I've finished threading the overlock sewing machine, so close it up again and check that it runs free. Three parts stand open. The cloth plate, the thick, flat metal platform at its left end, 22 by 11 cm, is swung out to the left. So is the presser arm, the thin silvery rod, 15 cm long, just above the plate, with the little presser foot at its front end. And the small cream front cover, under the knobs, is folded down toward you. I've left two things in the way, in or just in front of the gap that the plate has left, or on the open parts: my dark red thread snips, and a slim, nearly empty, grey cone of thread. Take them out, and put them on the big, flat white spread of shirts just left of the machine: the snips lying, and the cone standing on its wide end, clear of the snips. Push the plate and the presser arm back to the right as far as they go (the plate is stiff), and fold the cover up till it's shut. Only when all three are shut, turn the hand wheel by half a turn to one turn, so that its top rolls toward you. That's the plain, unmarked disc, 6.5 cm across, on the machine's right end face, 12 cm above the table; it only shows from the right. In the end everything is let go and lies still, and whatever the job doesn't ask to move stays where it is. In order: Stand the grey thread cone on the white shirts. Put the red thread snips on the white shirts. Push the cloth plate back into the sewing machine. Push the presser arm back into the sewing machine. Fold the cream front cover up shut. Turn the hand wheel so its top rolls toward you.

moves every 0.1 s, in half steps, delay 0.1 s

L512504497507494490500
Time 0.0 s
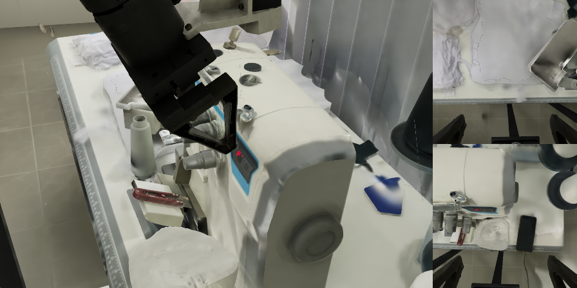C535 R499565351544588519539500408093 L447567477542590514535499407093

L527508494515488480500
L530520472518484473493
L530518456520480465493
L528512460517478466500
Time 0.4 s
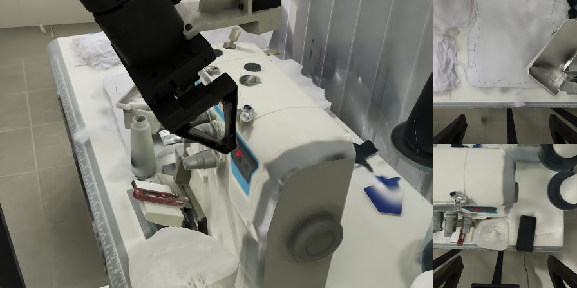C535 R499565351544588519539500408093 L449573472545588518536501407089

L527512464515476465495
L529516464513474466495
L524526456512476468500
L523524453510476467494
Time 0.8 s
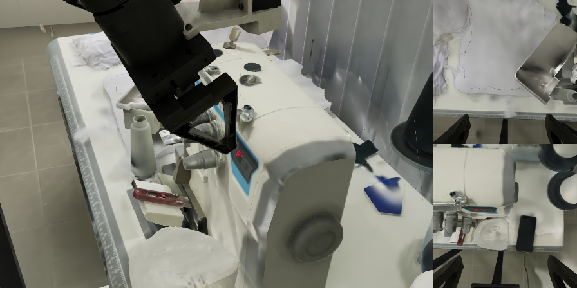C535 R499565351544588519539500408093 L452580460553581525539503408083

L524520456509474465494
L524520456509474465500
L518506478506476470500
L518506478505476469495
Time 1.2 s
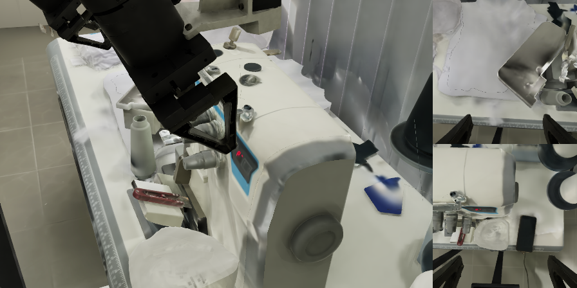C535 R499565351544588519539500408093 L454588448560575529540503409078

L519508471503478468495
L519522452505482469500
L516514463503484473500
L519516467503482473494
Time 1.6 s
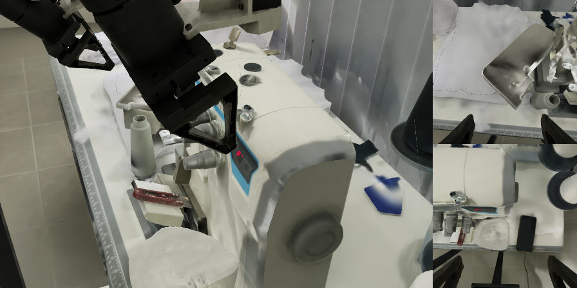C535 R499565351544588519539500408093 L455594440566568532543502410074

L519518462501482472494
L518530449503486473500
L515522461501486477500
L513522464503486477495
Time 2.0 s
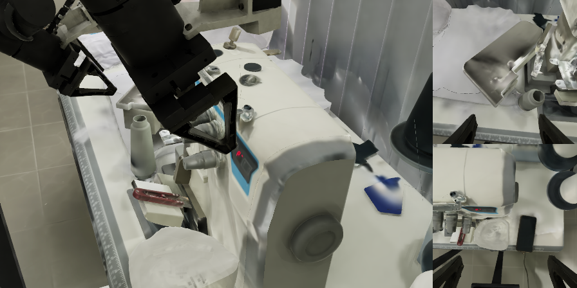C535 R499565351544588519539500408093 L457600431570562534544500410069

L513518466503486477495
L511524465504488480500
L507524468505490483500
L508512482503490484500
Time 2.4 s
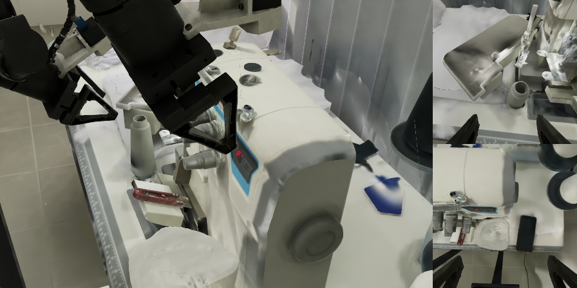C535 R499565351544588519539500408093 L458606423573558536545500411065

L505508489503492488500
L501508494504494491500
L498510495507496494500
L497510497508496497500
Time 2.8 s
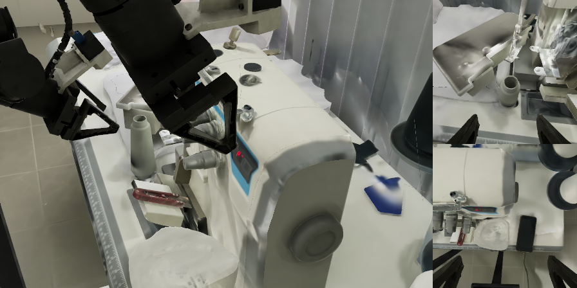C535 R499565351544588519539500408093 L459609419574556537546498411065

L498508499508496497500
L497508501508496497500
L498506499508498497500
L497504501508498497500
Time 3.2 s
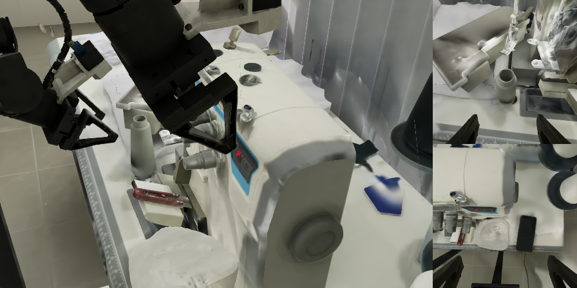C535 R499565351544588519539500408093 L459612417574556537545500411065

L498500504508496497500
L499498508506496496500
L499494508506496496500
L499492508506496496500
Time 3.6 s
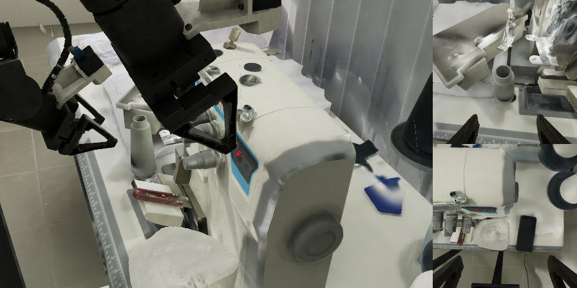C535 R499565351544588519539500408093 L459613416574556537545501410065

L498492510506496496500
L499494508506496496500
L499496508
L498498506
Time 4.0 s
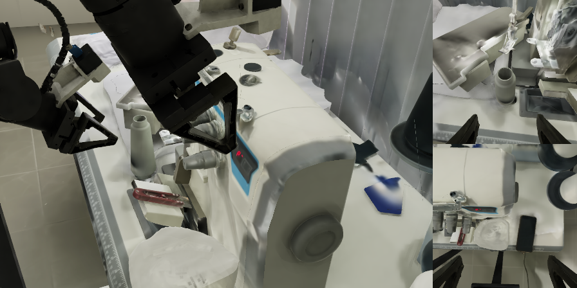C535 R499565351544588519539500408093 L459612417574554539546501411065

hold
hold
hold
hold
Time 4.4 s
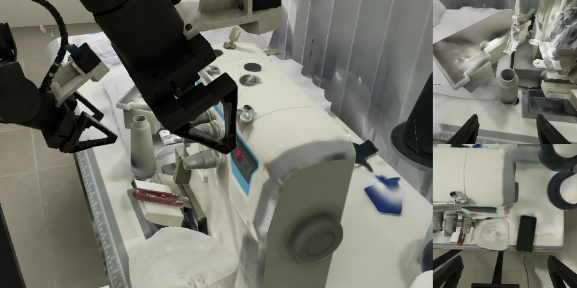C535 R499565351544588519539500408093 L458612418574553540546502411065

hold
L526506496493504497500
L549512493488506493500
L562526503490508493500
L562536512493508497500
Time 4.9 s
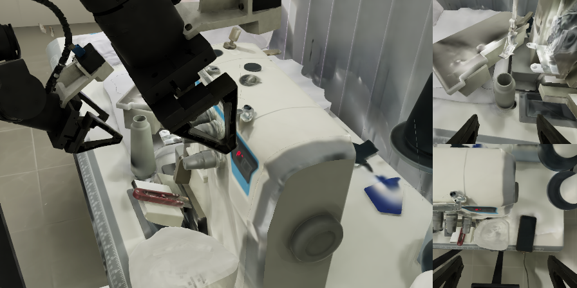C535 R499565351544588519539500408093 L461613418575552540546500411065

L549528504493510497500
L544520499493510497500
L540516498493510497500
L537520505496506500500
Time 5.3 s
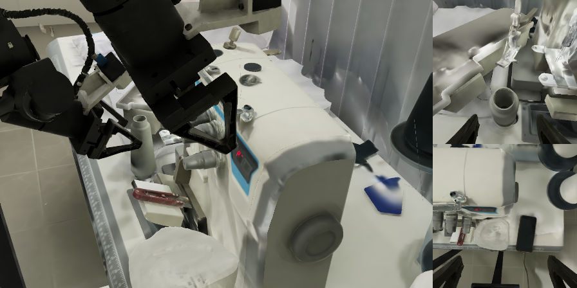C535 R499565351544588519539500408093 L468617421576552539546499411065

L527518503496506500500
L519516502497506503500
L514514504497506503500
L512518507
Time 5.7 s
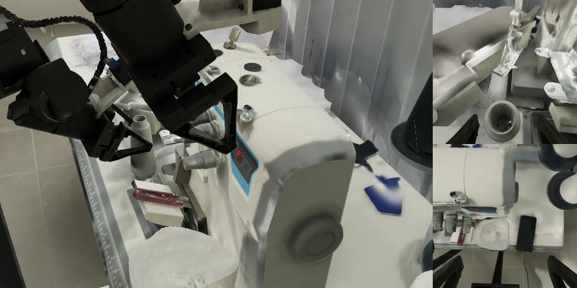C535 R499565351544588519539500408093 L471619423576552539546500411065

L511520509498504504500
L509520508498504504500
L510518507498502504500
L509514504
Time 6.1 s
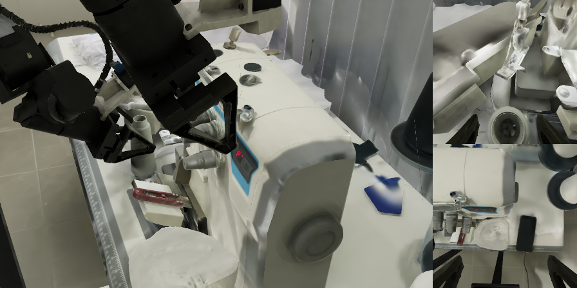C535 R499565351544588519539500408093 L472622425574553541547503412065

L508512501497504503495
L507506499496504500495
L507504499496504500490
L507504499494504499490
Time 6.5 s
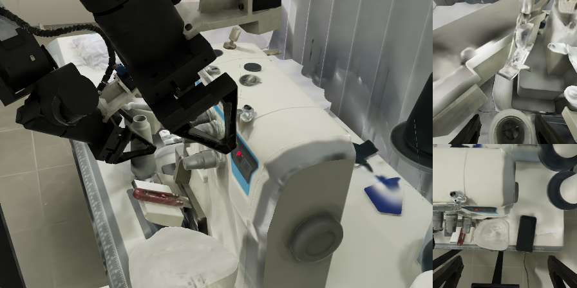C535 R499565351544588519539500408093 L472623425574553541547504412059

L507504499496504500490
L505504498496504500490
L502502496497504501490
L502502496497502501490
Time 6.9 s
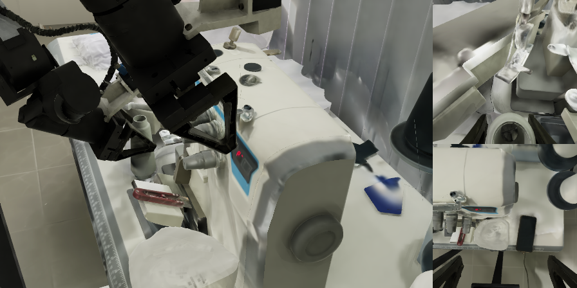C535 R499565351544588519539500408093 L473623425574554540546503411044

L501500498498500499490
L500500500498500499490
L499498502500498500490
L499498502500498500495
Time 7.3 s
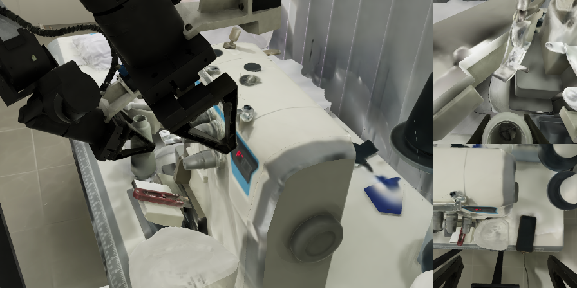C535 R499565351544588519539500408093 L473623425574555539545502411037

L499500502500498500495
L499498502500498500495
L499498502500498500505
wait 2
L486488507506498507500
L470476513510498513500
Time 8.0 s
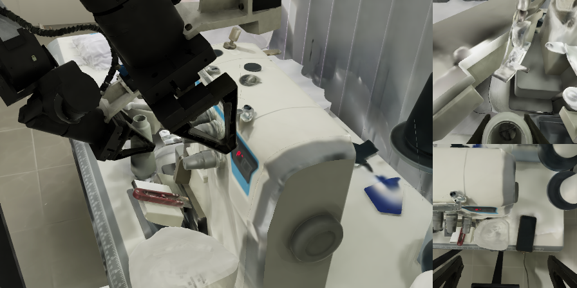C535 R499565351544588519539500408093 L473623425574555539545502411037

L462446512511498514500
L460418507510500511500
L470386500507498503500
L469372495506500501500
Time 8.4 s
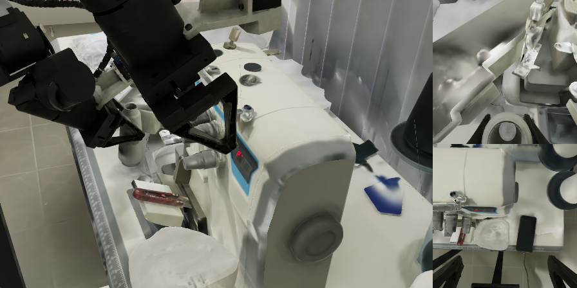C535 R499565351544588519539500408093 L468617427570559541546508411037

L476366490503502497500
L482366486501504494500
L510380513496508489500
L534394543493510486500
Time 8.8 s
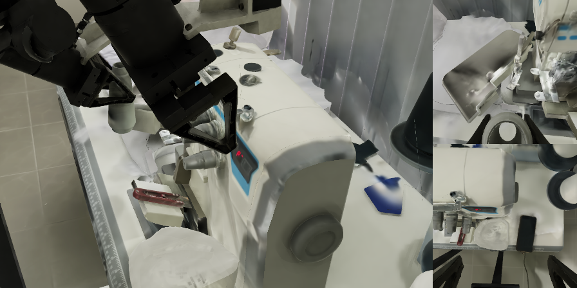C535 R499565351544588519539500408093 L467597424572558538544504410037

L542432568497510488500
L549454569500512489500
L552468555500516489500
L544478534501518492500
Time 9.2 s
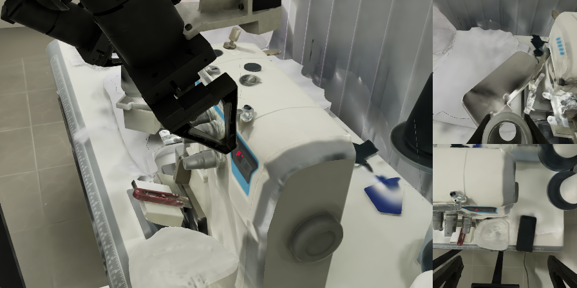C535 R499565351544588519539500408093 L471589437572557538546501411037

L545480537500518491500
L552478542500520489500
L557480555501518487500
L550482535501518487500
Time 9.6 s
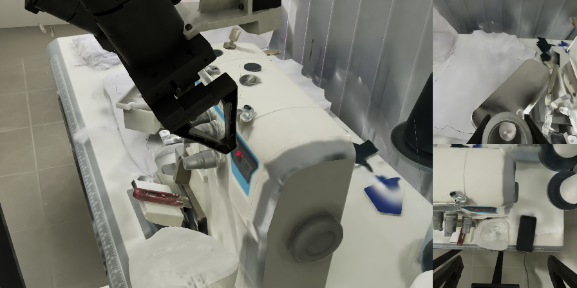C535 R499565351544588519539500408093 L476589448572558537545501411037

L554484530501520487500
L558482536501522487500
L563480556501520487500
L556472537502518486500
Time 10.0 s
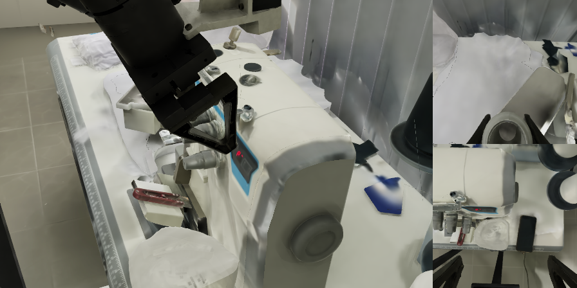C535 R499565351544588519539500408093 L481591458572560534542501409037

L562458533504520480500
L570444539504520476500
L578442560505518474500
L567444547506516476500
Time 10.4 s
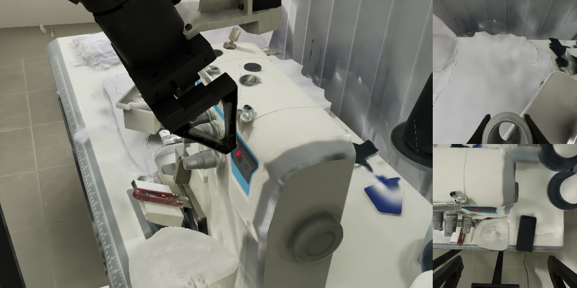C535 R499565351544588519539500408093 L485594467572562531540500408037

L567450542508518477500
L570456544509518475500
L576460561511514474500
L565458550510512476500
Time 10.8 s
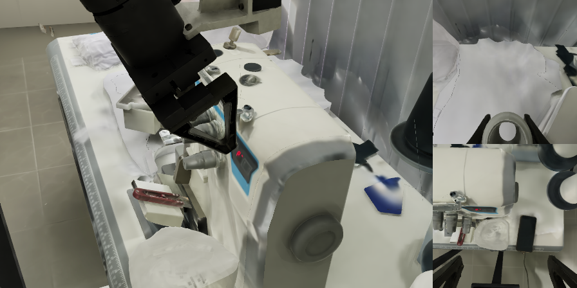C535 R499565351544588519539500408093 L491595477574561529538499408037

L566466544513510475500
L570472544514510473500
L571480548514508473500
L566500544512506477500
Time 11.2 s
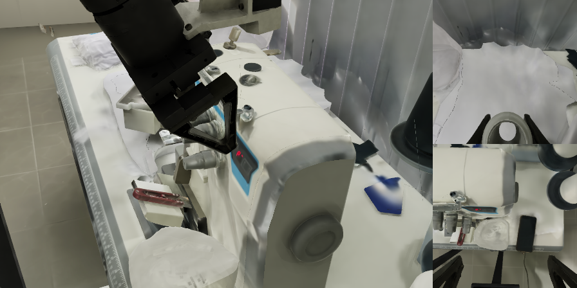C535 R499565351544588519539500408093 L496600485574560530538499408037

L563506536512508477500
L564504528512508477500
L556506522511508479500
L547504518511506481500
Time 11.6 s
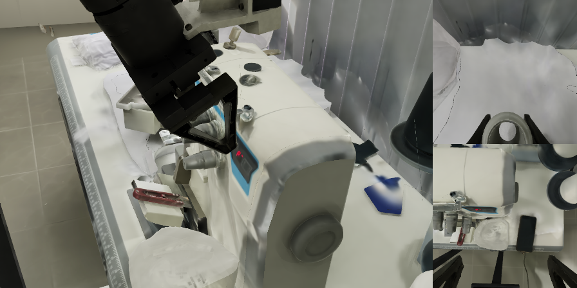C535 R499565351544588519539500408093 L501611491574560531539500408037

L542494514508508482500
L535494511508508482500
L530494506509508484500
L527490503509506484500
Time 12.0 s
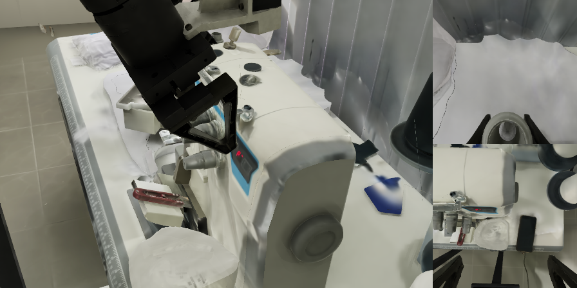C535 R499565351544588519539500408093 L504616493574560531539499408037

L522492499508506486500
L519494497507506488500
L519496497507506490500
L517496496507506490500
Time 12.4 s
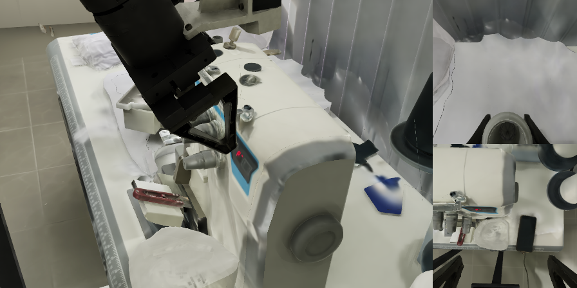C535 R499565351544588519539500408093 L504618493575559531539499408037

L515502496506506492500
L513504495505506493500
L513504495505506493500
L511504494504506495500
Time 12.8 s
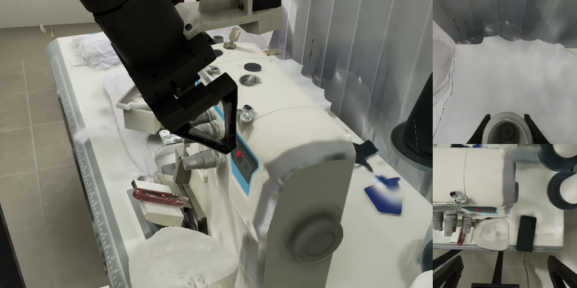C535 R499565351544588519539500408093 L505618493576557532539499408037

L511504494504506495500
L509504493504506495500
L509504493504506495500
L509502493502506496500
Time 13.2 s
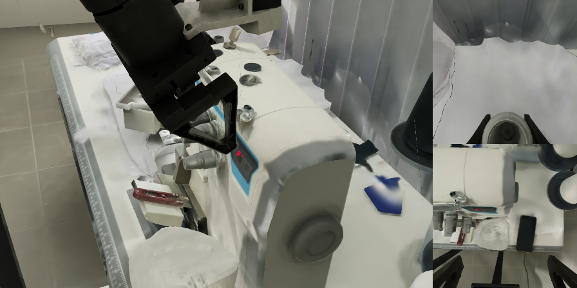C535 R499565351544588519539500408093 L505618493576556532539500408037

L508502492501506498500
L503504493
L503502493
L501502494
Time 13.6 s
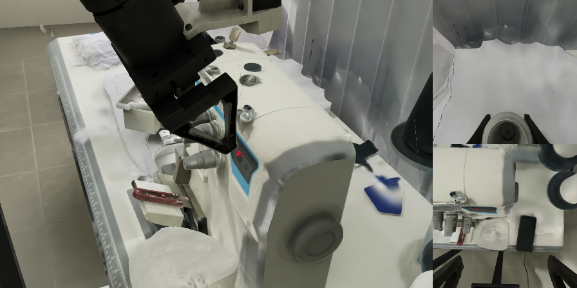C535 R499565351544588519539500408093 L506618493578555532537501407037

L500502496
hold
L499504497
hold
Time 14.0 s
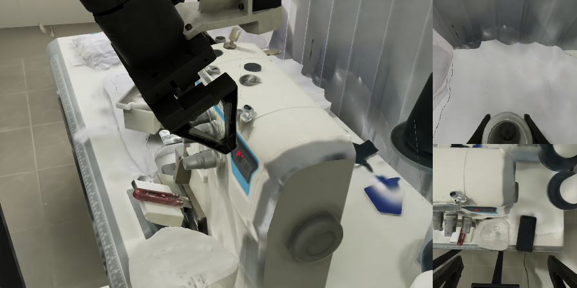C535 R499565351544588519539500408093 L506618493578554531536501407037

hold
hold
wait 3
L498502499499500502529
L498502499499500502529
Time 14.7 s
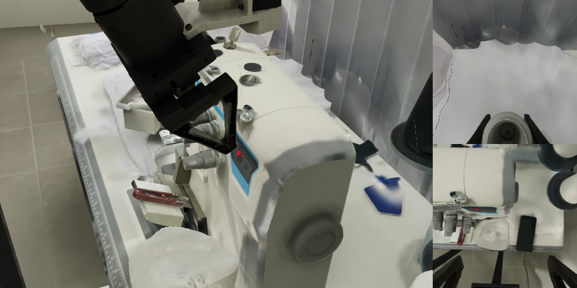C535 R499565351544588519539500408093 L506618493578555530536500407042

L499500502499498502519
L500496504
L500494504
L502492505
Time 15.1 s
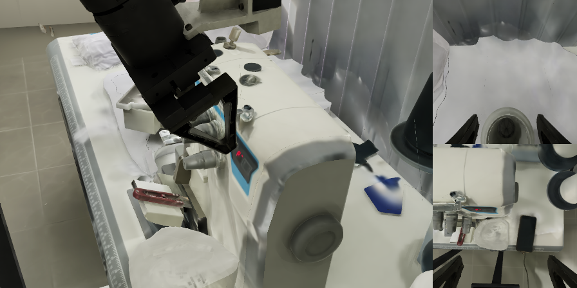C535 R499565351544588519539500408093 L506619492577556529535500406065

L481484498502498501500
L459478489501498503500
L436464477500498504500
L428440471502496501500
L439430476
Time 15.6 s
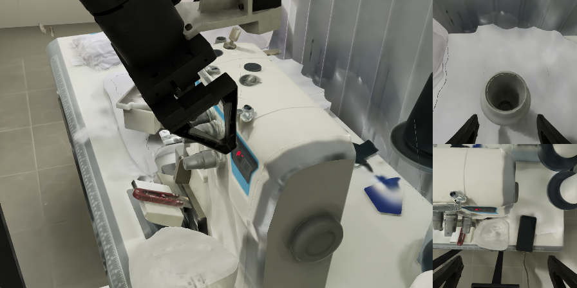C535 R499565351544588519539500408093 L499620489575560528536499407065

L439438469503494497495
L436452461501494503495
L433458449502494505500
L452464464503494503500
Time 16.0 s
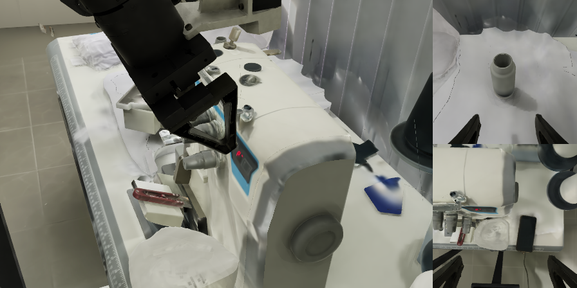C535 R499565351544588519539500408093 L490612484575559529537500407061

L452464464503492503495
L447466462503490503495
L433462449503492503500
L450464465504492502500
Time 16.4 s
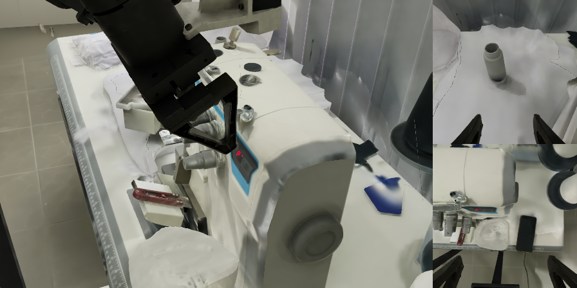C535 R499565351544588519539500408093 L483606476574561530538501407057

L452468466504490502495
L450476459503488503495
L444472443505488504495
L448466438504488500500
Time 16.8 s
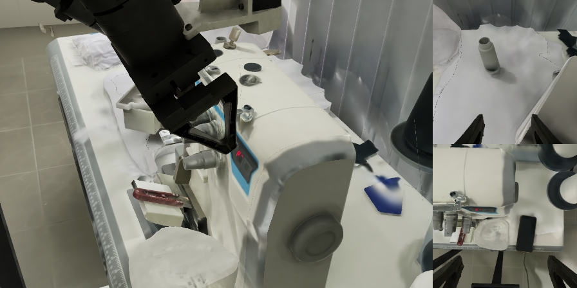C535 R499565351544588519539500408093 L477602468573561532538502408053

L453472438504486500500
L456482440504484502500
L461490439503484503500
L467488440504484502500
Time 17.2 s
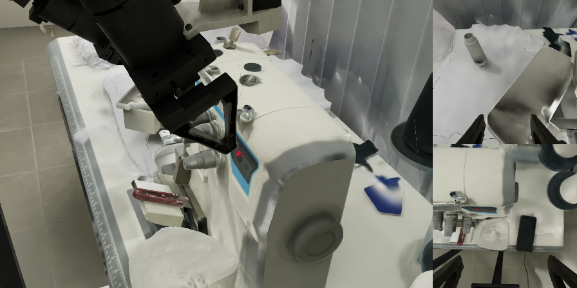C535 R499565351544588519539500408093 L472598453573561532537504407051

L472482440503484499500
L482474466502484494500
L487474466502484496500
L486480457501486498500
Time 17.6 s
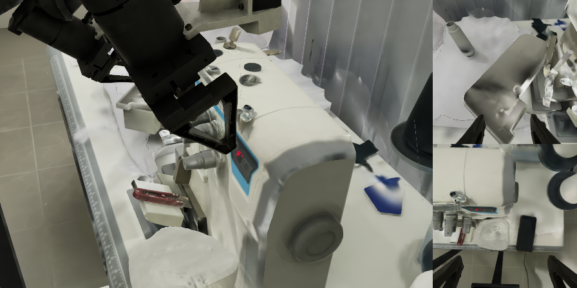C535 R499565351544588519539500408093 L468599441571562532537505407051

L487482435503490499500
L488482453502490496500
L487484459502488496500
L487482455501488498500
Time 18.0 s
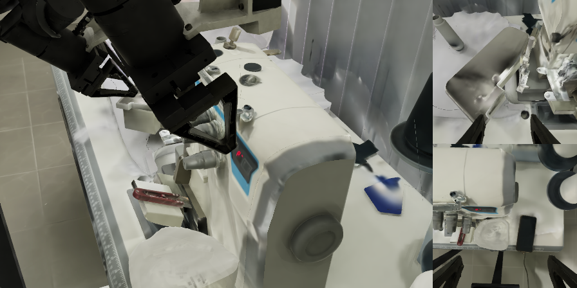C535 R499565351544588519539500408093 L467599429570564531536505407051

L488480438501490498500
L489480450502490496500
L490486457500490496500
L492488453500490496500
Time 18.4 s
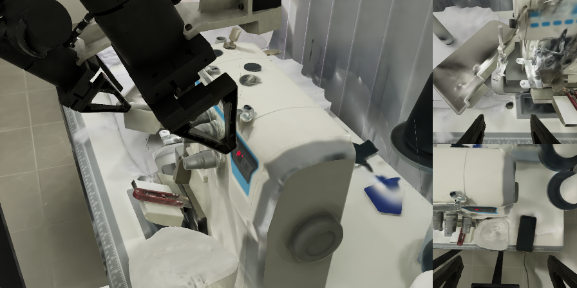C535 R499565351544588519539500408093 L465599417569566530536504407051

L495490437500492496500
L497486446501492494500
L497492451501492494495
L500496450502492494495
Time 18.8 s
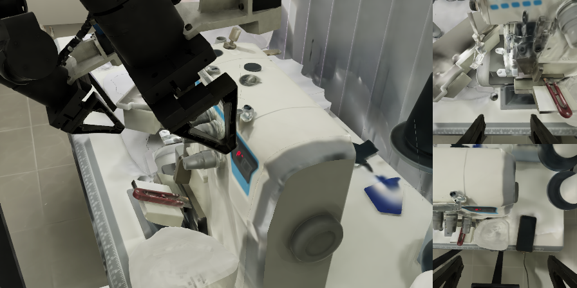C535 R499565351544588519539500408093 L465601406568567528536503407050

L504500436502494494500
L503498449502494494500
L504500456503494493500
L504500460504494491500
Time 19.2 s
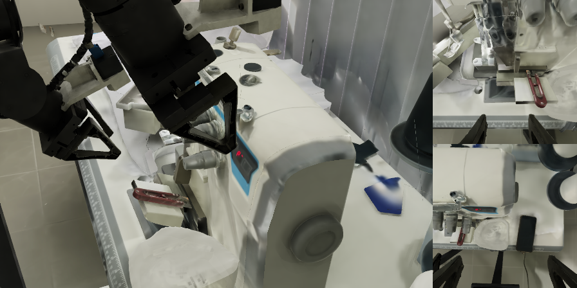C535 R499565351544588519539500408093 L465604394568568528536502407047

L508502457504496491500
L506502461505496493500
L507496473505496493500
L506488485506496492500
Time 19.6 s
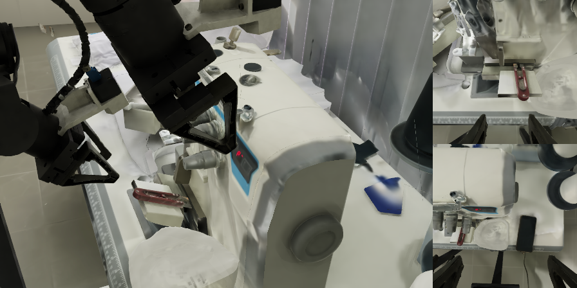C535 R499565351544588519539500408093 L465608386568568527537501407047

L504486491506496492495
L503488493508498492495
L506488492507498494500
L505490493507498494500
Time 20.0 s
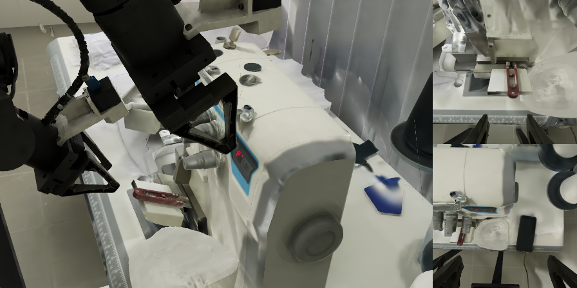C535 R499565351544588519539500408093 L466609383568568527537500407043

L505488493507498494500
L504488491507500494500
L503488493509500495500
L503488497509500495500
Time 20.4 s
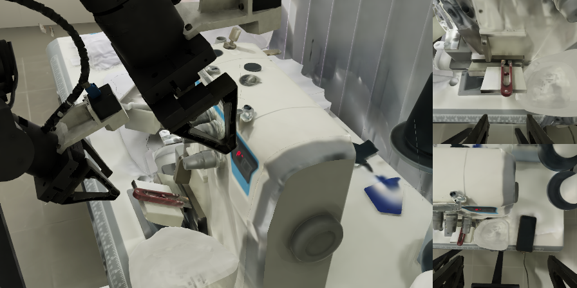C535 R499565351544588519539500408093 L466610380568568527537499407043

L503486503509498495500
L501484507509498495500
L501482507507498494500
L501482507507498494500
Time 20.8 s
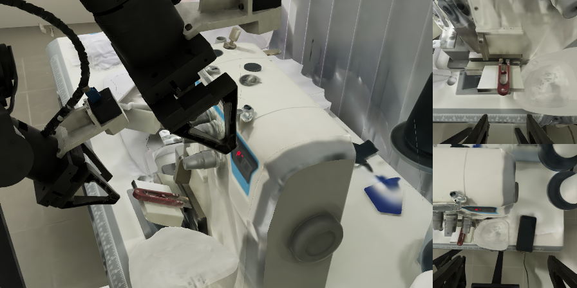C535 R499565351544588519539500408093 L466611379568568527537499407043

L501482507509498495500
L501484507507500494500
L501490507506500496500
L499498506
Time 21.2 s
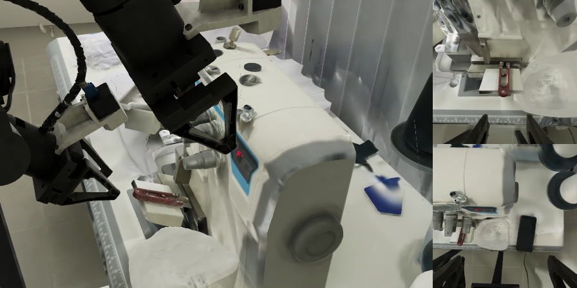C535 R499565351544588519539500408093 L467609379570566528537500407043

L500500504
hold
hold
hold
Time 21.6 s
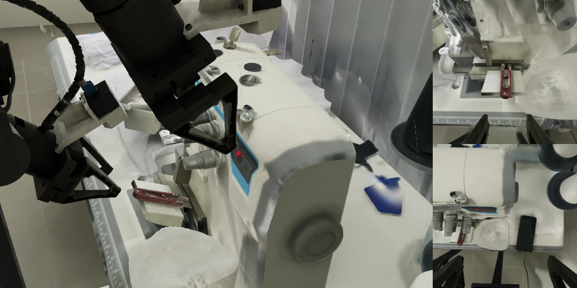C535 R499565351544588519539500408093 L467608380570565529538501407043

L516512498496504498500
L532522496493508497500
L539532506493508497500
L541532511494506498500
L534520508492504499500
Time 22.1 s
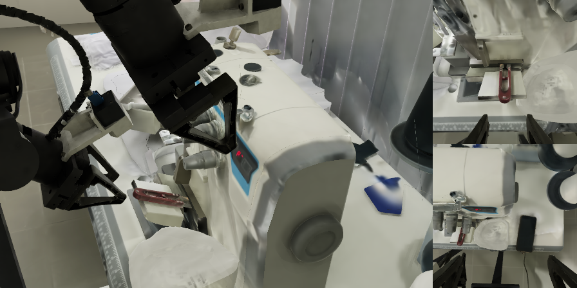C535 R499565351544588519539500408093 L469612381571564529535503406043

L528516501491504500500
L522516499493504501500
L520520500494504504500
L515518500494502504500
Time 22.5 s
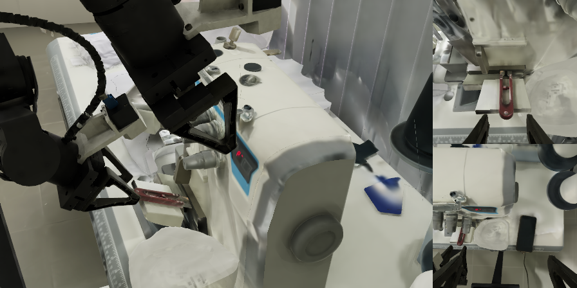C535 R499565351544588519539500408093 L473614383572563528534502406043

L512522503496502505500
L511526505498502506500
L511530509497500507500
L513530510497500507500
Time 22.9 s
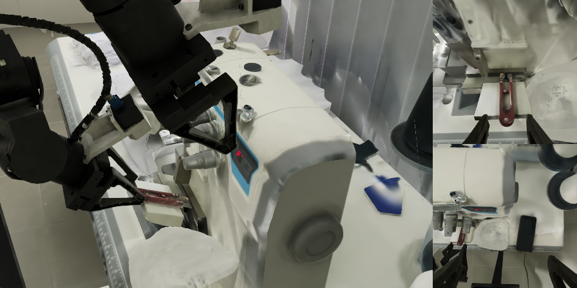C535 R499565351544588519539500408093 L474615384573563528534502406043

L510526507497500507500
L506522501496502505494
L503518497496502505494
L503516497496502505488
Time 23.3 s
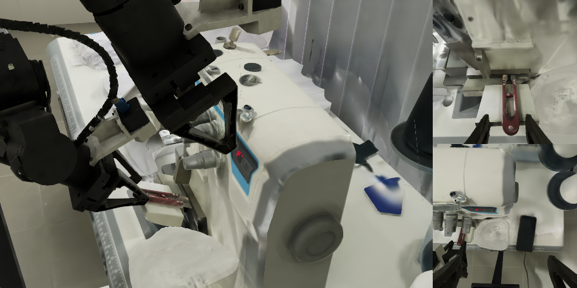C535 R499565351544588519539500408093 L475616385572563529535503406039

L503516497496502505488
L503516497496502505488
L503514499496500505488
L502514501496500505488
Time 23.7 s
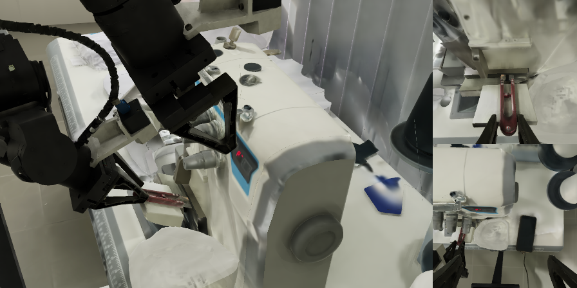C535 R499565351544588519539500408093 L476616384572564527534502406023

L500512504500500504489
L498512506500500504490
L498512506500500504494
L498512506500500504494
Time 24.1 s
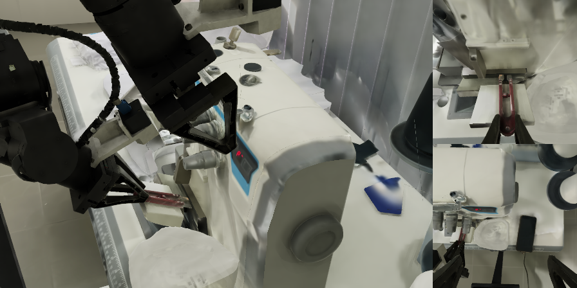C535 R499565351544588519539500408093 L476616384572564527534501406018

L498512506500500504494
L498512506501500503504
L499512506
L499510506
L498512506
L498512506
L498512506
L498512506
L498512506
L498512506
L498512506
L498512506
L498512506
L483502504504498506500
L468492504508498508500
L459484500508498508500
L450478494506498507500
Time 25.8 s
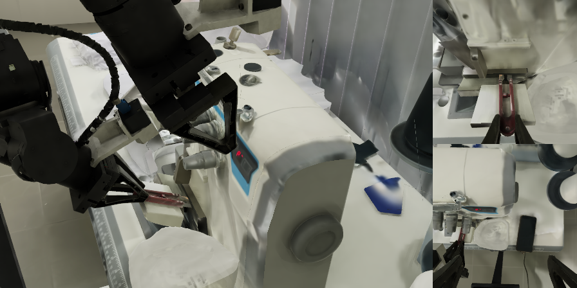C535 R499565351544588519539500408093 L476616384572564528535502406018

L448460490504500506500
L444442484505504504500
L446416489500508496500
L450392496494512489500
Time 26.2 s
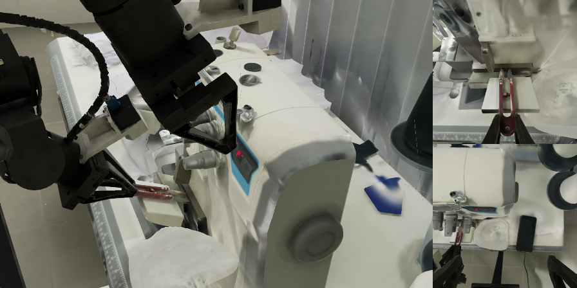C535 R499565351544588519539500408093 L471614384569565531536506407018

L456388522490518478500
L460394548491520470500
L465412555494522469500
L475420552496522468500
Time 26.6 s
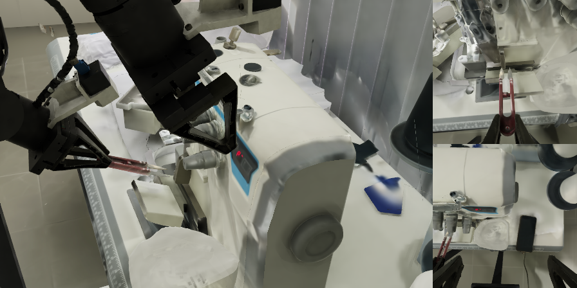C535 R499565351544588519539500408093 L463605390573564523528503404018

L481424553496522468500
L478428560498522469500
L491434540497514472500
L493442541495514476500
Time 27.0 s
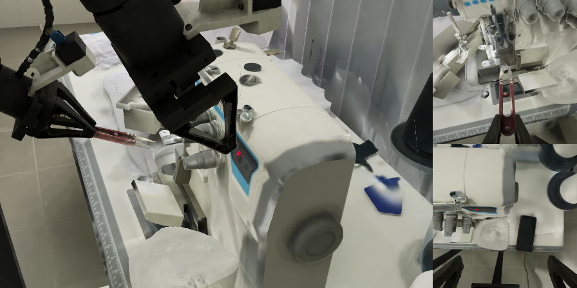C535 R499565351544588519539500408093 L457600401581557515517502401018

L495454548495514481500
L485462570497516481500
L492456544495514482500
L496456540495512482500
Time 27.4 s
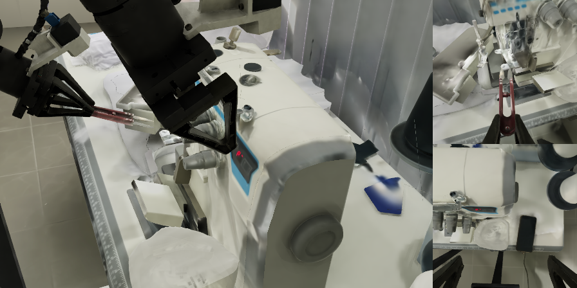C535 R499565351544588519539500408093 L454599412584554511512502401018

L502464546496510483500
L498472569496508483500
L498466554495508482500
L502462546495512481500
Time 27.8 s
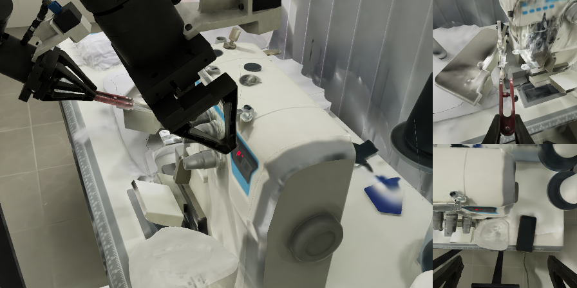C535 R499565351544588519539500408093 L453599424585552511511502401018

L503464547495514481500
L503468563496514479500
L504462537496516479500
L507458529497522477500
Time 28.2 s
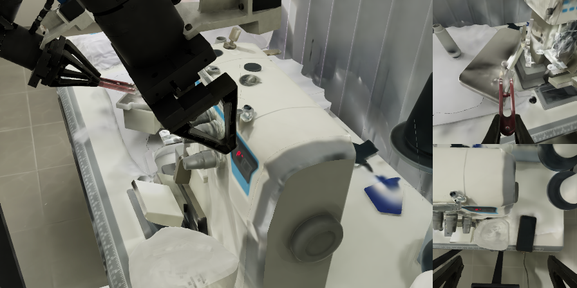C535 R499565351544588519539500408093 L452600438585551512514501401018

L511456531498526475500
L510460552498524475500
L510454552501526472500
L514448543505534469500
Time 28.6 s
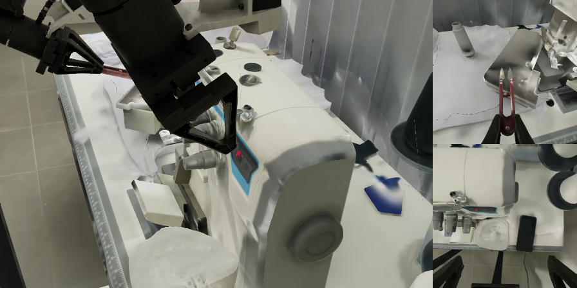C535 R499565351544588519539500408093 L451602451586549512515498401018

L516446539509538469500
L518446514511536470500
L521446516515534470500
L523444527518532469500
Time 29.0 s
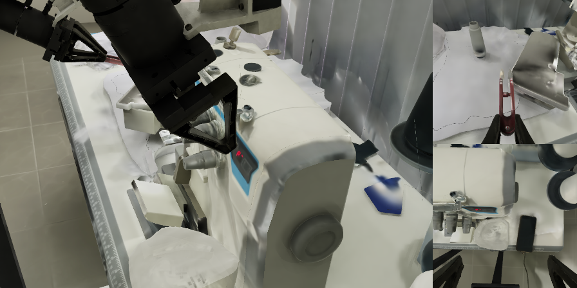C535 R499565351544588519539500408093 L450603462588547506510493401018

L518448558520524469500
L519450546520520474500
L527444542526522470500
L534440552531520468500
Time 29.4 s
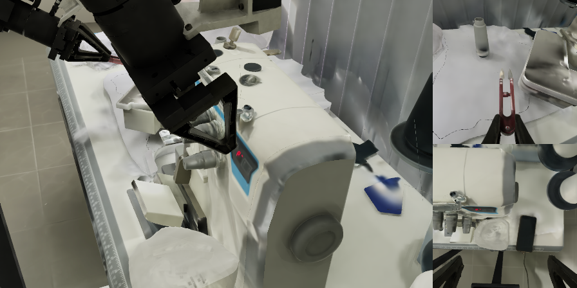C535 R499565351544588519539500408093 L450607471590544500505489401018

L537448575533516469500
L534446563532512472500
L540454559533512473500
L545454561538510473500
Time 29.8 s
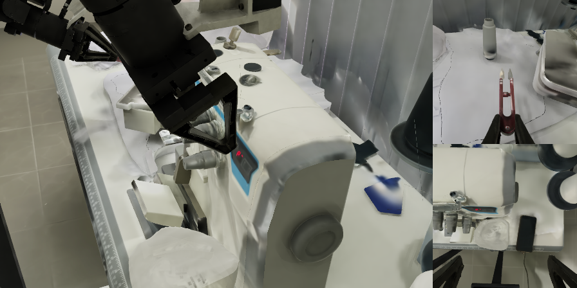C535 R499565351544588519539500408093 L453610480591540498502490401018

L551472574535508474500
L544464560534506478500
L545468557531506479500
L549476554530506480500
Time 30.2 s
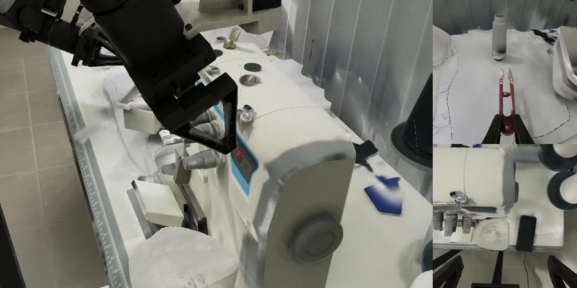C535 R499565351544588519539500408093 L456616487593538499501494400018

L551498557524506484500
L542488544522504485500
L539482536522504485500
L538478534520504485500
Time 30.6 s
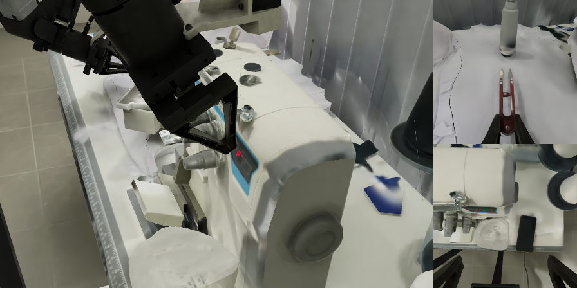C535 R499565351544588519539500408093 L460624493593537498501494400018

L535486530516504487500
L532490522513504490500
L529482519516506489500
L527476518516504487500
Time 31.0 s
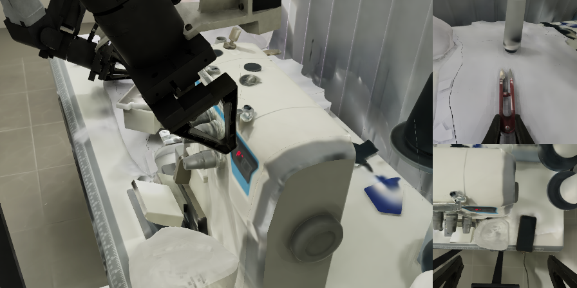C535 R499565351544588519539500408093 L461629495593537498501494400018

L526476516516504489500
L524478510513504490500
L521482507509504493500
L519486506507504494500
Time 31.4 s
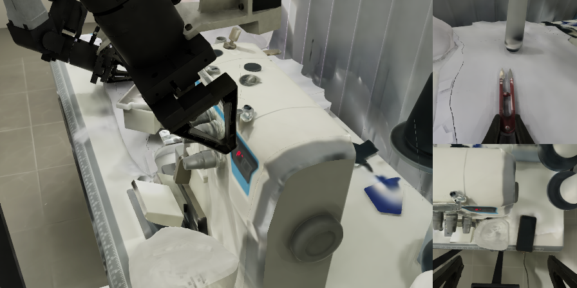C535 R499565351544588519539500408093 L462630496593536499500496400018

L518492504506504496500
L518490504506504496500
L517490505506502496500
L515488505
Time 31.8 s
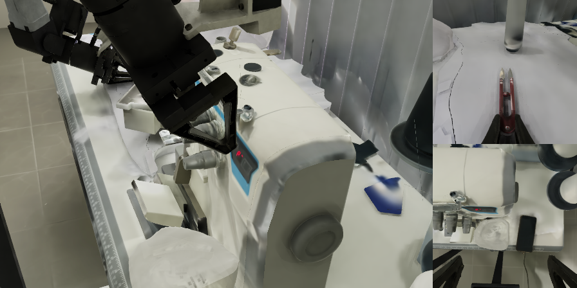C535 R499565351544588519539500408093 L462630496594535498499497400018

L515488505
L515488505
L515488505
L513488506
L510488507
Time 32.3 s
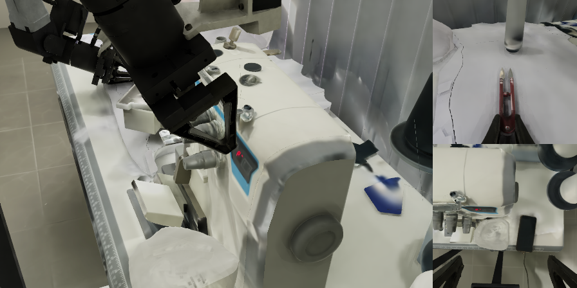C535 R499565351544588519539500408093 L462630496594535498499497400018

L508490506
L507490505
L506492502
L504492502
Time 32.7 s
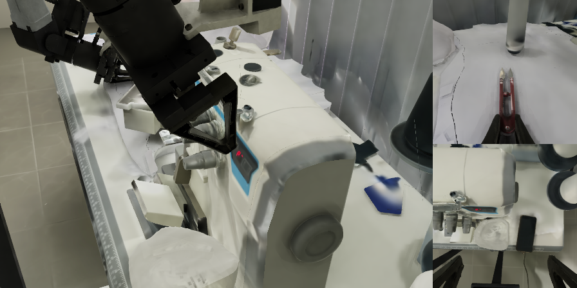C535 R499565351544588519539500408093 L463630497594535499500498400018

L502494501
L502494501
L502494501
L502494501
L500494500
L500494500
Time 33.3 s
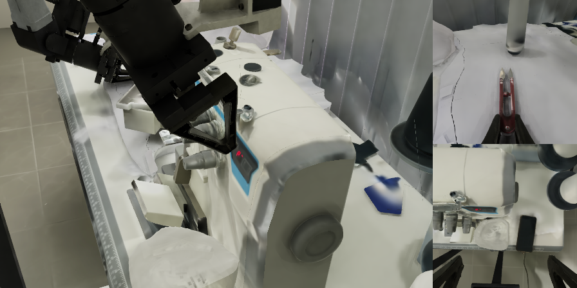C535 R499565351544588519539500408093 L463630497594535499500498400017

L500496500
L500496500
L500496500
hold
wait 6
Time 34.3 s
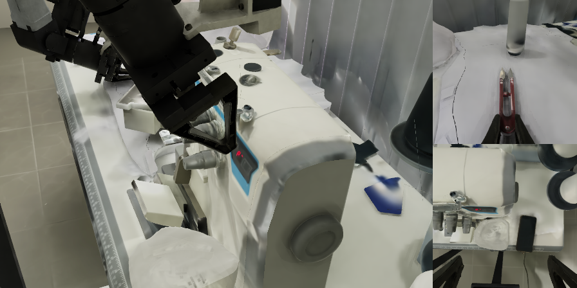C535 R499565351544588519539500408093 L464629497594534499500499400018

hold
L500500500498502499525
L500500500497502501525
L500500500497502501516
hold
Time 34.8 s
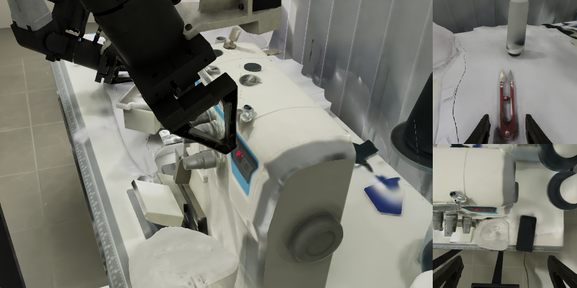C535 R499565351544588519539500408093 L464629497594534499499499400041

L498506495
L498506495
L487494485491502505500
L478484475483506508500
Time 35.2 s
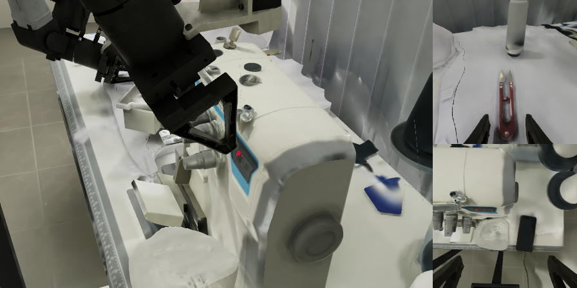C535 R499565351544588519539500408093 L464629497594534498499498400041

L479468463480516506500
L482466457476524505500
L492478448470532504494
L498490438463540504494
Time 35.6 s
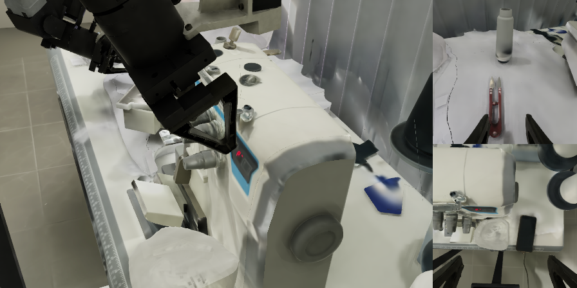C535 R499565351544588519539500408093 L463622493593534488490493401040

L502498431461544505488
L503500427459548504488
L501504422456548507488
L500502415453548508489
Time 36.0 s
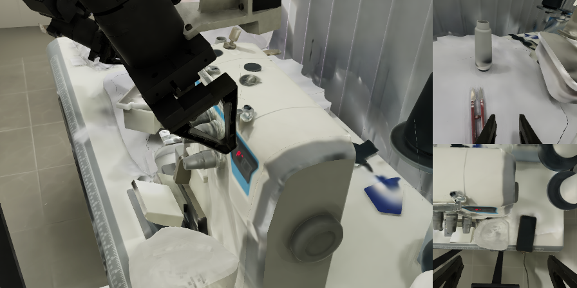C535 R499565351544588519539500408093 L465617488589531466471482406025

L498494414455548509488
L499486417455546509490
L508488431463544504492
L517492442472542499495
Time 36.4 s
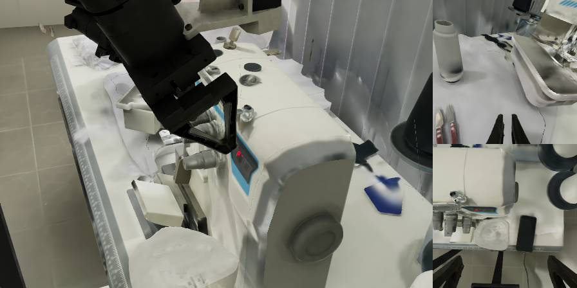C535 R499565351544588519539500408093 L469615481577527442450470419009

L522504449483530495495
L523510451490520493500
L522514455493510495500
L519516471493506497500
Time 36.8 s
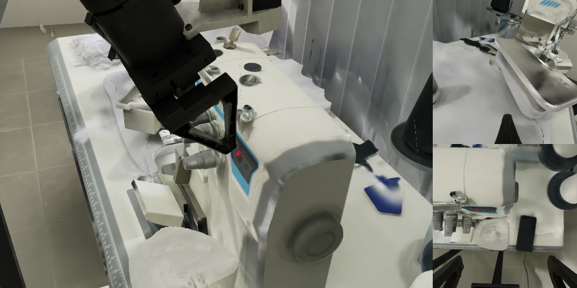C535 R499565351544588519539500408093 L474615475567522429435472429000

L509516474490502502500
L502512475488500508500
L498512471484500511500
L498506471487500510500
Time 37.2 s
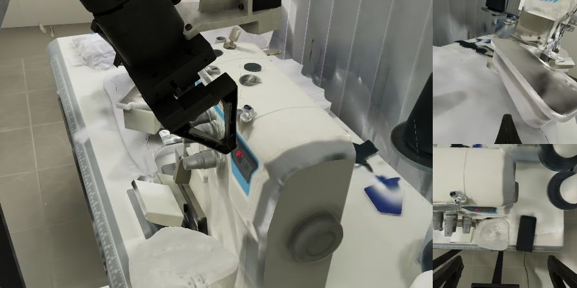C535 R499565351544588519539500408093 L476617472566521428433473431000

L497498472488500508500
L497496472488498508500
L497496472487498510500
L497498477488500508500
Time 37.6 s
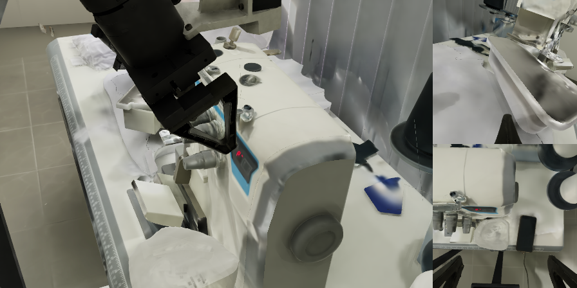C535 R499565351544588519539500408093 L476618468565521427433471432000

L497498486489500506500
L496500489489500506500
L495500491489498506500
L495500491491498507500
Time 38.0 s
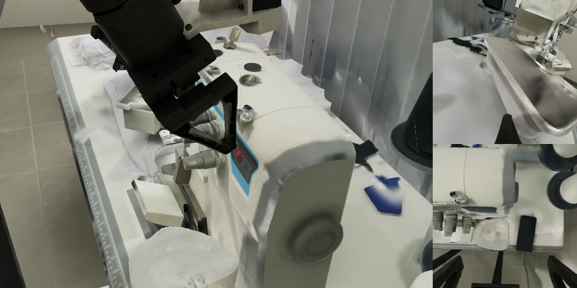C535 R499565351544588519539500408093 L477617467565521427433470432000

L495500491491500507500
L495500491491500505500
L497500492494500504500
L496500494
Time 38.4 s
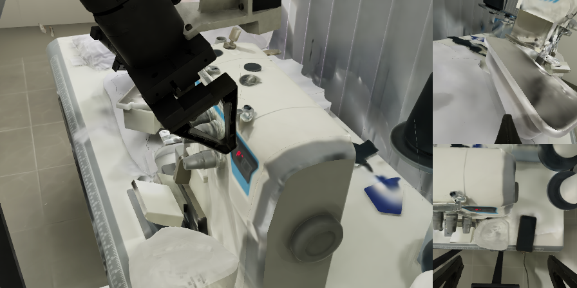C535 R499565351544588519539500408093 L476617467565520427434467432000

L498502495
hold
hold
hold
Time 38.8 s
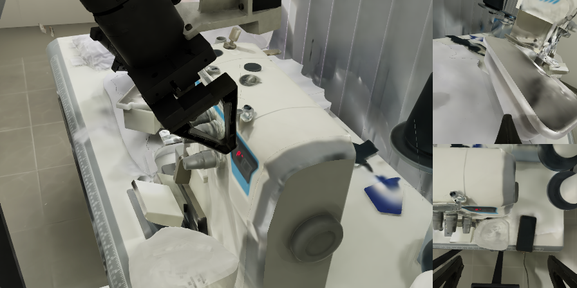C535 R499565351544588519539500408093 L476618466565519427435465433000

hold
hold
L495500491
L490500483502504496500
L487498475502506496500
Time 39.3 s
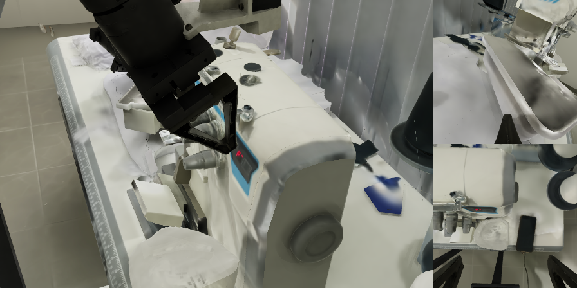C535 R499565351544588519539500408093 L475618465565519426435464433000

L488496473502506496500
L485498465501508498500
L482498455500510500500
L479498443496512505500
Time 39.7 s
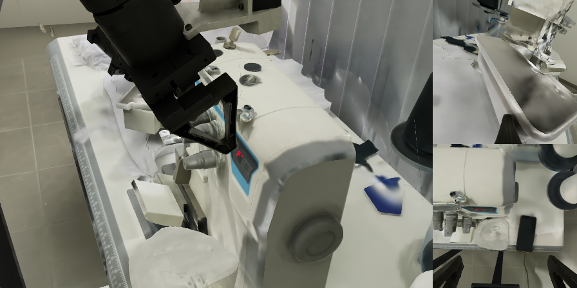C535 R499565351544588519539500408093 L475618463564519426432469433000

L477498431494516508500
L480500421491518511500
L481500418491520511500
L485500413491522511500
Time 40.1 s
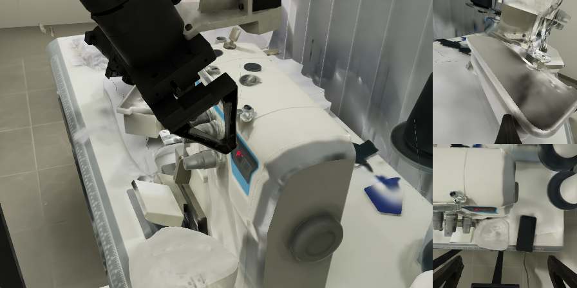C535 R499565351544588519539500408093 L473618459562520424429473435000

L487500414492522509500
L491500415492520509500
L494500419492520509500
L499500421494520508500
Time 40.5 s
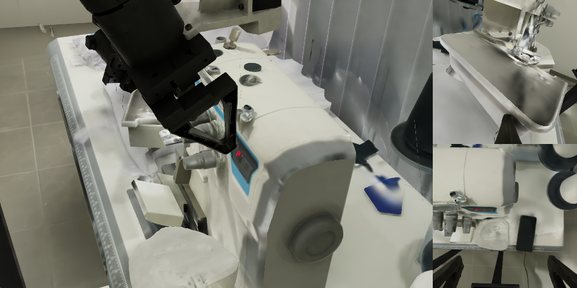C535 R499565351544588519539500408093 L473617451557520420425472440000

L503500423494520508500
L507500424496520505500
L509498430497518503500
L509498445497514501500
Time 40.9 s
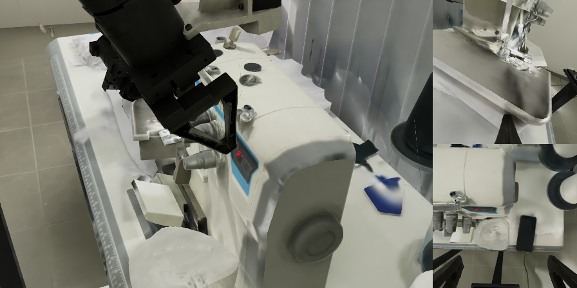C535 R499565351544588519539500408093 L473617442550520416422468446000

L509498454498512499500
L510498456498512499500
L509498460499510497500
L510498461500510496500
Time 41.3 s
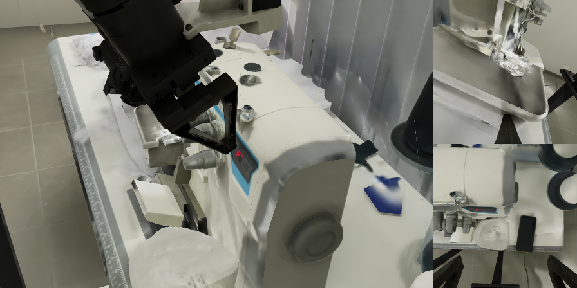C535 R499565351544588519539500408093 L474617438547520414421466449000

L510498463500508496500
L511498465500510496500
L507498464500510500500
L503498462499510502500
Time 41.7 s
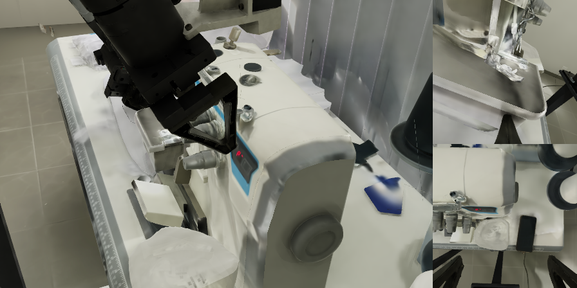C535 R499565351544588519539500408093 L474617436547520414421466449000

L500500461499510502500
L501500463500510500500
L501500463501510498500
L501500463501512498500
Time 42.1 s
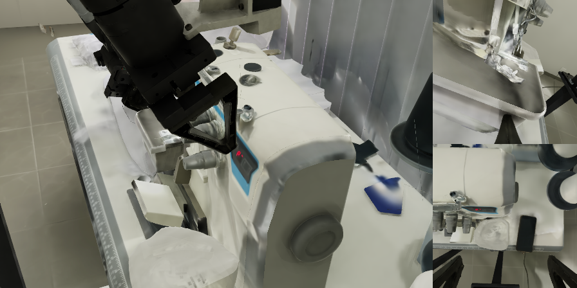C535 R499565351544588519539500408093 L474617435547520414422464449000

L501500463502512496500
L501498463502512496500
L501500463502512496500
L501500463502512496500
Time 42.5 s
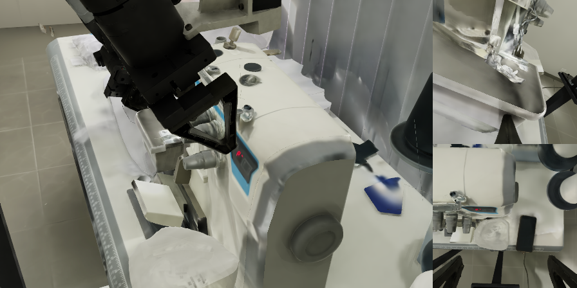C535 R499565351544588519539500408093 L474617435547520414422463449000

L501500463502512496500
L501500463502512496500
L501500463502512496500
L501500463502512494500
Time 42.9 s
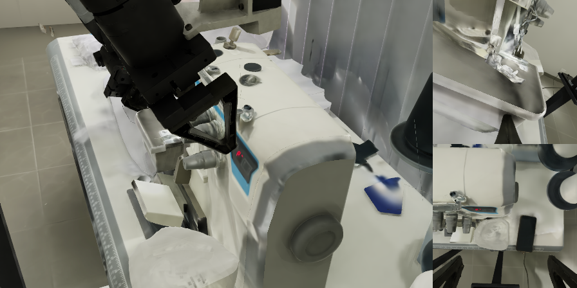C535 R499565351544588519539500408093 L474617435547520414423463449000

L501500463502514494500
L501500463502514494500
L493492482499512502500
L485484500496512509500
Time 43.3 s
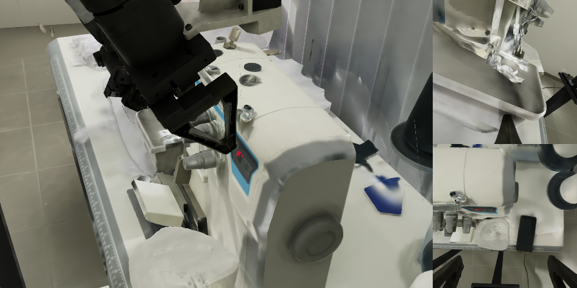C535 R499565351544588519539500408093 L474617435547520414422463449000

L502480512494502513505
L518482523492490514505
L519480521487478520505
L518478519485474529505
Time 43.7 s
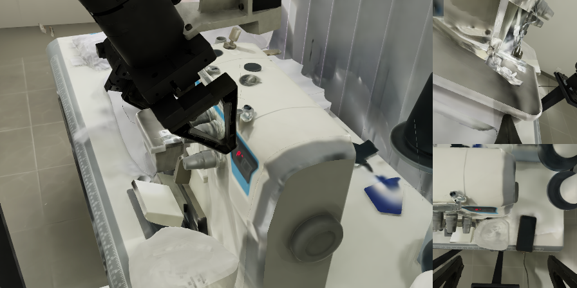C535 R499565351544588519539500408093 L474616436545522413425456450000

L516478518484470537506
L521484522484468541505
L523492523485466544505
L526498526487464545505
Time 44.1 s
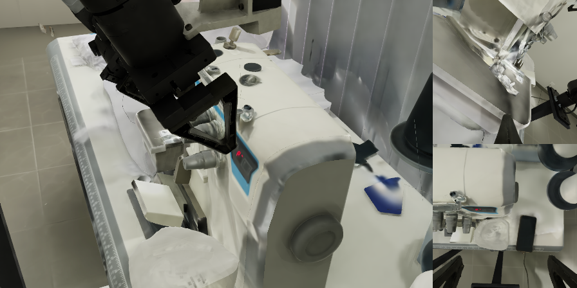C535 R499565351544588519539500408093 L474612436550522416441439448001

L529498528489462545505
L530498531491462546505
L528498530492462544505
L527498529492462544505
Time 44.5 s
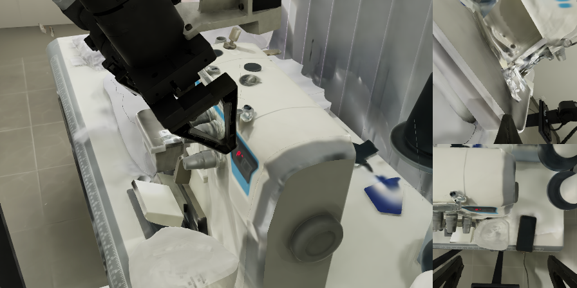C535 R499565351544588519539500408093 L476610438556527422465422447001

L527498527492462544505
L526496525492464543505
L527496527493462545505
L528492530493462545500
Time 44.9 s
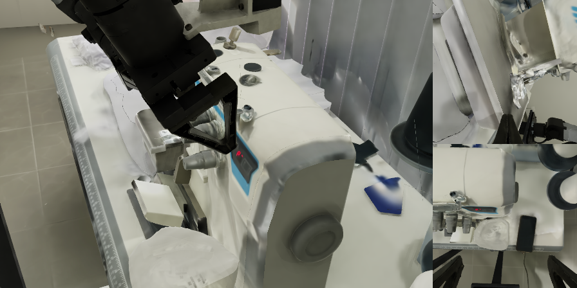C535 R499565351544588519539500408093 L477609439560535428491413451003

L543490532495460541500
L552490531496458540500
L573494518501468527500
L592494509505476513500
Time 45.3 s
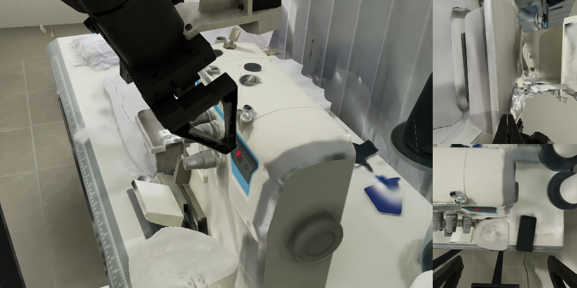C535 R499565351544588519539500408093 L481607440561544434517411457003

L589500510507484503500
L575508502507486499500
L563508495508488497500
L547502481509488493500
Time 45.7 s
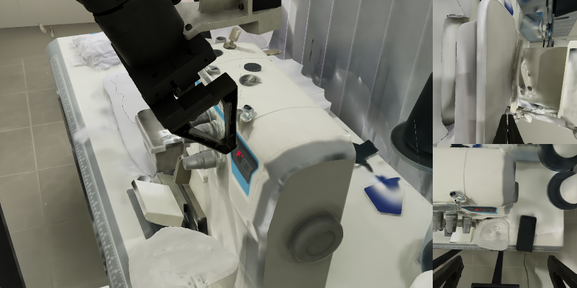C535 R499565351544588519539500408093 L489607437561547436524412459003

L537500475510490491500
L533500475510488491500
L527500473509488493500
L529502469509488493500
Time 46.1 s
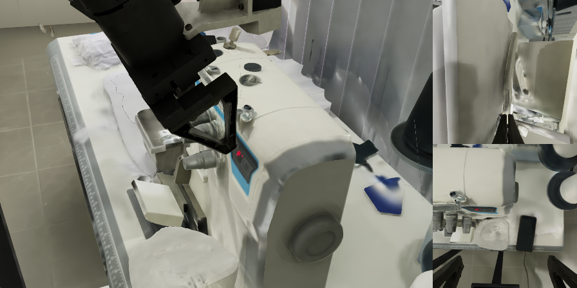C535 R499565351544588519539500408093 L491607429560547435524412459004

L531502468509488493500
R505504504506506487491 L532502477509488493500
R509506508509514474491 L531504485509488493500
R491524511514518469476 L528504490509490495500
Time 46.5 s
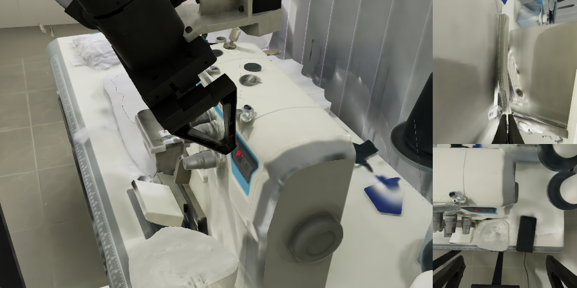C535 R498566352545587519539500408087 L492607422560548436524413458004

R477528514515520465480 L528504490507492494500
R473530512515522470489 L528504486508494492500
R473534512516520472479 L528504486508496492500
R475538513516520474479 L528504486508496491500
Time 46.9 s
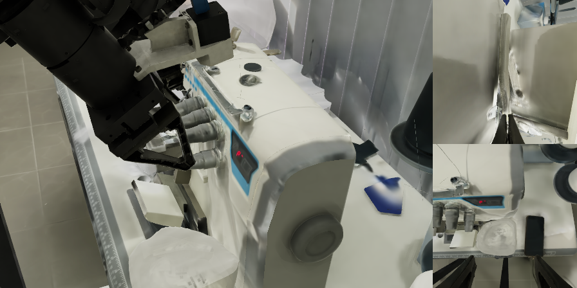C535 R490574354556580521533502406061 L492607421560548437527413459004

R468546512514520478489 L528504486508498491500
R479530508512518481500 L528504486509498489500
R482530505515524476479 L514504497509500493500
R481534505518530469479 L500502509509502495500
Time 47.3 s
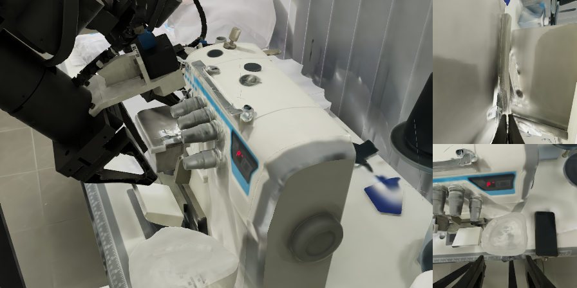C535 R482583357563574523530504405040 L492607421561548437527413459004

R475542507517530470489 L494502515508504497500
R480540506521536468481 L479496534512502498500
R490536509524544465481 L470490554514498497500
R493536506525544467492 L472484564516496494500
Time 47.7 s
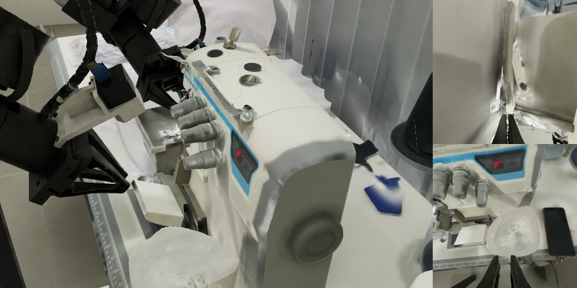C535 R474593361571565525527507404008 L489608422558550436528414458004

R499532508526544470496 L466478568522494490509
R503526512530542472500 L459480565529494489509
R500534526528536475500 L450478565533492488505
R503524519524530480500 L465484555531492489500
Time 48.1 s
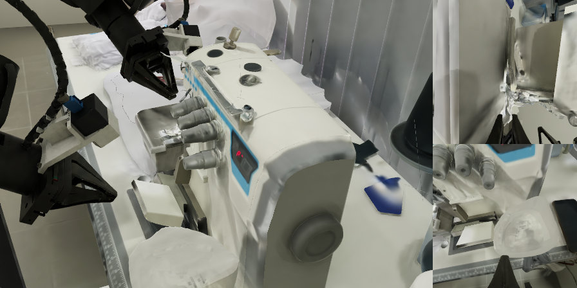C535 R470603367579557524520512403000 L482603430561552440526416453012

R508522527528530481500 L466486559533492488508
R509522539534528482500 L463488565535490489508
R504536556534524482500 L453482573538488488505
R503522543531518485500 L468484558532490488500
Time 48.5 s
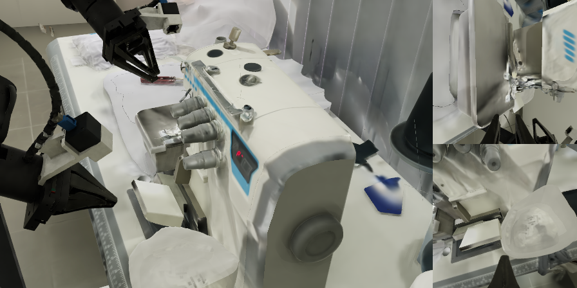C535 R469610373583552520513518402000 L475598436565555448522420444019

R505518539530518487500 L472482555532492488507
R505514535528516486500 L474490554530492491507
R503522534521514487500 L474486559530490491505
R501526527514512489500 L479484554529490489500
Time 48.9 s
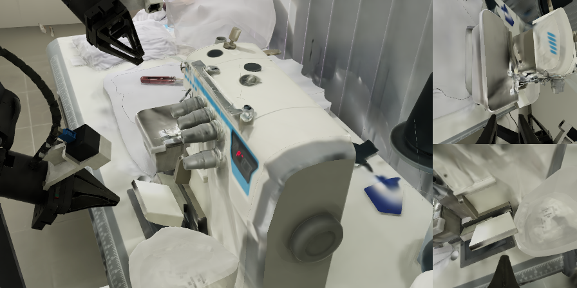C535 R468617380585548520508526404000 L469593442570555455519424437026

R504516521514510489500 L484486547526492491500
R505506513511508490500 L492490544524492491500
R505506504502508490500 L497492542521492492500
R503508497498506490500 L502488540521492492500
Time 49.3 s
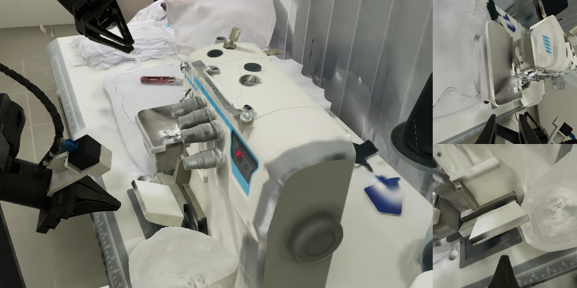C535 R467622384586547519506528404000 L465590446573555460517428433026

R502508494493504491500 L503488538519492491500
R503504497495504491500 L503486538518492493500
R504504495493504491500 L505484539519490491500
R504500495494504489500 L506484537517490492500
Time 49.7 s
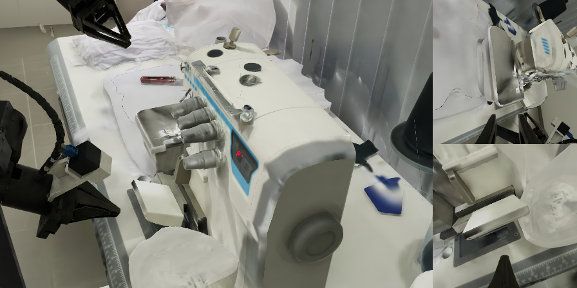C535 R466625384586548517505524403000 L464589448575555463516430431026

R505494498498504490500 L510484533517492492500
R507488499500504489500 L511490531516492494500
R507484499500504489500 L511492529513492495500
R507486499500504489500 L511492529513492495500
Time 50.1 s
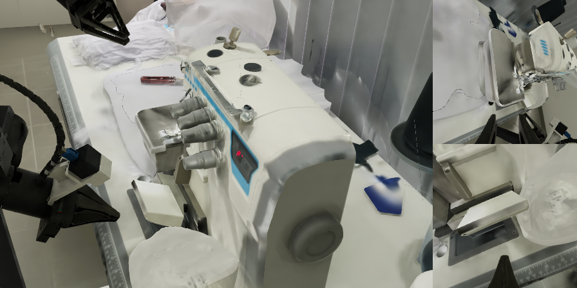C535 R466627384586548516505523403000 L463588449576554464516431430026

R507486499500504491500 L511492529513492495500
R505488498500502491500 L512492527513494495500
R503490499 L511490520511496494500
R502496496 L511488514507498494500
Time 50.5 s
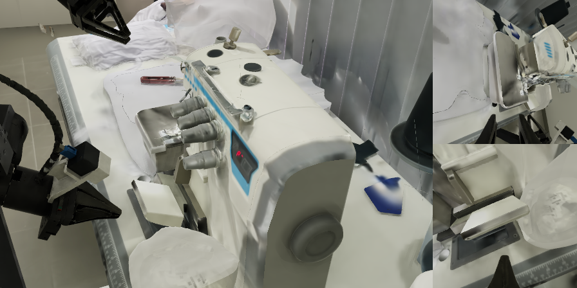C535 R467625384588545515505523403000 L463588451577555467517433428026

L509490508504500495500
L507494505
hold
hold
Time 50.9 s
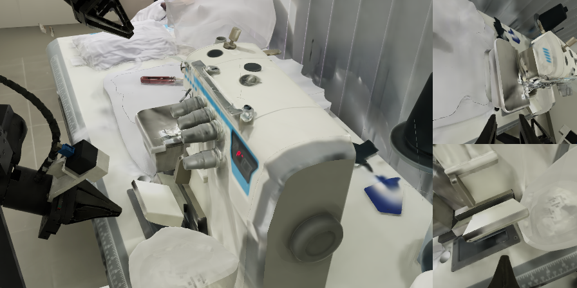C535 R467625384589544515505523403000 L465587453578554470516435426026

hold
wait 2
R514504517504496502500
R531506535507494503500
R541500531506496502500
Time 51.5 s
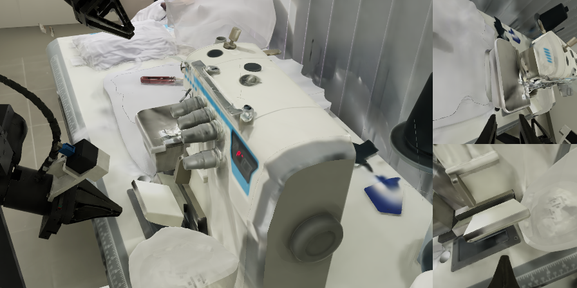C535 R468625384589543515505523403000 L465587453578554470516435426026

R542492523499496502500
R532478521505500498500
R527468518514506493500
R528454525529510489500
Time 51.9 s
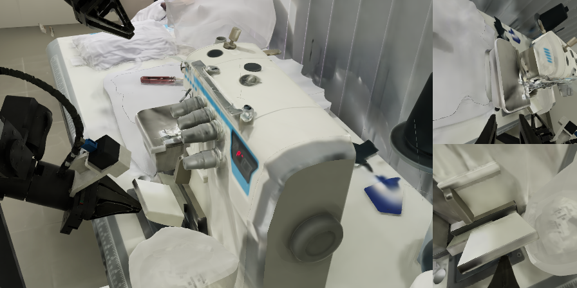C535 R474624385590543512503522403000 L465587453578554470516435426026

R534442532539514484500
R542434538548518479500
R546434540549518478500
R550440539549518478500
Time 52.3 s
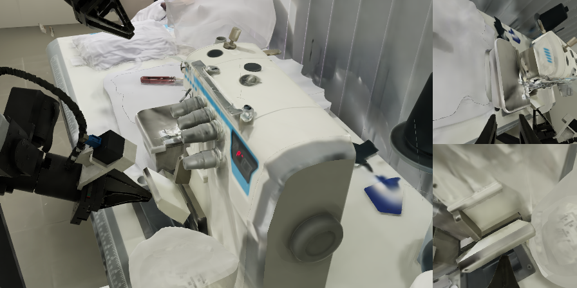C535 R479620388592536512498534406000 L465587453578554470516435426026

R551444538547516477500
R548456534539514480500
R544466530534512482500
R536474527525506487500
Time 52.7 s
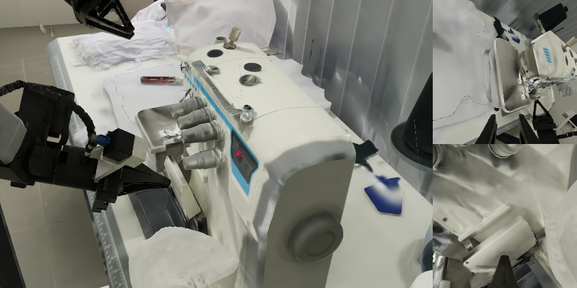C535 R485616391596527508494548413000 L465587453578554469516435426026

R532480522517502490500
R529484519511502494500
R525488517508502497500
R519490517508500497500
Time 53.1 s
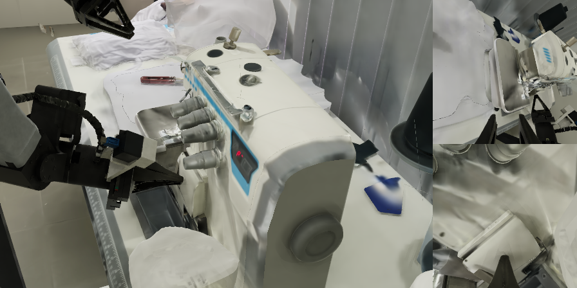C535 R489616392597523505492552415000 L465587452578554469516435426026

R514490517507498499500
R493496497499500502500
R471504476489502504500
R472504475489502504500
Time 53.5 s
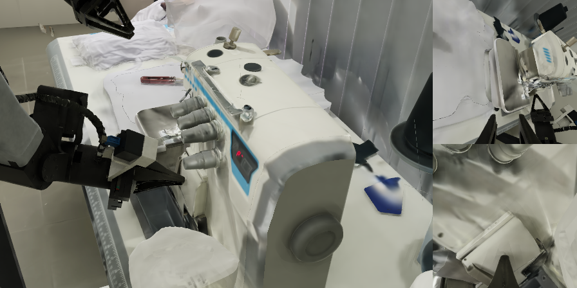C535 R489616391597523504492550414000 L465587452578554469516435426026

R457482468508496508514
R450466459521492511509
R465452439535488520523
R489458425538486528515
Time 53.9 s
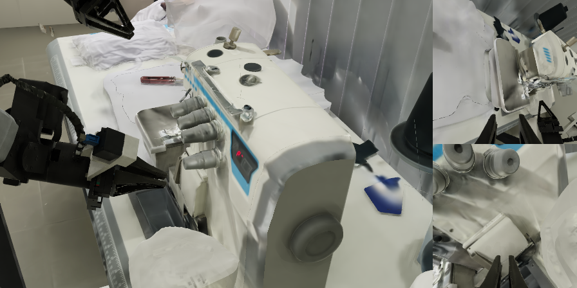C535 R483611387597524508493555417013 L465587452578554469516435426026

R506480415530482537527
R507496424523474543518
R497516462508470536509
R492518473506464535518
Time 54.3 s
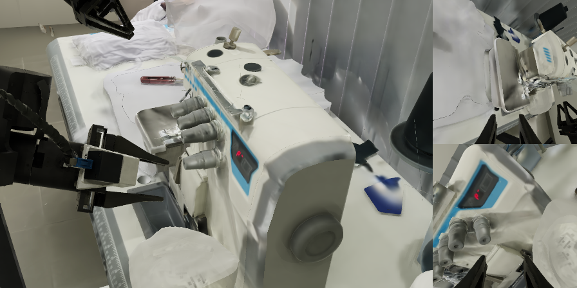C535 R485600370594531514486574434042 L465587452578554469516435426026

R492508477511462535518
R496486474519468528510
R496464483526464525518
R498464490529456528518
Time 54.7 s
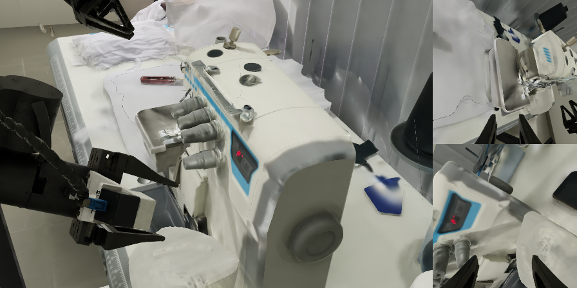C535 R487600358588543519477575438063 L465587452578554469516435426026

R497468497526460520510
R503462512532456521511
R512462527538452523510
R540456509543466527506
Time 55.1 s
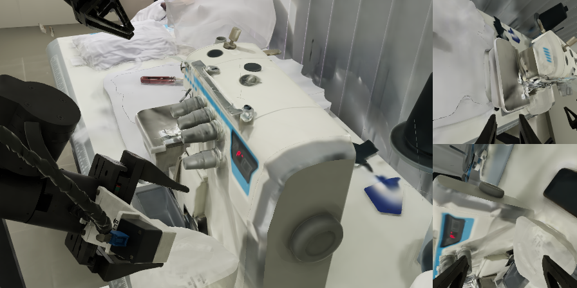C535 R490598350579554528466577446084 L465587452578554469516435426026

R555450509542474523500
R563452516541480522500
R569454512539488521500
R575456504535496524500
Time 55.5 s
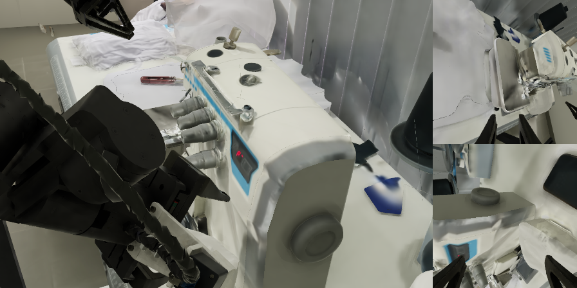C535 R499597346564565541450576459087 L465587452578554469516435426026

R575462498534502528500
R577478507525506533500
R572496516517506536500
R548502519510504526500
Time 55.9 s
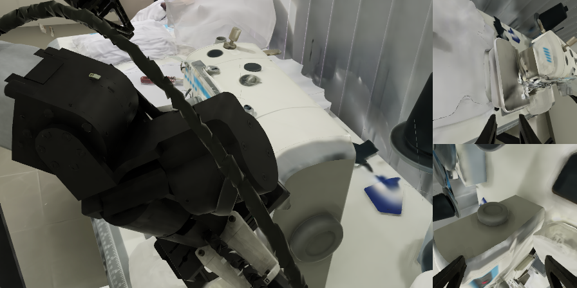C535 R513595345553571546434569470087 L465587452578554469516435426026

R535508524503502523500
R531506524498502519500
R536506527497500516500
R533508523498500514500
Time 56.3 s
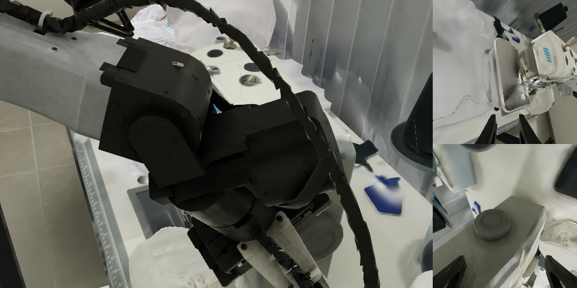C535 R519598348542579545424557470087 L465587452578554469516435426026

R522502514499502508500
R520496515501500503500
R520490515
R525488517505496498500
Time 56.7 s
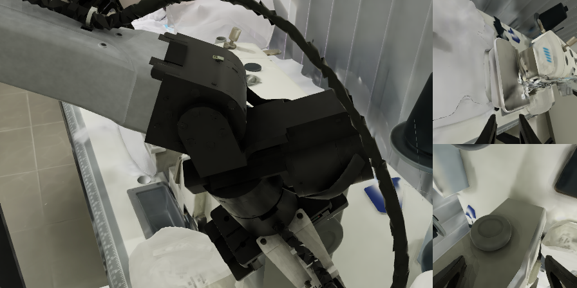C535 R522601350536583542420551469087 L465587452578554469516435426026

R527488518505496498500
R526488520507496499500
R524488521508496497500
R518488519506496496500
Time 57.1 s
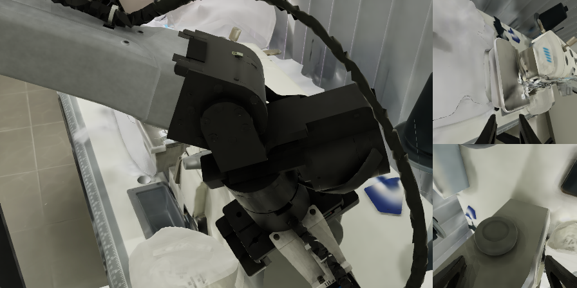C535 R524601351534584542419549468087 L465587452578554469516435426026

R513488515507496494500
R512486512507496494500
R511486509507498494500
R511486509507498494500
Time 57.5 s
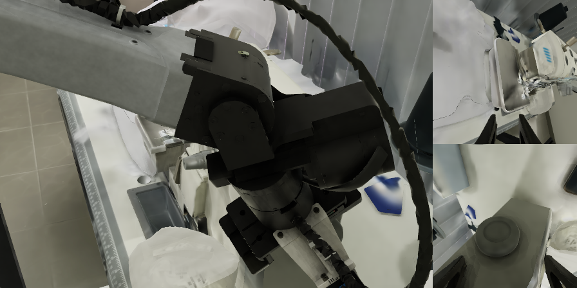C535 R525601352534584543419549468087 L465587452578554469516435426026

R511486509507498494500
R511486509507496494500
R509488508506498496500
R508492508504498495500
R505496504
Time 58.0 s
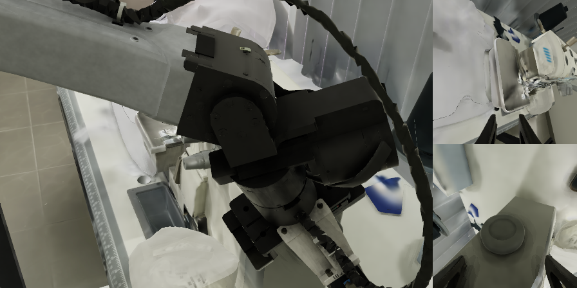C535 R526600353535583544420551468087 L465587452578554469516435426026

hold
hold
hold
R498502499
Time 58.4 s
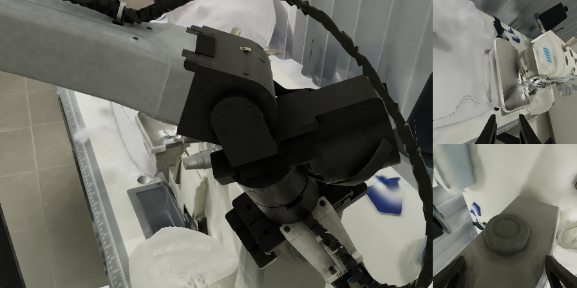C535 R527599353536581545421552469087 L465587452578554469516435426026

R496504498
R496504498
R496504498
R496504500
R496504500
R487512499496500514500
R481518498491502526500
R486524503485502539500
R494526504482502547500
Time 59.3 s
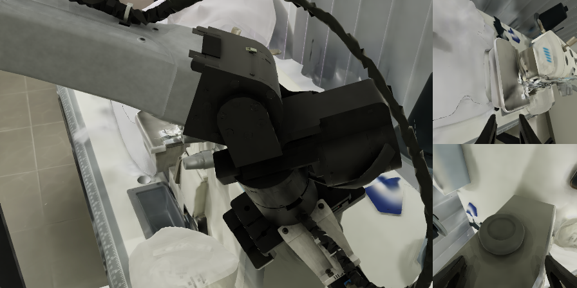C535 R526601353531584544418547468087 L465587452578554469516435426026

R502528505480502546494
R503530503481502544494
R506526502486502533488
R510520502490502522490
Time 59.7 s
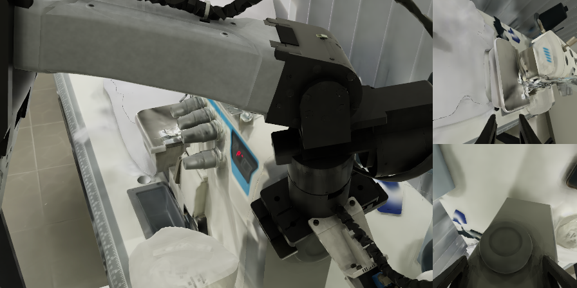C535 R531605356516591539412530464080 L465587452578554469516435426026

R498512499492502514488
R494506498493502510488
R504500500499500493488
R519496502505500478488
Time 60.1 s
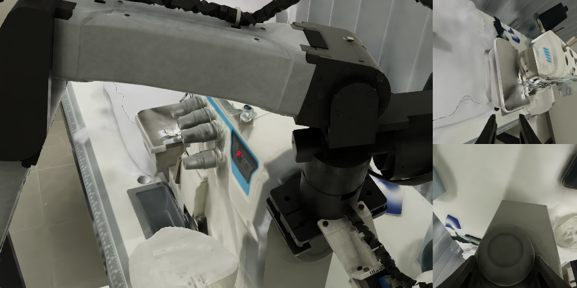C535 R531607356509593536410523464064 L465587452578554469516435426026

R516496503511500464488
R514496502516500453494
R513496501518500449494
R513494501518498449494
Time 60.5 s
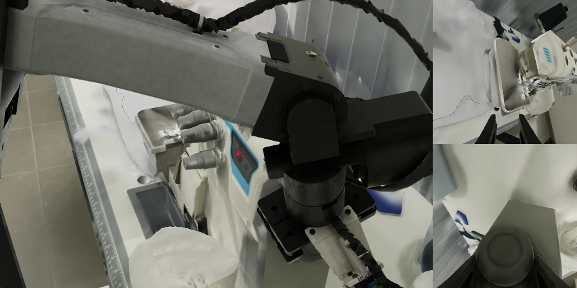C535 R530607356524588541414539466063 L465587452578554469516435426026

R511494500518498449504
R508496501518498449500
R504496502517498451500
R504498502517498451500
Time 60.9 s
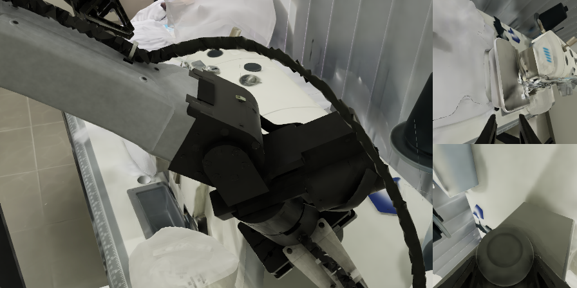C535 R530607356545575549427562472063 L465587452578554469516435426026

R503498499517498451500
R500500500519498452500
R502498501517498451500
R503496503518498449500
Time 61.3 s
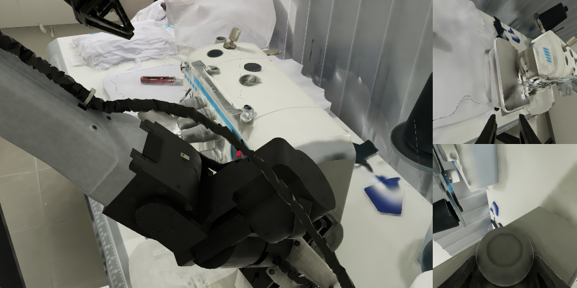C535 R529608355562556556445581479063 L465587452578554469516435426026

R501496503518498449500
R502496501518498449500
R501492503519496447500
R501490503518496444500
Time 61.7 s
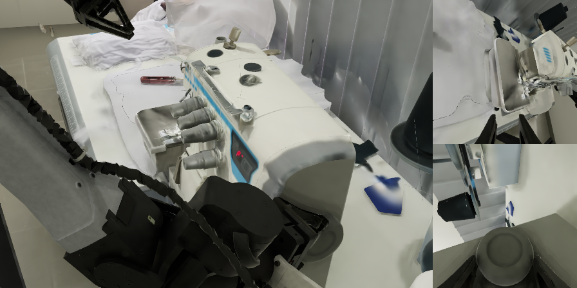C535 R529608355573533560467594488063 L465587452578554469516435426026

R501496503515496456500
R502502501512500468500
R502502501506500481500
R502500501503502488500
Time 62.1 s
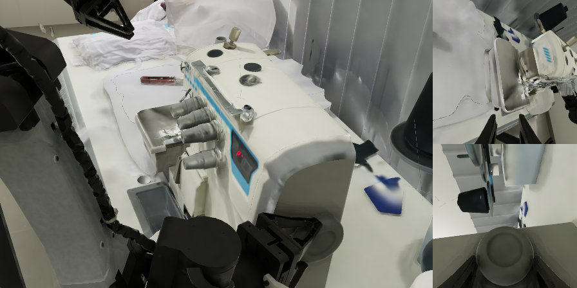C535 R529609355577513563487599496063 L465587452578554469516435426026

R502500501500502496525
R503500499499502497525
R496508498497502512516
R489514495494502524500
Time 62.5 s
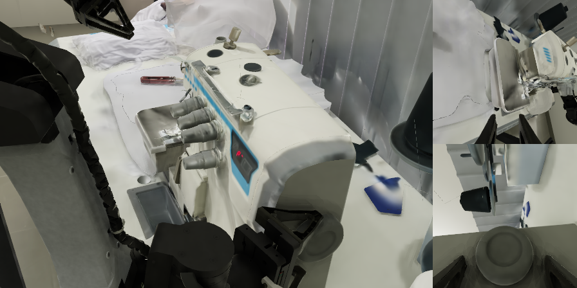C535 R529609355577511563489599497086 L465587452578554469516435426026

R483504493487502536500
R482490490481500540500
R488490493480500546500
R492504494477500553500
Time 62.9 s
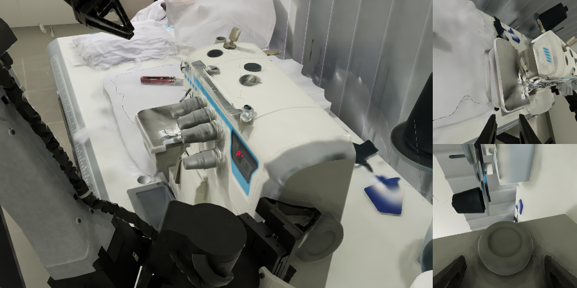C535 R527607355575524562476597492087 L465587452578554469516435426026

R489524495477500562500
R486526498477500564500
R481522498475500563500
R479516498474500561500
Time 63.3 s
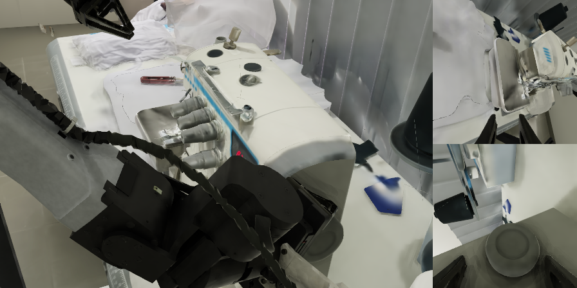C535 R529605355566546558454587483087 L465587452578554469516435426026

R480516496474500561500
R481520494475500563500
R481520494476500561500
R480516496476500561500
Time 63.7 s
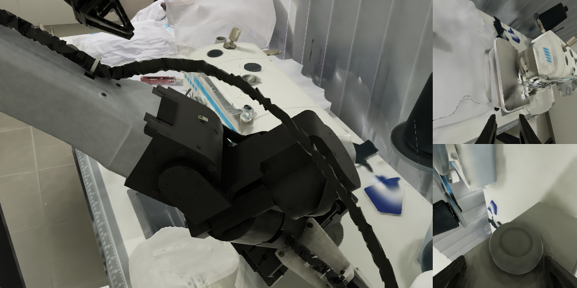C535 R530603355552567553434571475087 L465587452578554469516435426026

R478514495474500559500
R478510495474500559500
R475518493474500559500
R475522493476500559500
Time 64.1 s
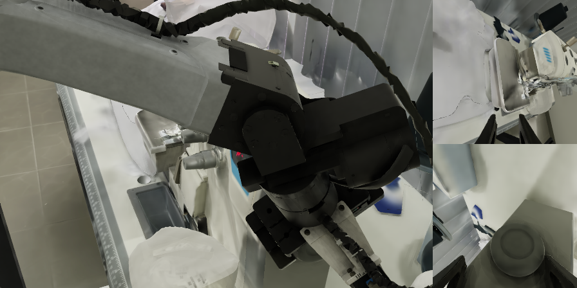C535 R532603356533583545419549468087 L465587452578554469516435426026

R471520492481500548500
R475516493484500537494
R479512493488500528494
R486508496490500522488
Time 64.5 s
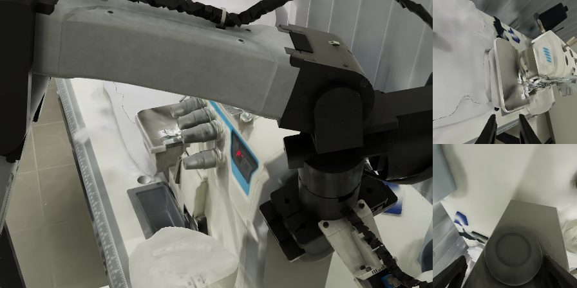C535 R533606357516591539412531465083 L465587452578554469516435426026

R489506495493502517488
R487504494494502513488
R493500497495502507488
R496498498496500505488
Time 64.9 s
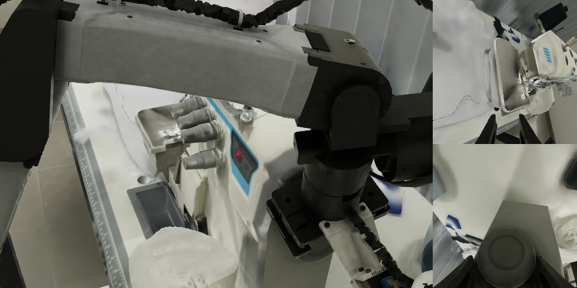C535 R531607356509593536410523464066 L465587452578554469516435426026

R498496499497500503488
R500496500497500503494
R500496500497500501494
R500496500499500502494
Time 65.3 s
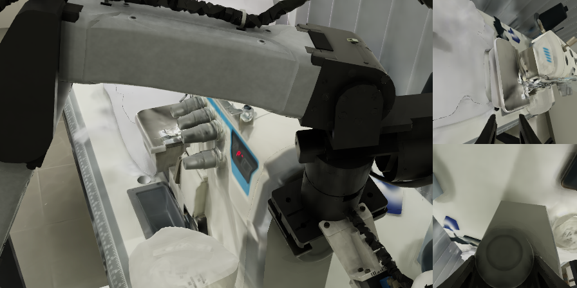C535 R531607356508593535409522464064 L465587452578554469516435426026

R500496500500500500504
R502496501
R500496500
R500496500
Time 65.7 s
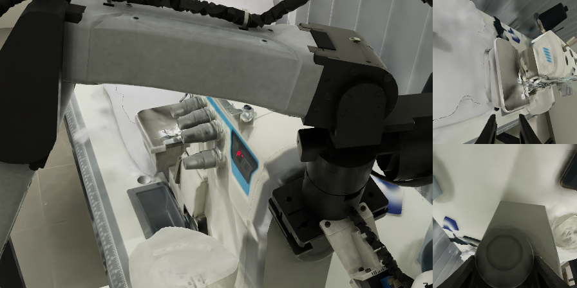C535 R531607356507593535409521464064 L465587452578554469516435426026

R502496501
R502496501
R500496500
R510494502505500485500
R520492504510500472500
R514492502513500460500
R513492501519500452500
R511492500521498446500
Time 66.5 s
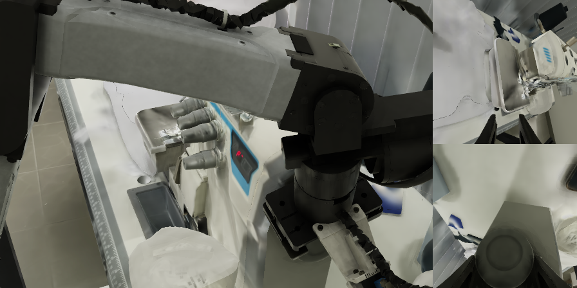C535 R531607356517591538411531465064 L465587452578554469516435426026

R508492501522498444500
R507492503522496444500
R505492504521496446500
R501494503520494448500
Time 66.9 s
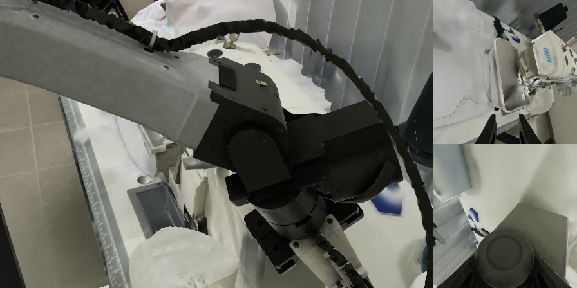C535 R530607356539580546422555470064 L465587452578554469516435426026

R499496502520494448500
R497496503520494448500
R497498503520494448500
R497496503519494445500
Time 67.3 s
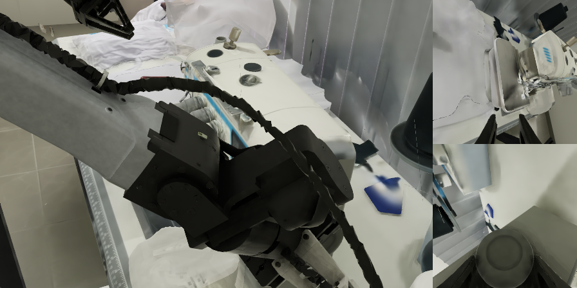C535 R530608355557563552438575477064 L465587452578554469516435426026

R497494503520494443500
R497494503520494443500
R497494503520494443500
R497492503519494441500
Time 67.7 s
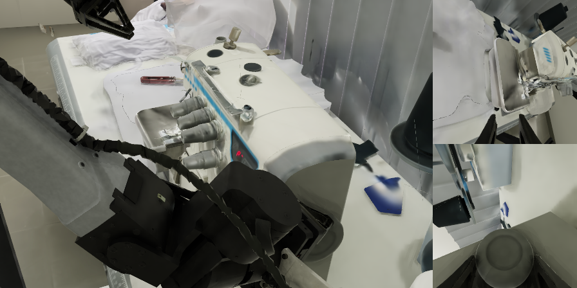C535 R530608355570541558459590485064 L465587452578554469516435426026

R497490503520494439500
R497496503517496451500
R496502500511498464500
R496500500507500479500
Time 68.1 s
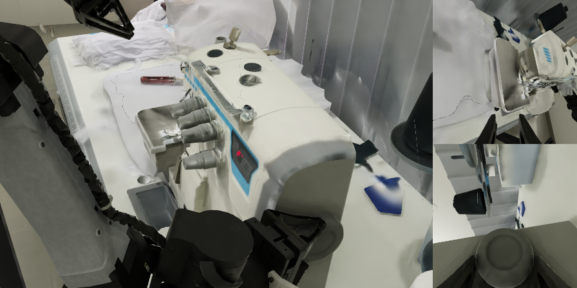C535 R529609355576517563483598495064 L465587452578554469516435426026

R496500500503502488500
R496500500501502494524
R496500500501502494524
R488508497497502507516
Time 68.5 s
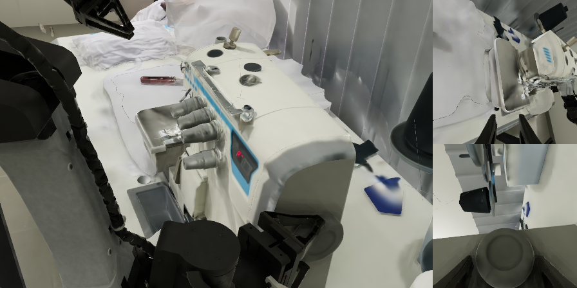C535 R529609356577511563488599497079 L465587452578554469516435426026

R482518492493502521500
R475512491487502536500
R472500490482500542500
R479500493479500548500
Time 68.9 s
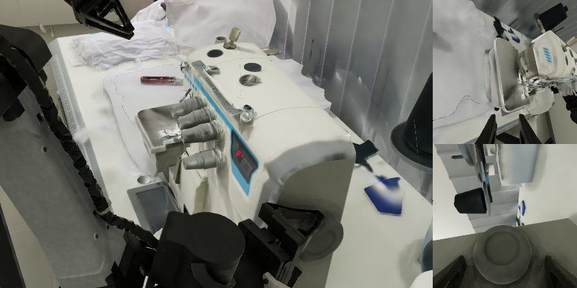C535 R528608355576519562480598495087 L465587452578554469516435426026

R481514494478500556500
R481530494476500561500
R477530497475498563500
R475528498475498563500
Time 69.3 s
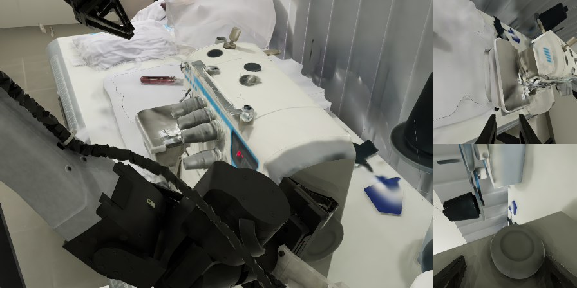C535 R529604355570540559460590486087 L465587452578554469516435426026

R470526498475498563500
R472526499476498561500
R473528497477498562500
R476526496478498560500
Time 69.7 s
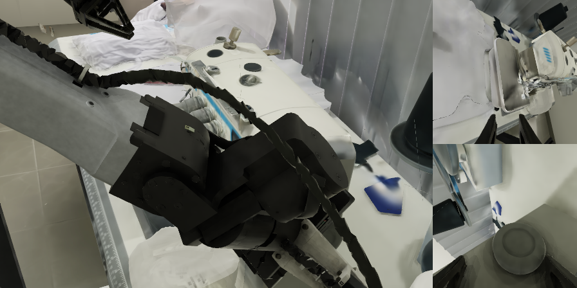C535 R530602355557563553438575477087 L465587452578554469516435426026

R476522496478498560500
R476522496478498560500
R473518497476498559500
R473524497478498560500
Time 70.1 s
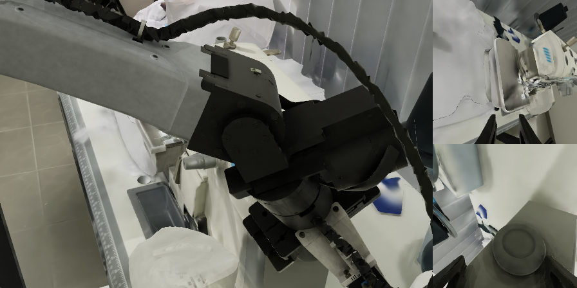C535 R532602356538580546422555470087 L465587452578554469516435426026

R471528496477498562500
R476530496481498553494
R479528498486498542494
R479522498491500526488
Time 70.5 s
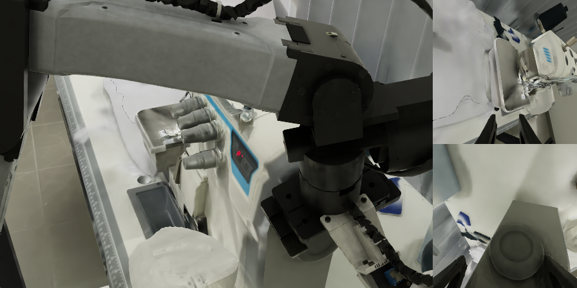C535 R533604356517591537412531465084 L465587452578554469516435426026

R481518498495500517488
R494512499503500499488
R507506503510498482488
R507506503516498468488
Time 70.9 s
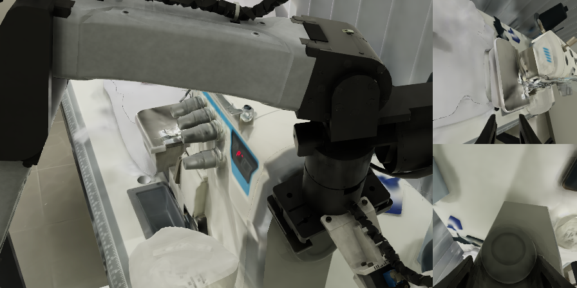C535 R531606356511593534410524464067 L465587452578554469516435426026

R511496505521498452488
R510494507523498447488
R508494506523498447494
R505494504522496449494
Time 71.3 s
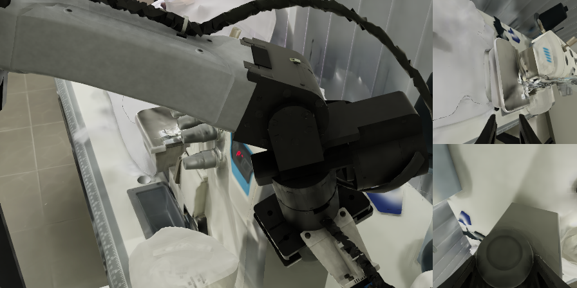C535 R530607355529586541417544467063 L465587452578554469516435426026

R503494503522496449494
R500496504523496451504
R498496504523496451500
R498498506522496450500
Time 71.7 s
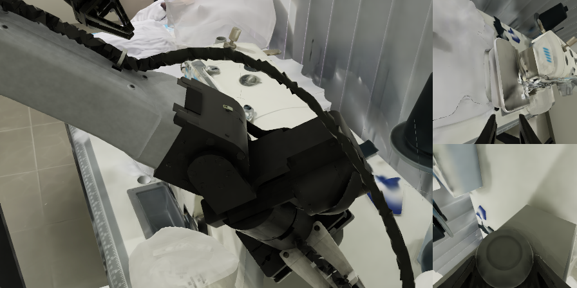C535 R530607355549572549430566472063 L465587452578554469516435426026

R498498506522496450500
R498498506522494449500
R498496504523494447500
R498496506523494447500
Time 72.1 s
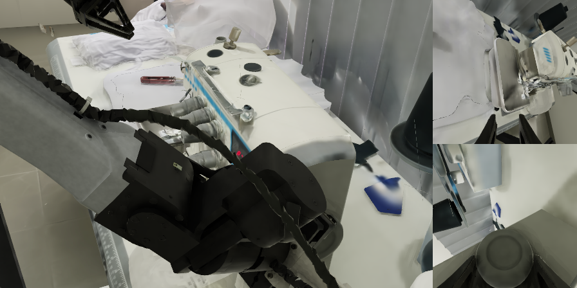C535 R530608355565553555449584480063 L465587452578554469516435426026

R498494506521496446500
R498492506521496446500
R498490504520496443500
R499494502517496455500
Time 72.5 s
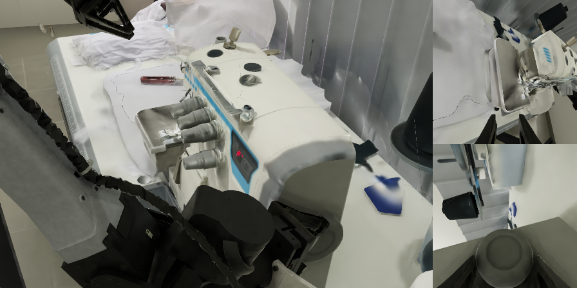C535 R529609355575528560473596489063 L465587452578554469516435426026

R497498503514498469500
R497502503509500480500
R497502503505500489500
R497500503503500493500
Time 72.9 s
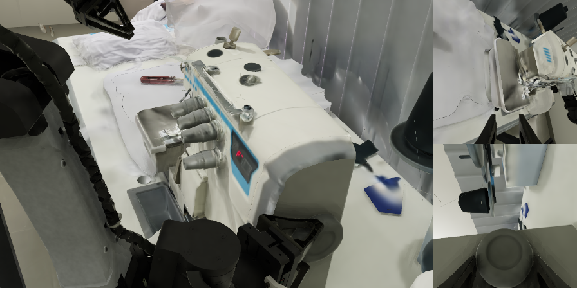C535 R529609355577512562489599495063 L465587452578554469516435426026

R497502503
R497500503
R497500503
R497500503
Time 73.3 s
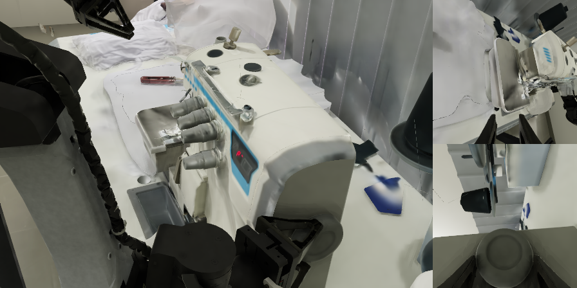C535 R529609355578510562490599496063 L465587452578554469516435426026

R497500503
R497500503
R497500503
R497502503
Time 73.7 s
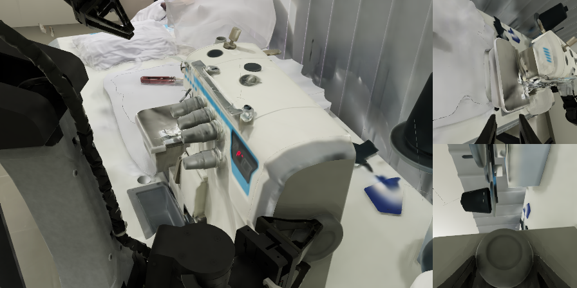C535 R529609355578510562491599496063 L465587452578554469516435426026

R497502503
hold
hold
hold
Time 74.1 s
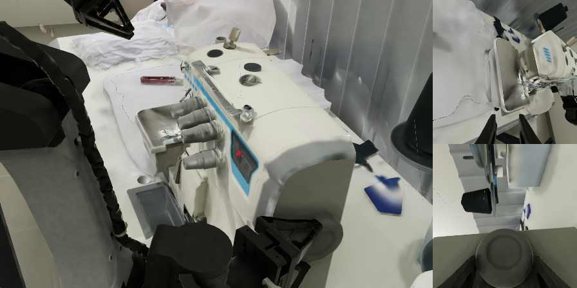C535 R529609355578509562491600496063 L465587452578554469516435426026

hold
R499500502501498503525
R499500502501498503525
R500500500499500502516
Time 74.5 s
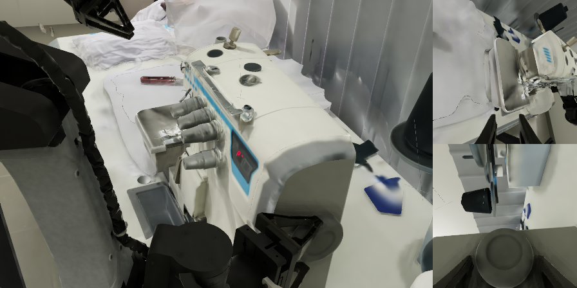C535 R529609355578509562491600497079 L465587452578554469516435426026

R500500496
R480512491499498513500
R462524488499496523500
R436526481498494534500
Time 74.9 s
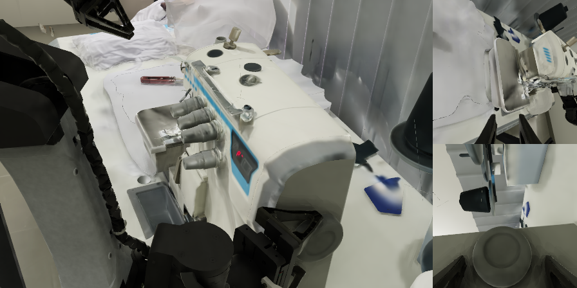C535 R528610355577511563488599497087 L465587452578554469516435426026

R420528478498492540500
R410520476498492545500
R404518476498492549500
R417524486498492545500
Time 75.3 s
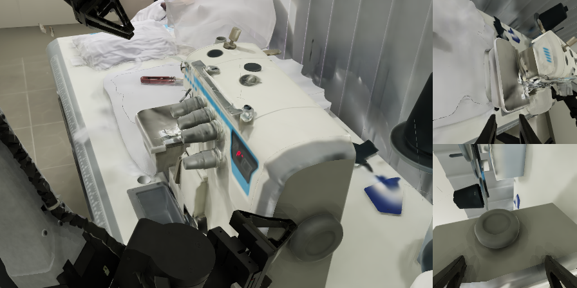C535 R518608351574523563474597496087 L465587452578554469516435426026

R419502480496494540500
R422474473494494534500
R451436461487498510500
R477424462482498492500
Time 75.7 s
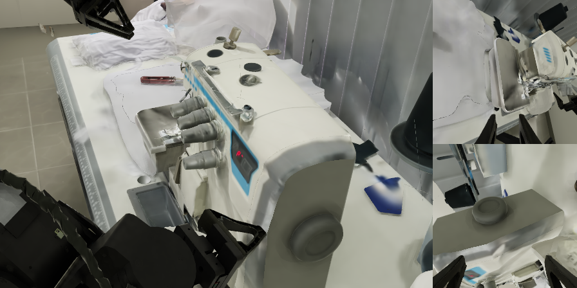C535 R508604345571535561461592492087 L465587452578554469516435426026

R486464483488496497500
R490492493495496502500
R490500502
R494494499
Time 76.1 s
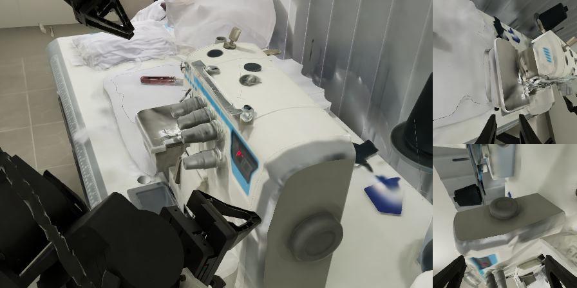C535 R506598342571537559463592487087 L465587452578554469516435426026

R496492498
R498490499
R501488498
R501488498
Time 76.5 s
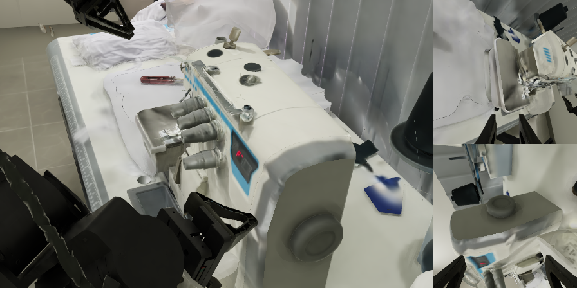C535 R506599342571538560462592487087 L465587452578554469516435426026

R501492498
R500496500
hold
hold
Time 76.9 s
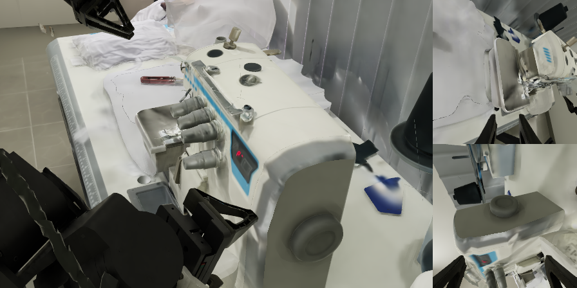C535 R506597342571537560464592486087 L465587452578554469516435426026

hold
hold
hold
hold
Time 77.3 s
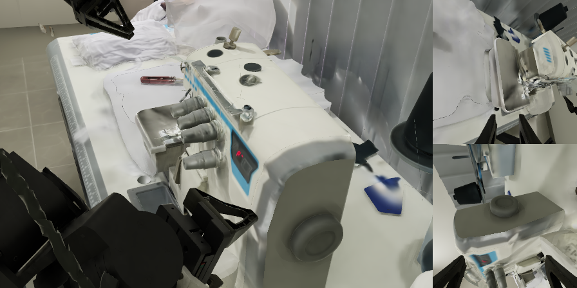C535 R506597342571537560464592486087 L465587452578554469516435426026

hold
hold
hold
hold
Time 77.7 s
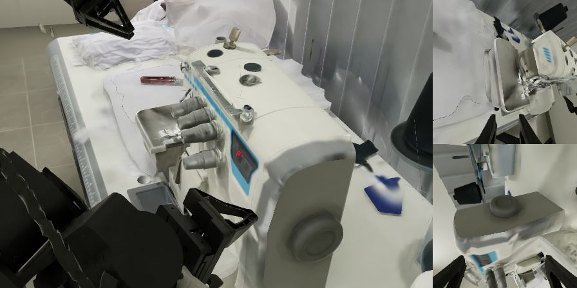C535 R506597342571537560464592486087 L465587452578554469516435426026

hold
hold
hold
hold
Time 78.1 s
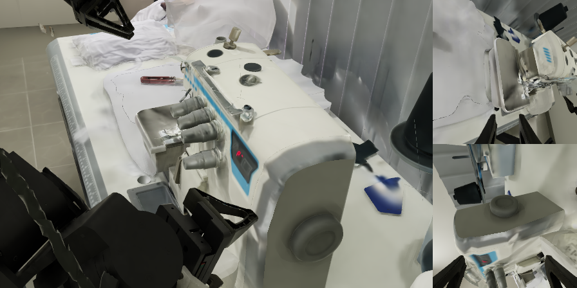C535 R506597342571537560464592486087 L465587452578554469516435426026

done
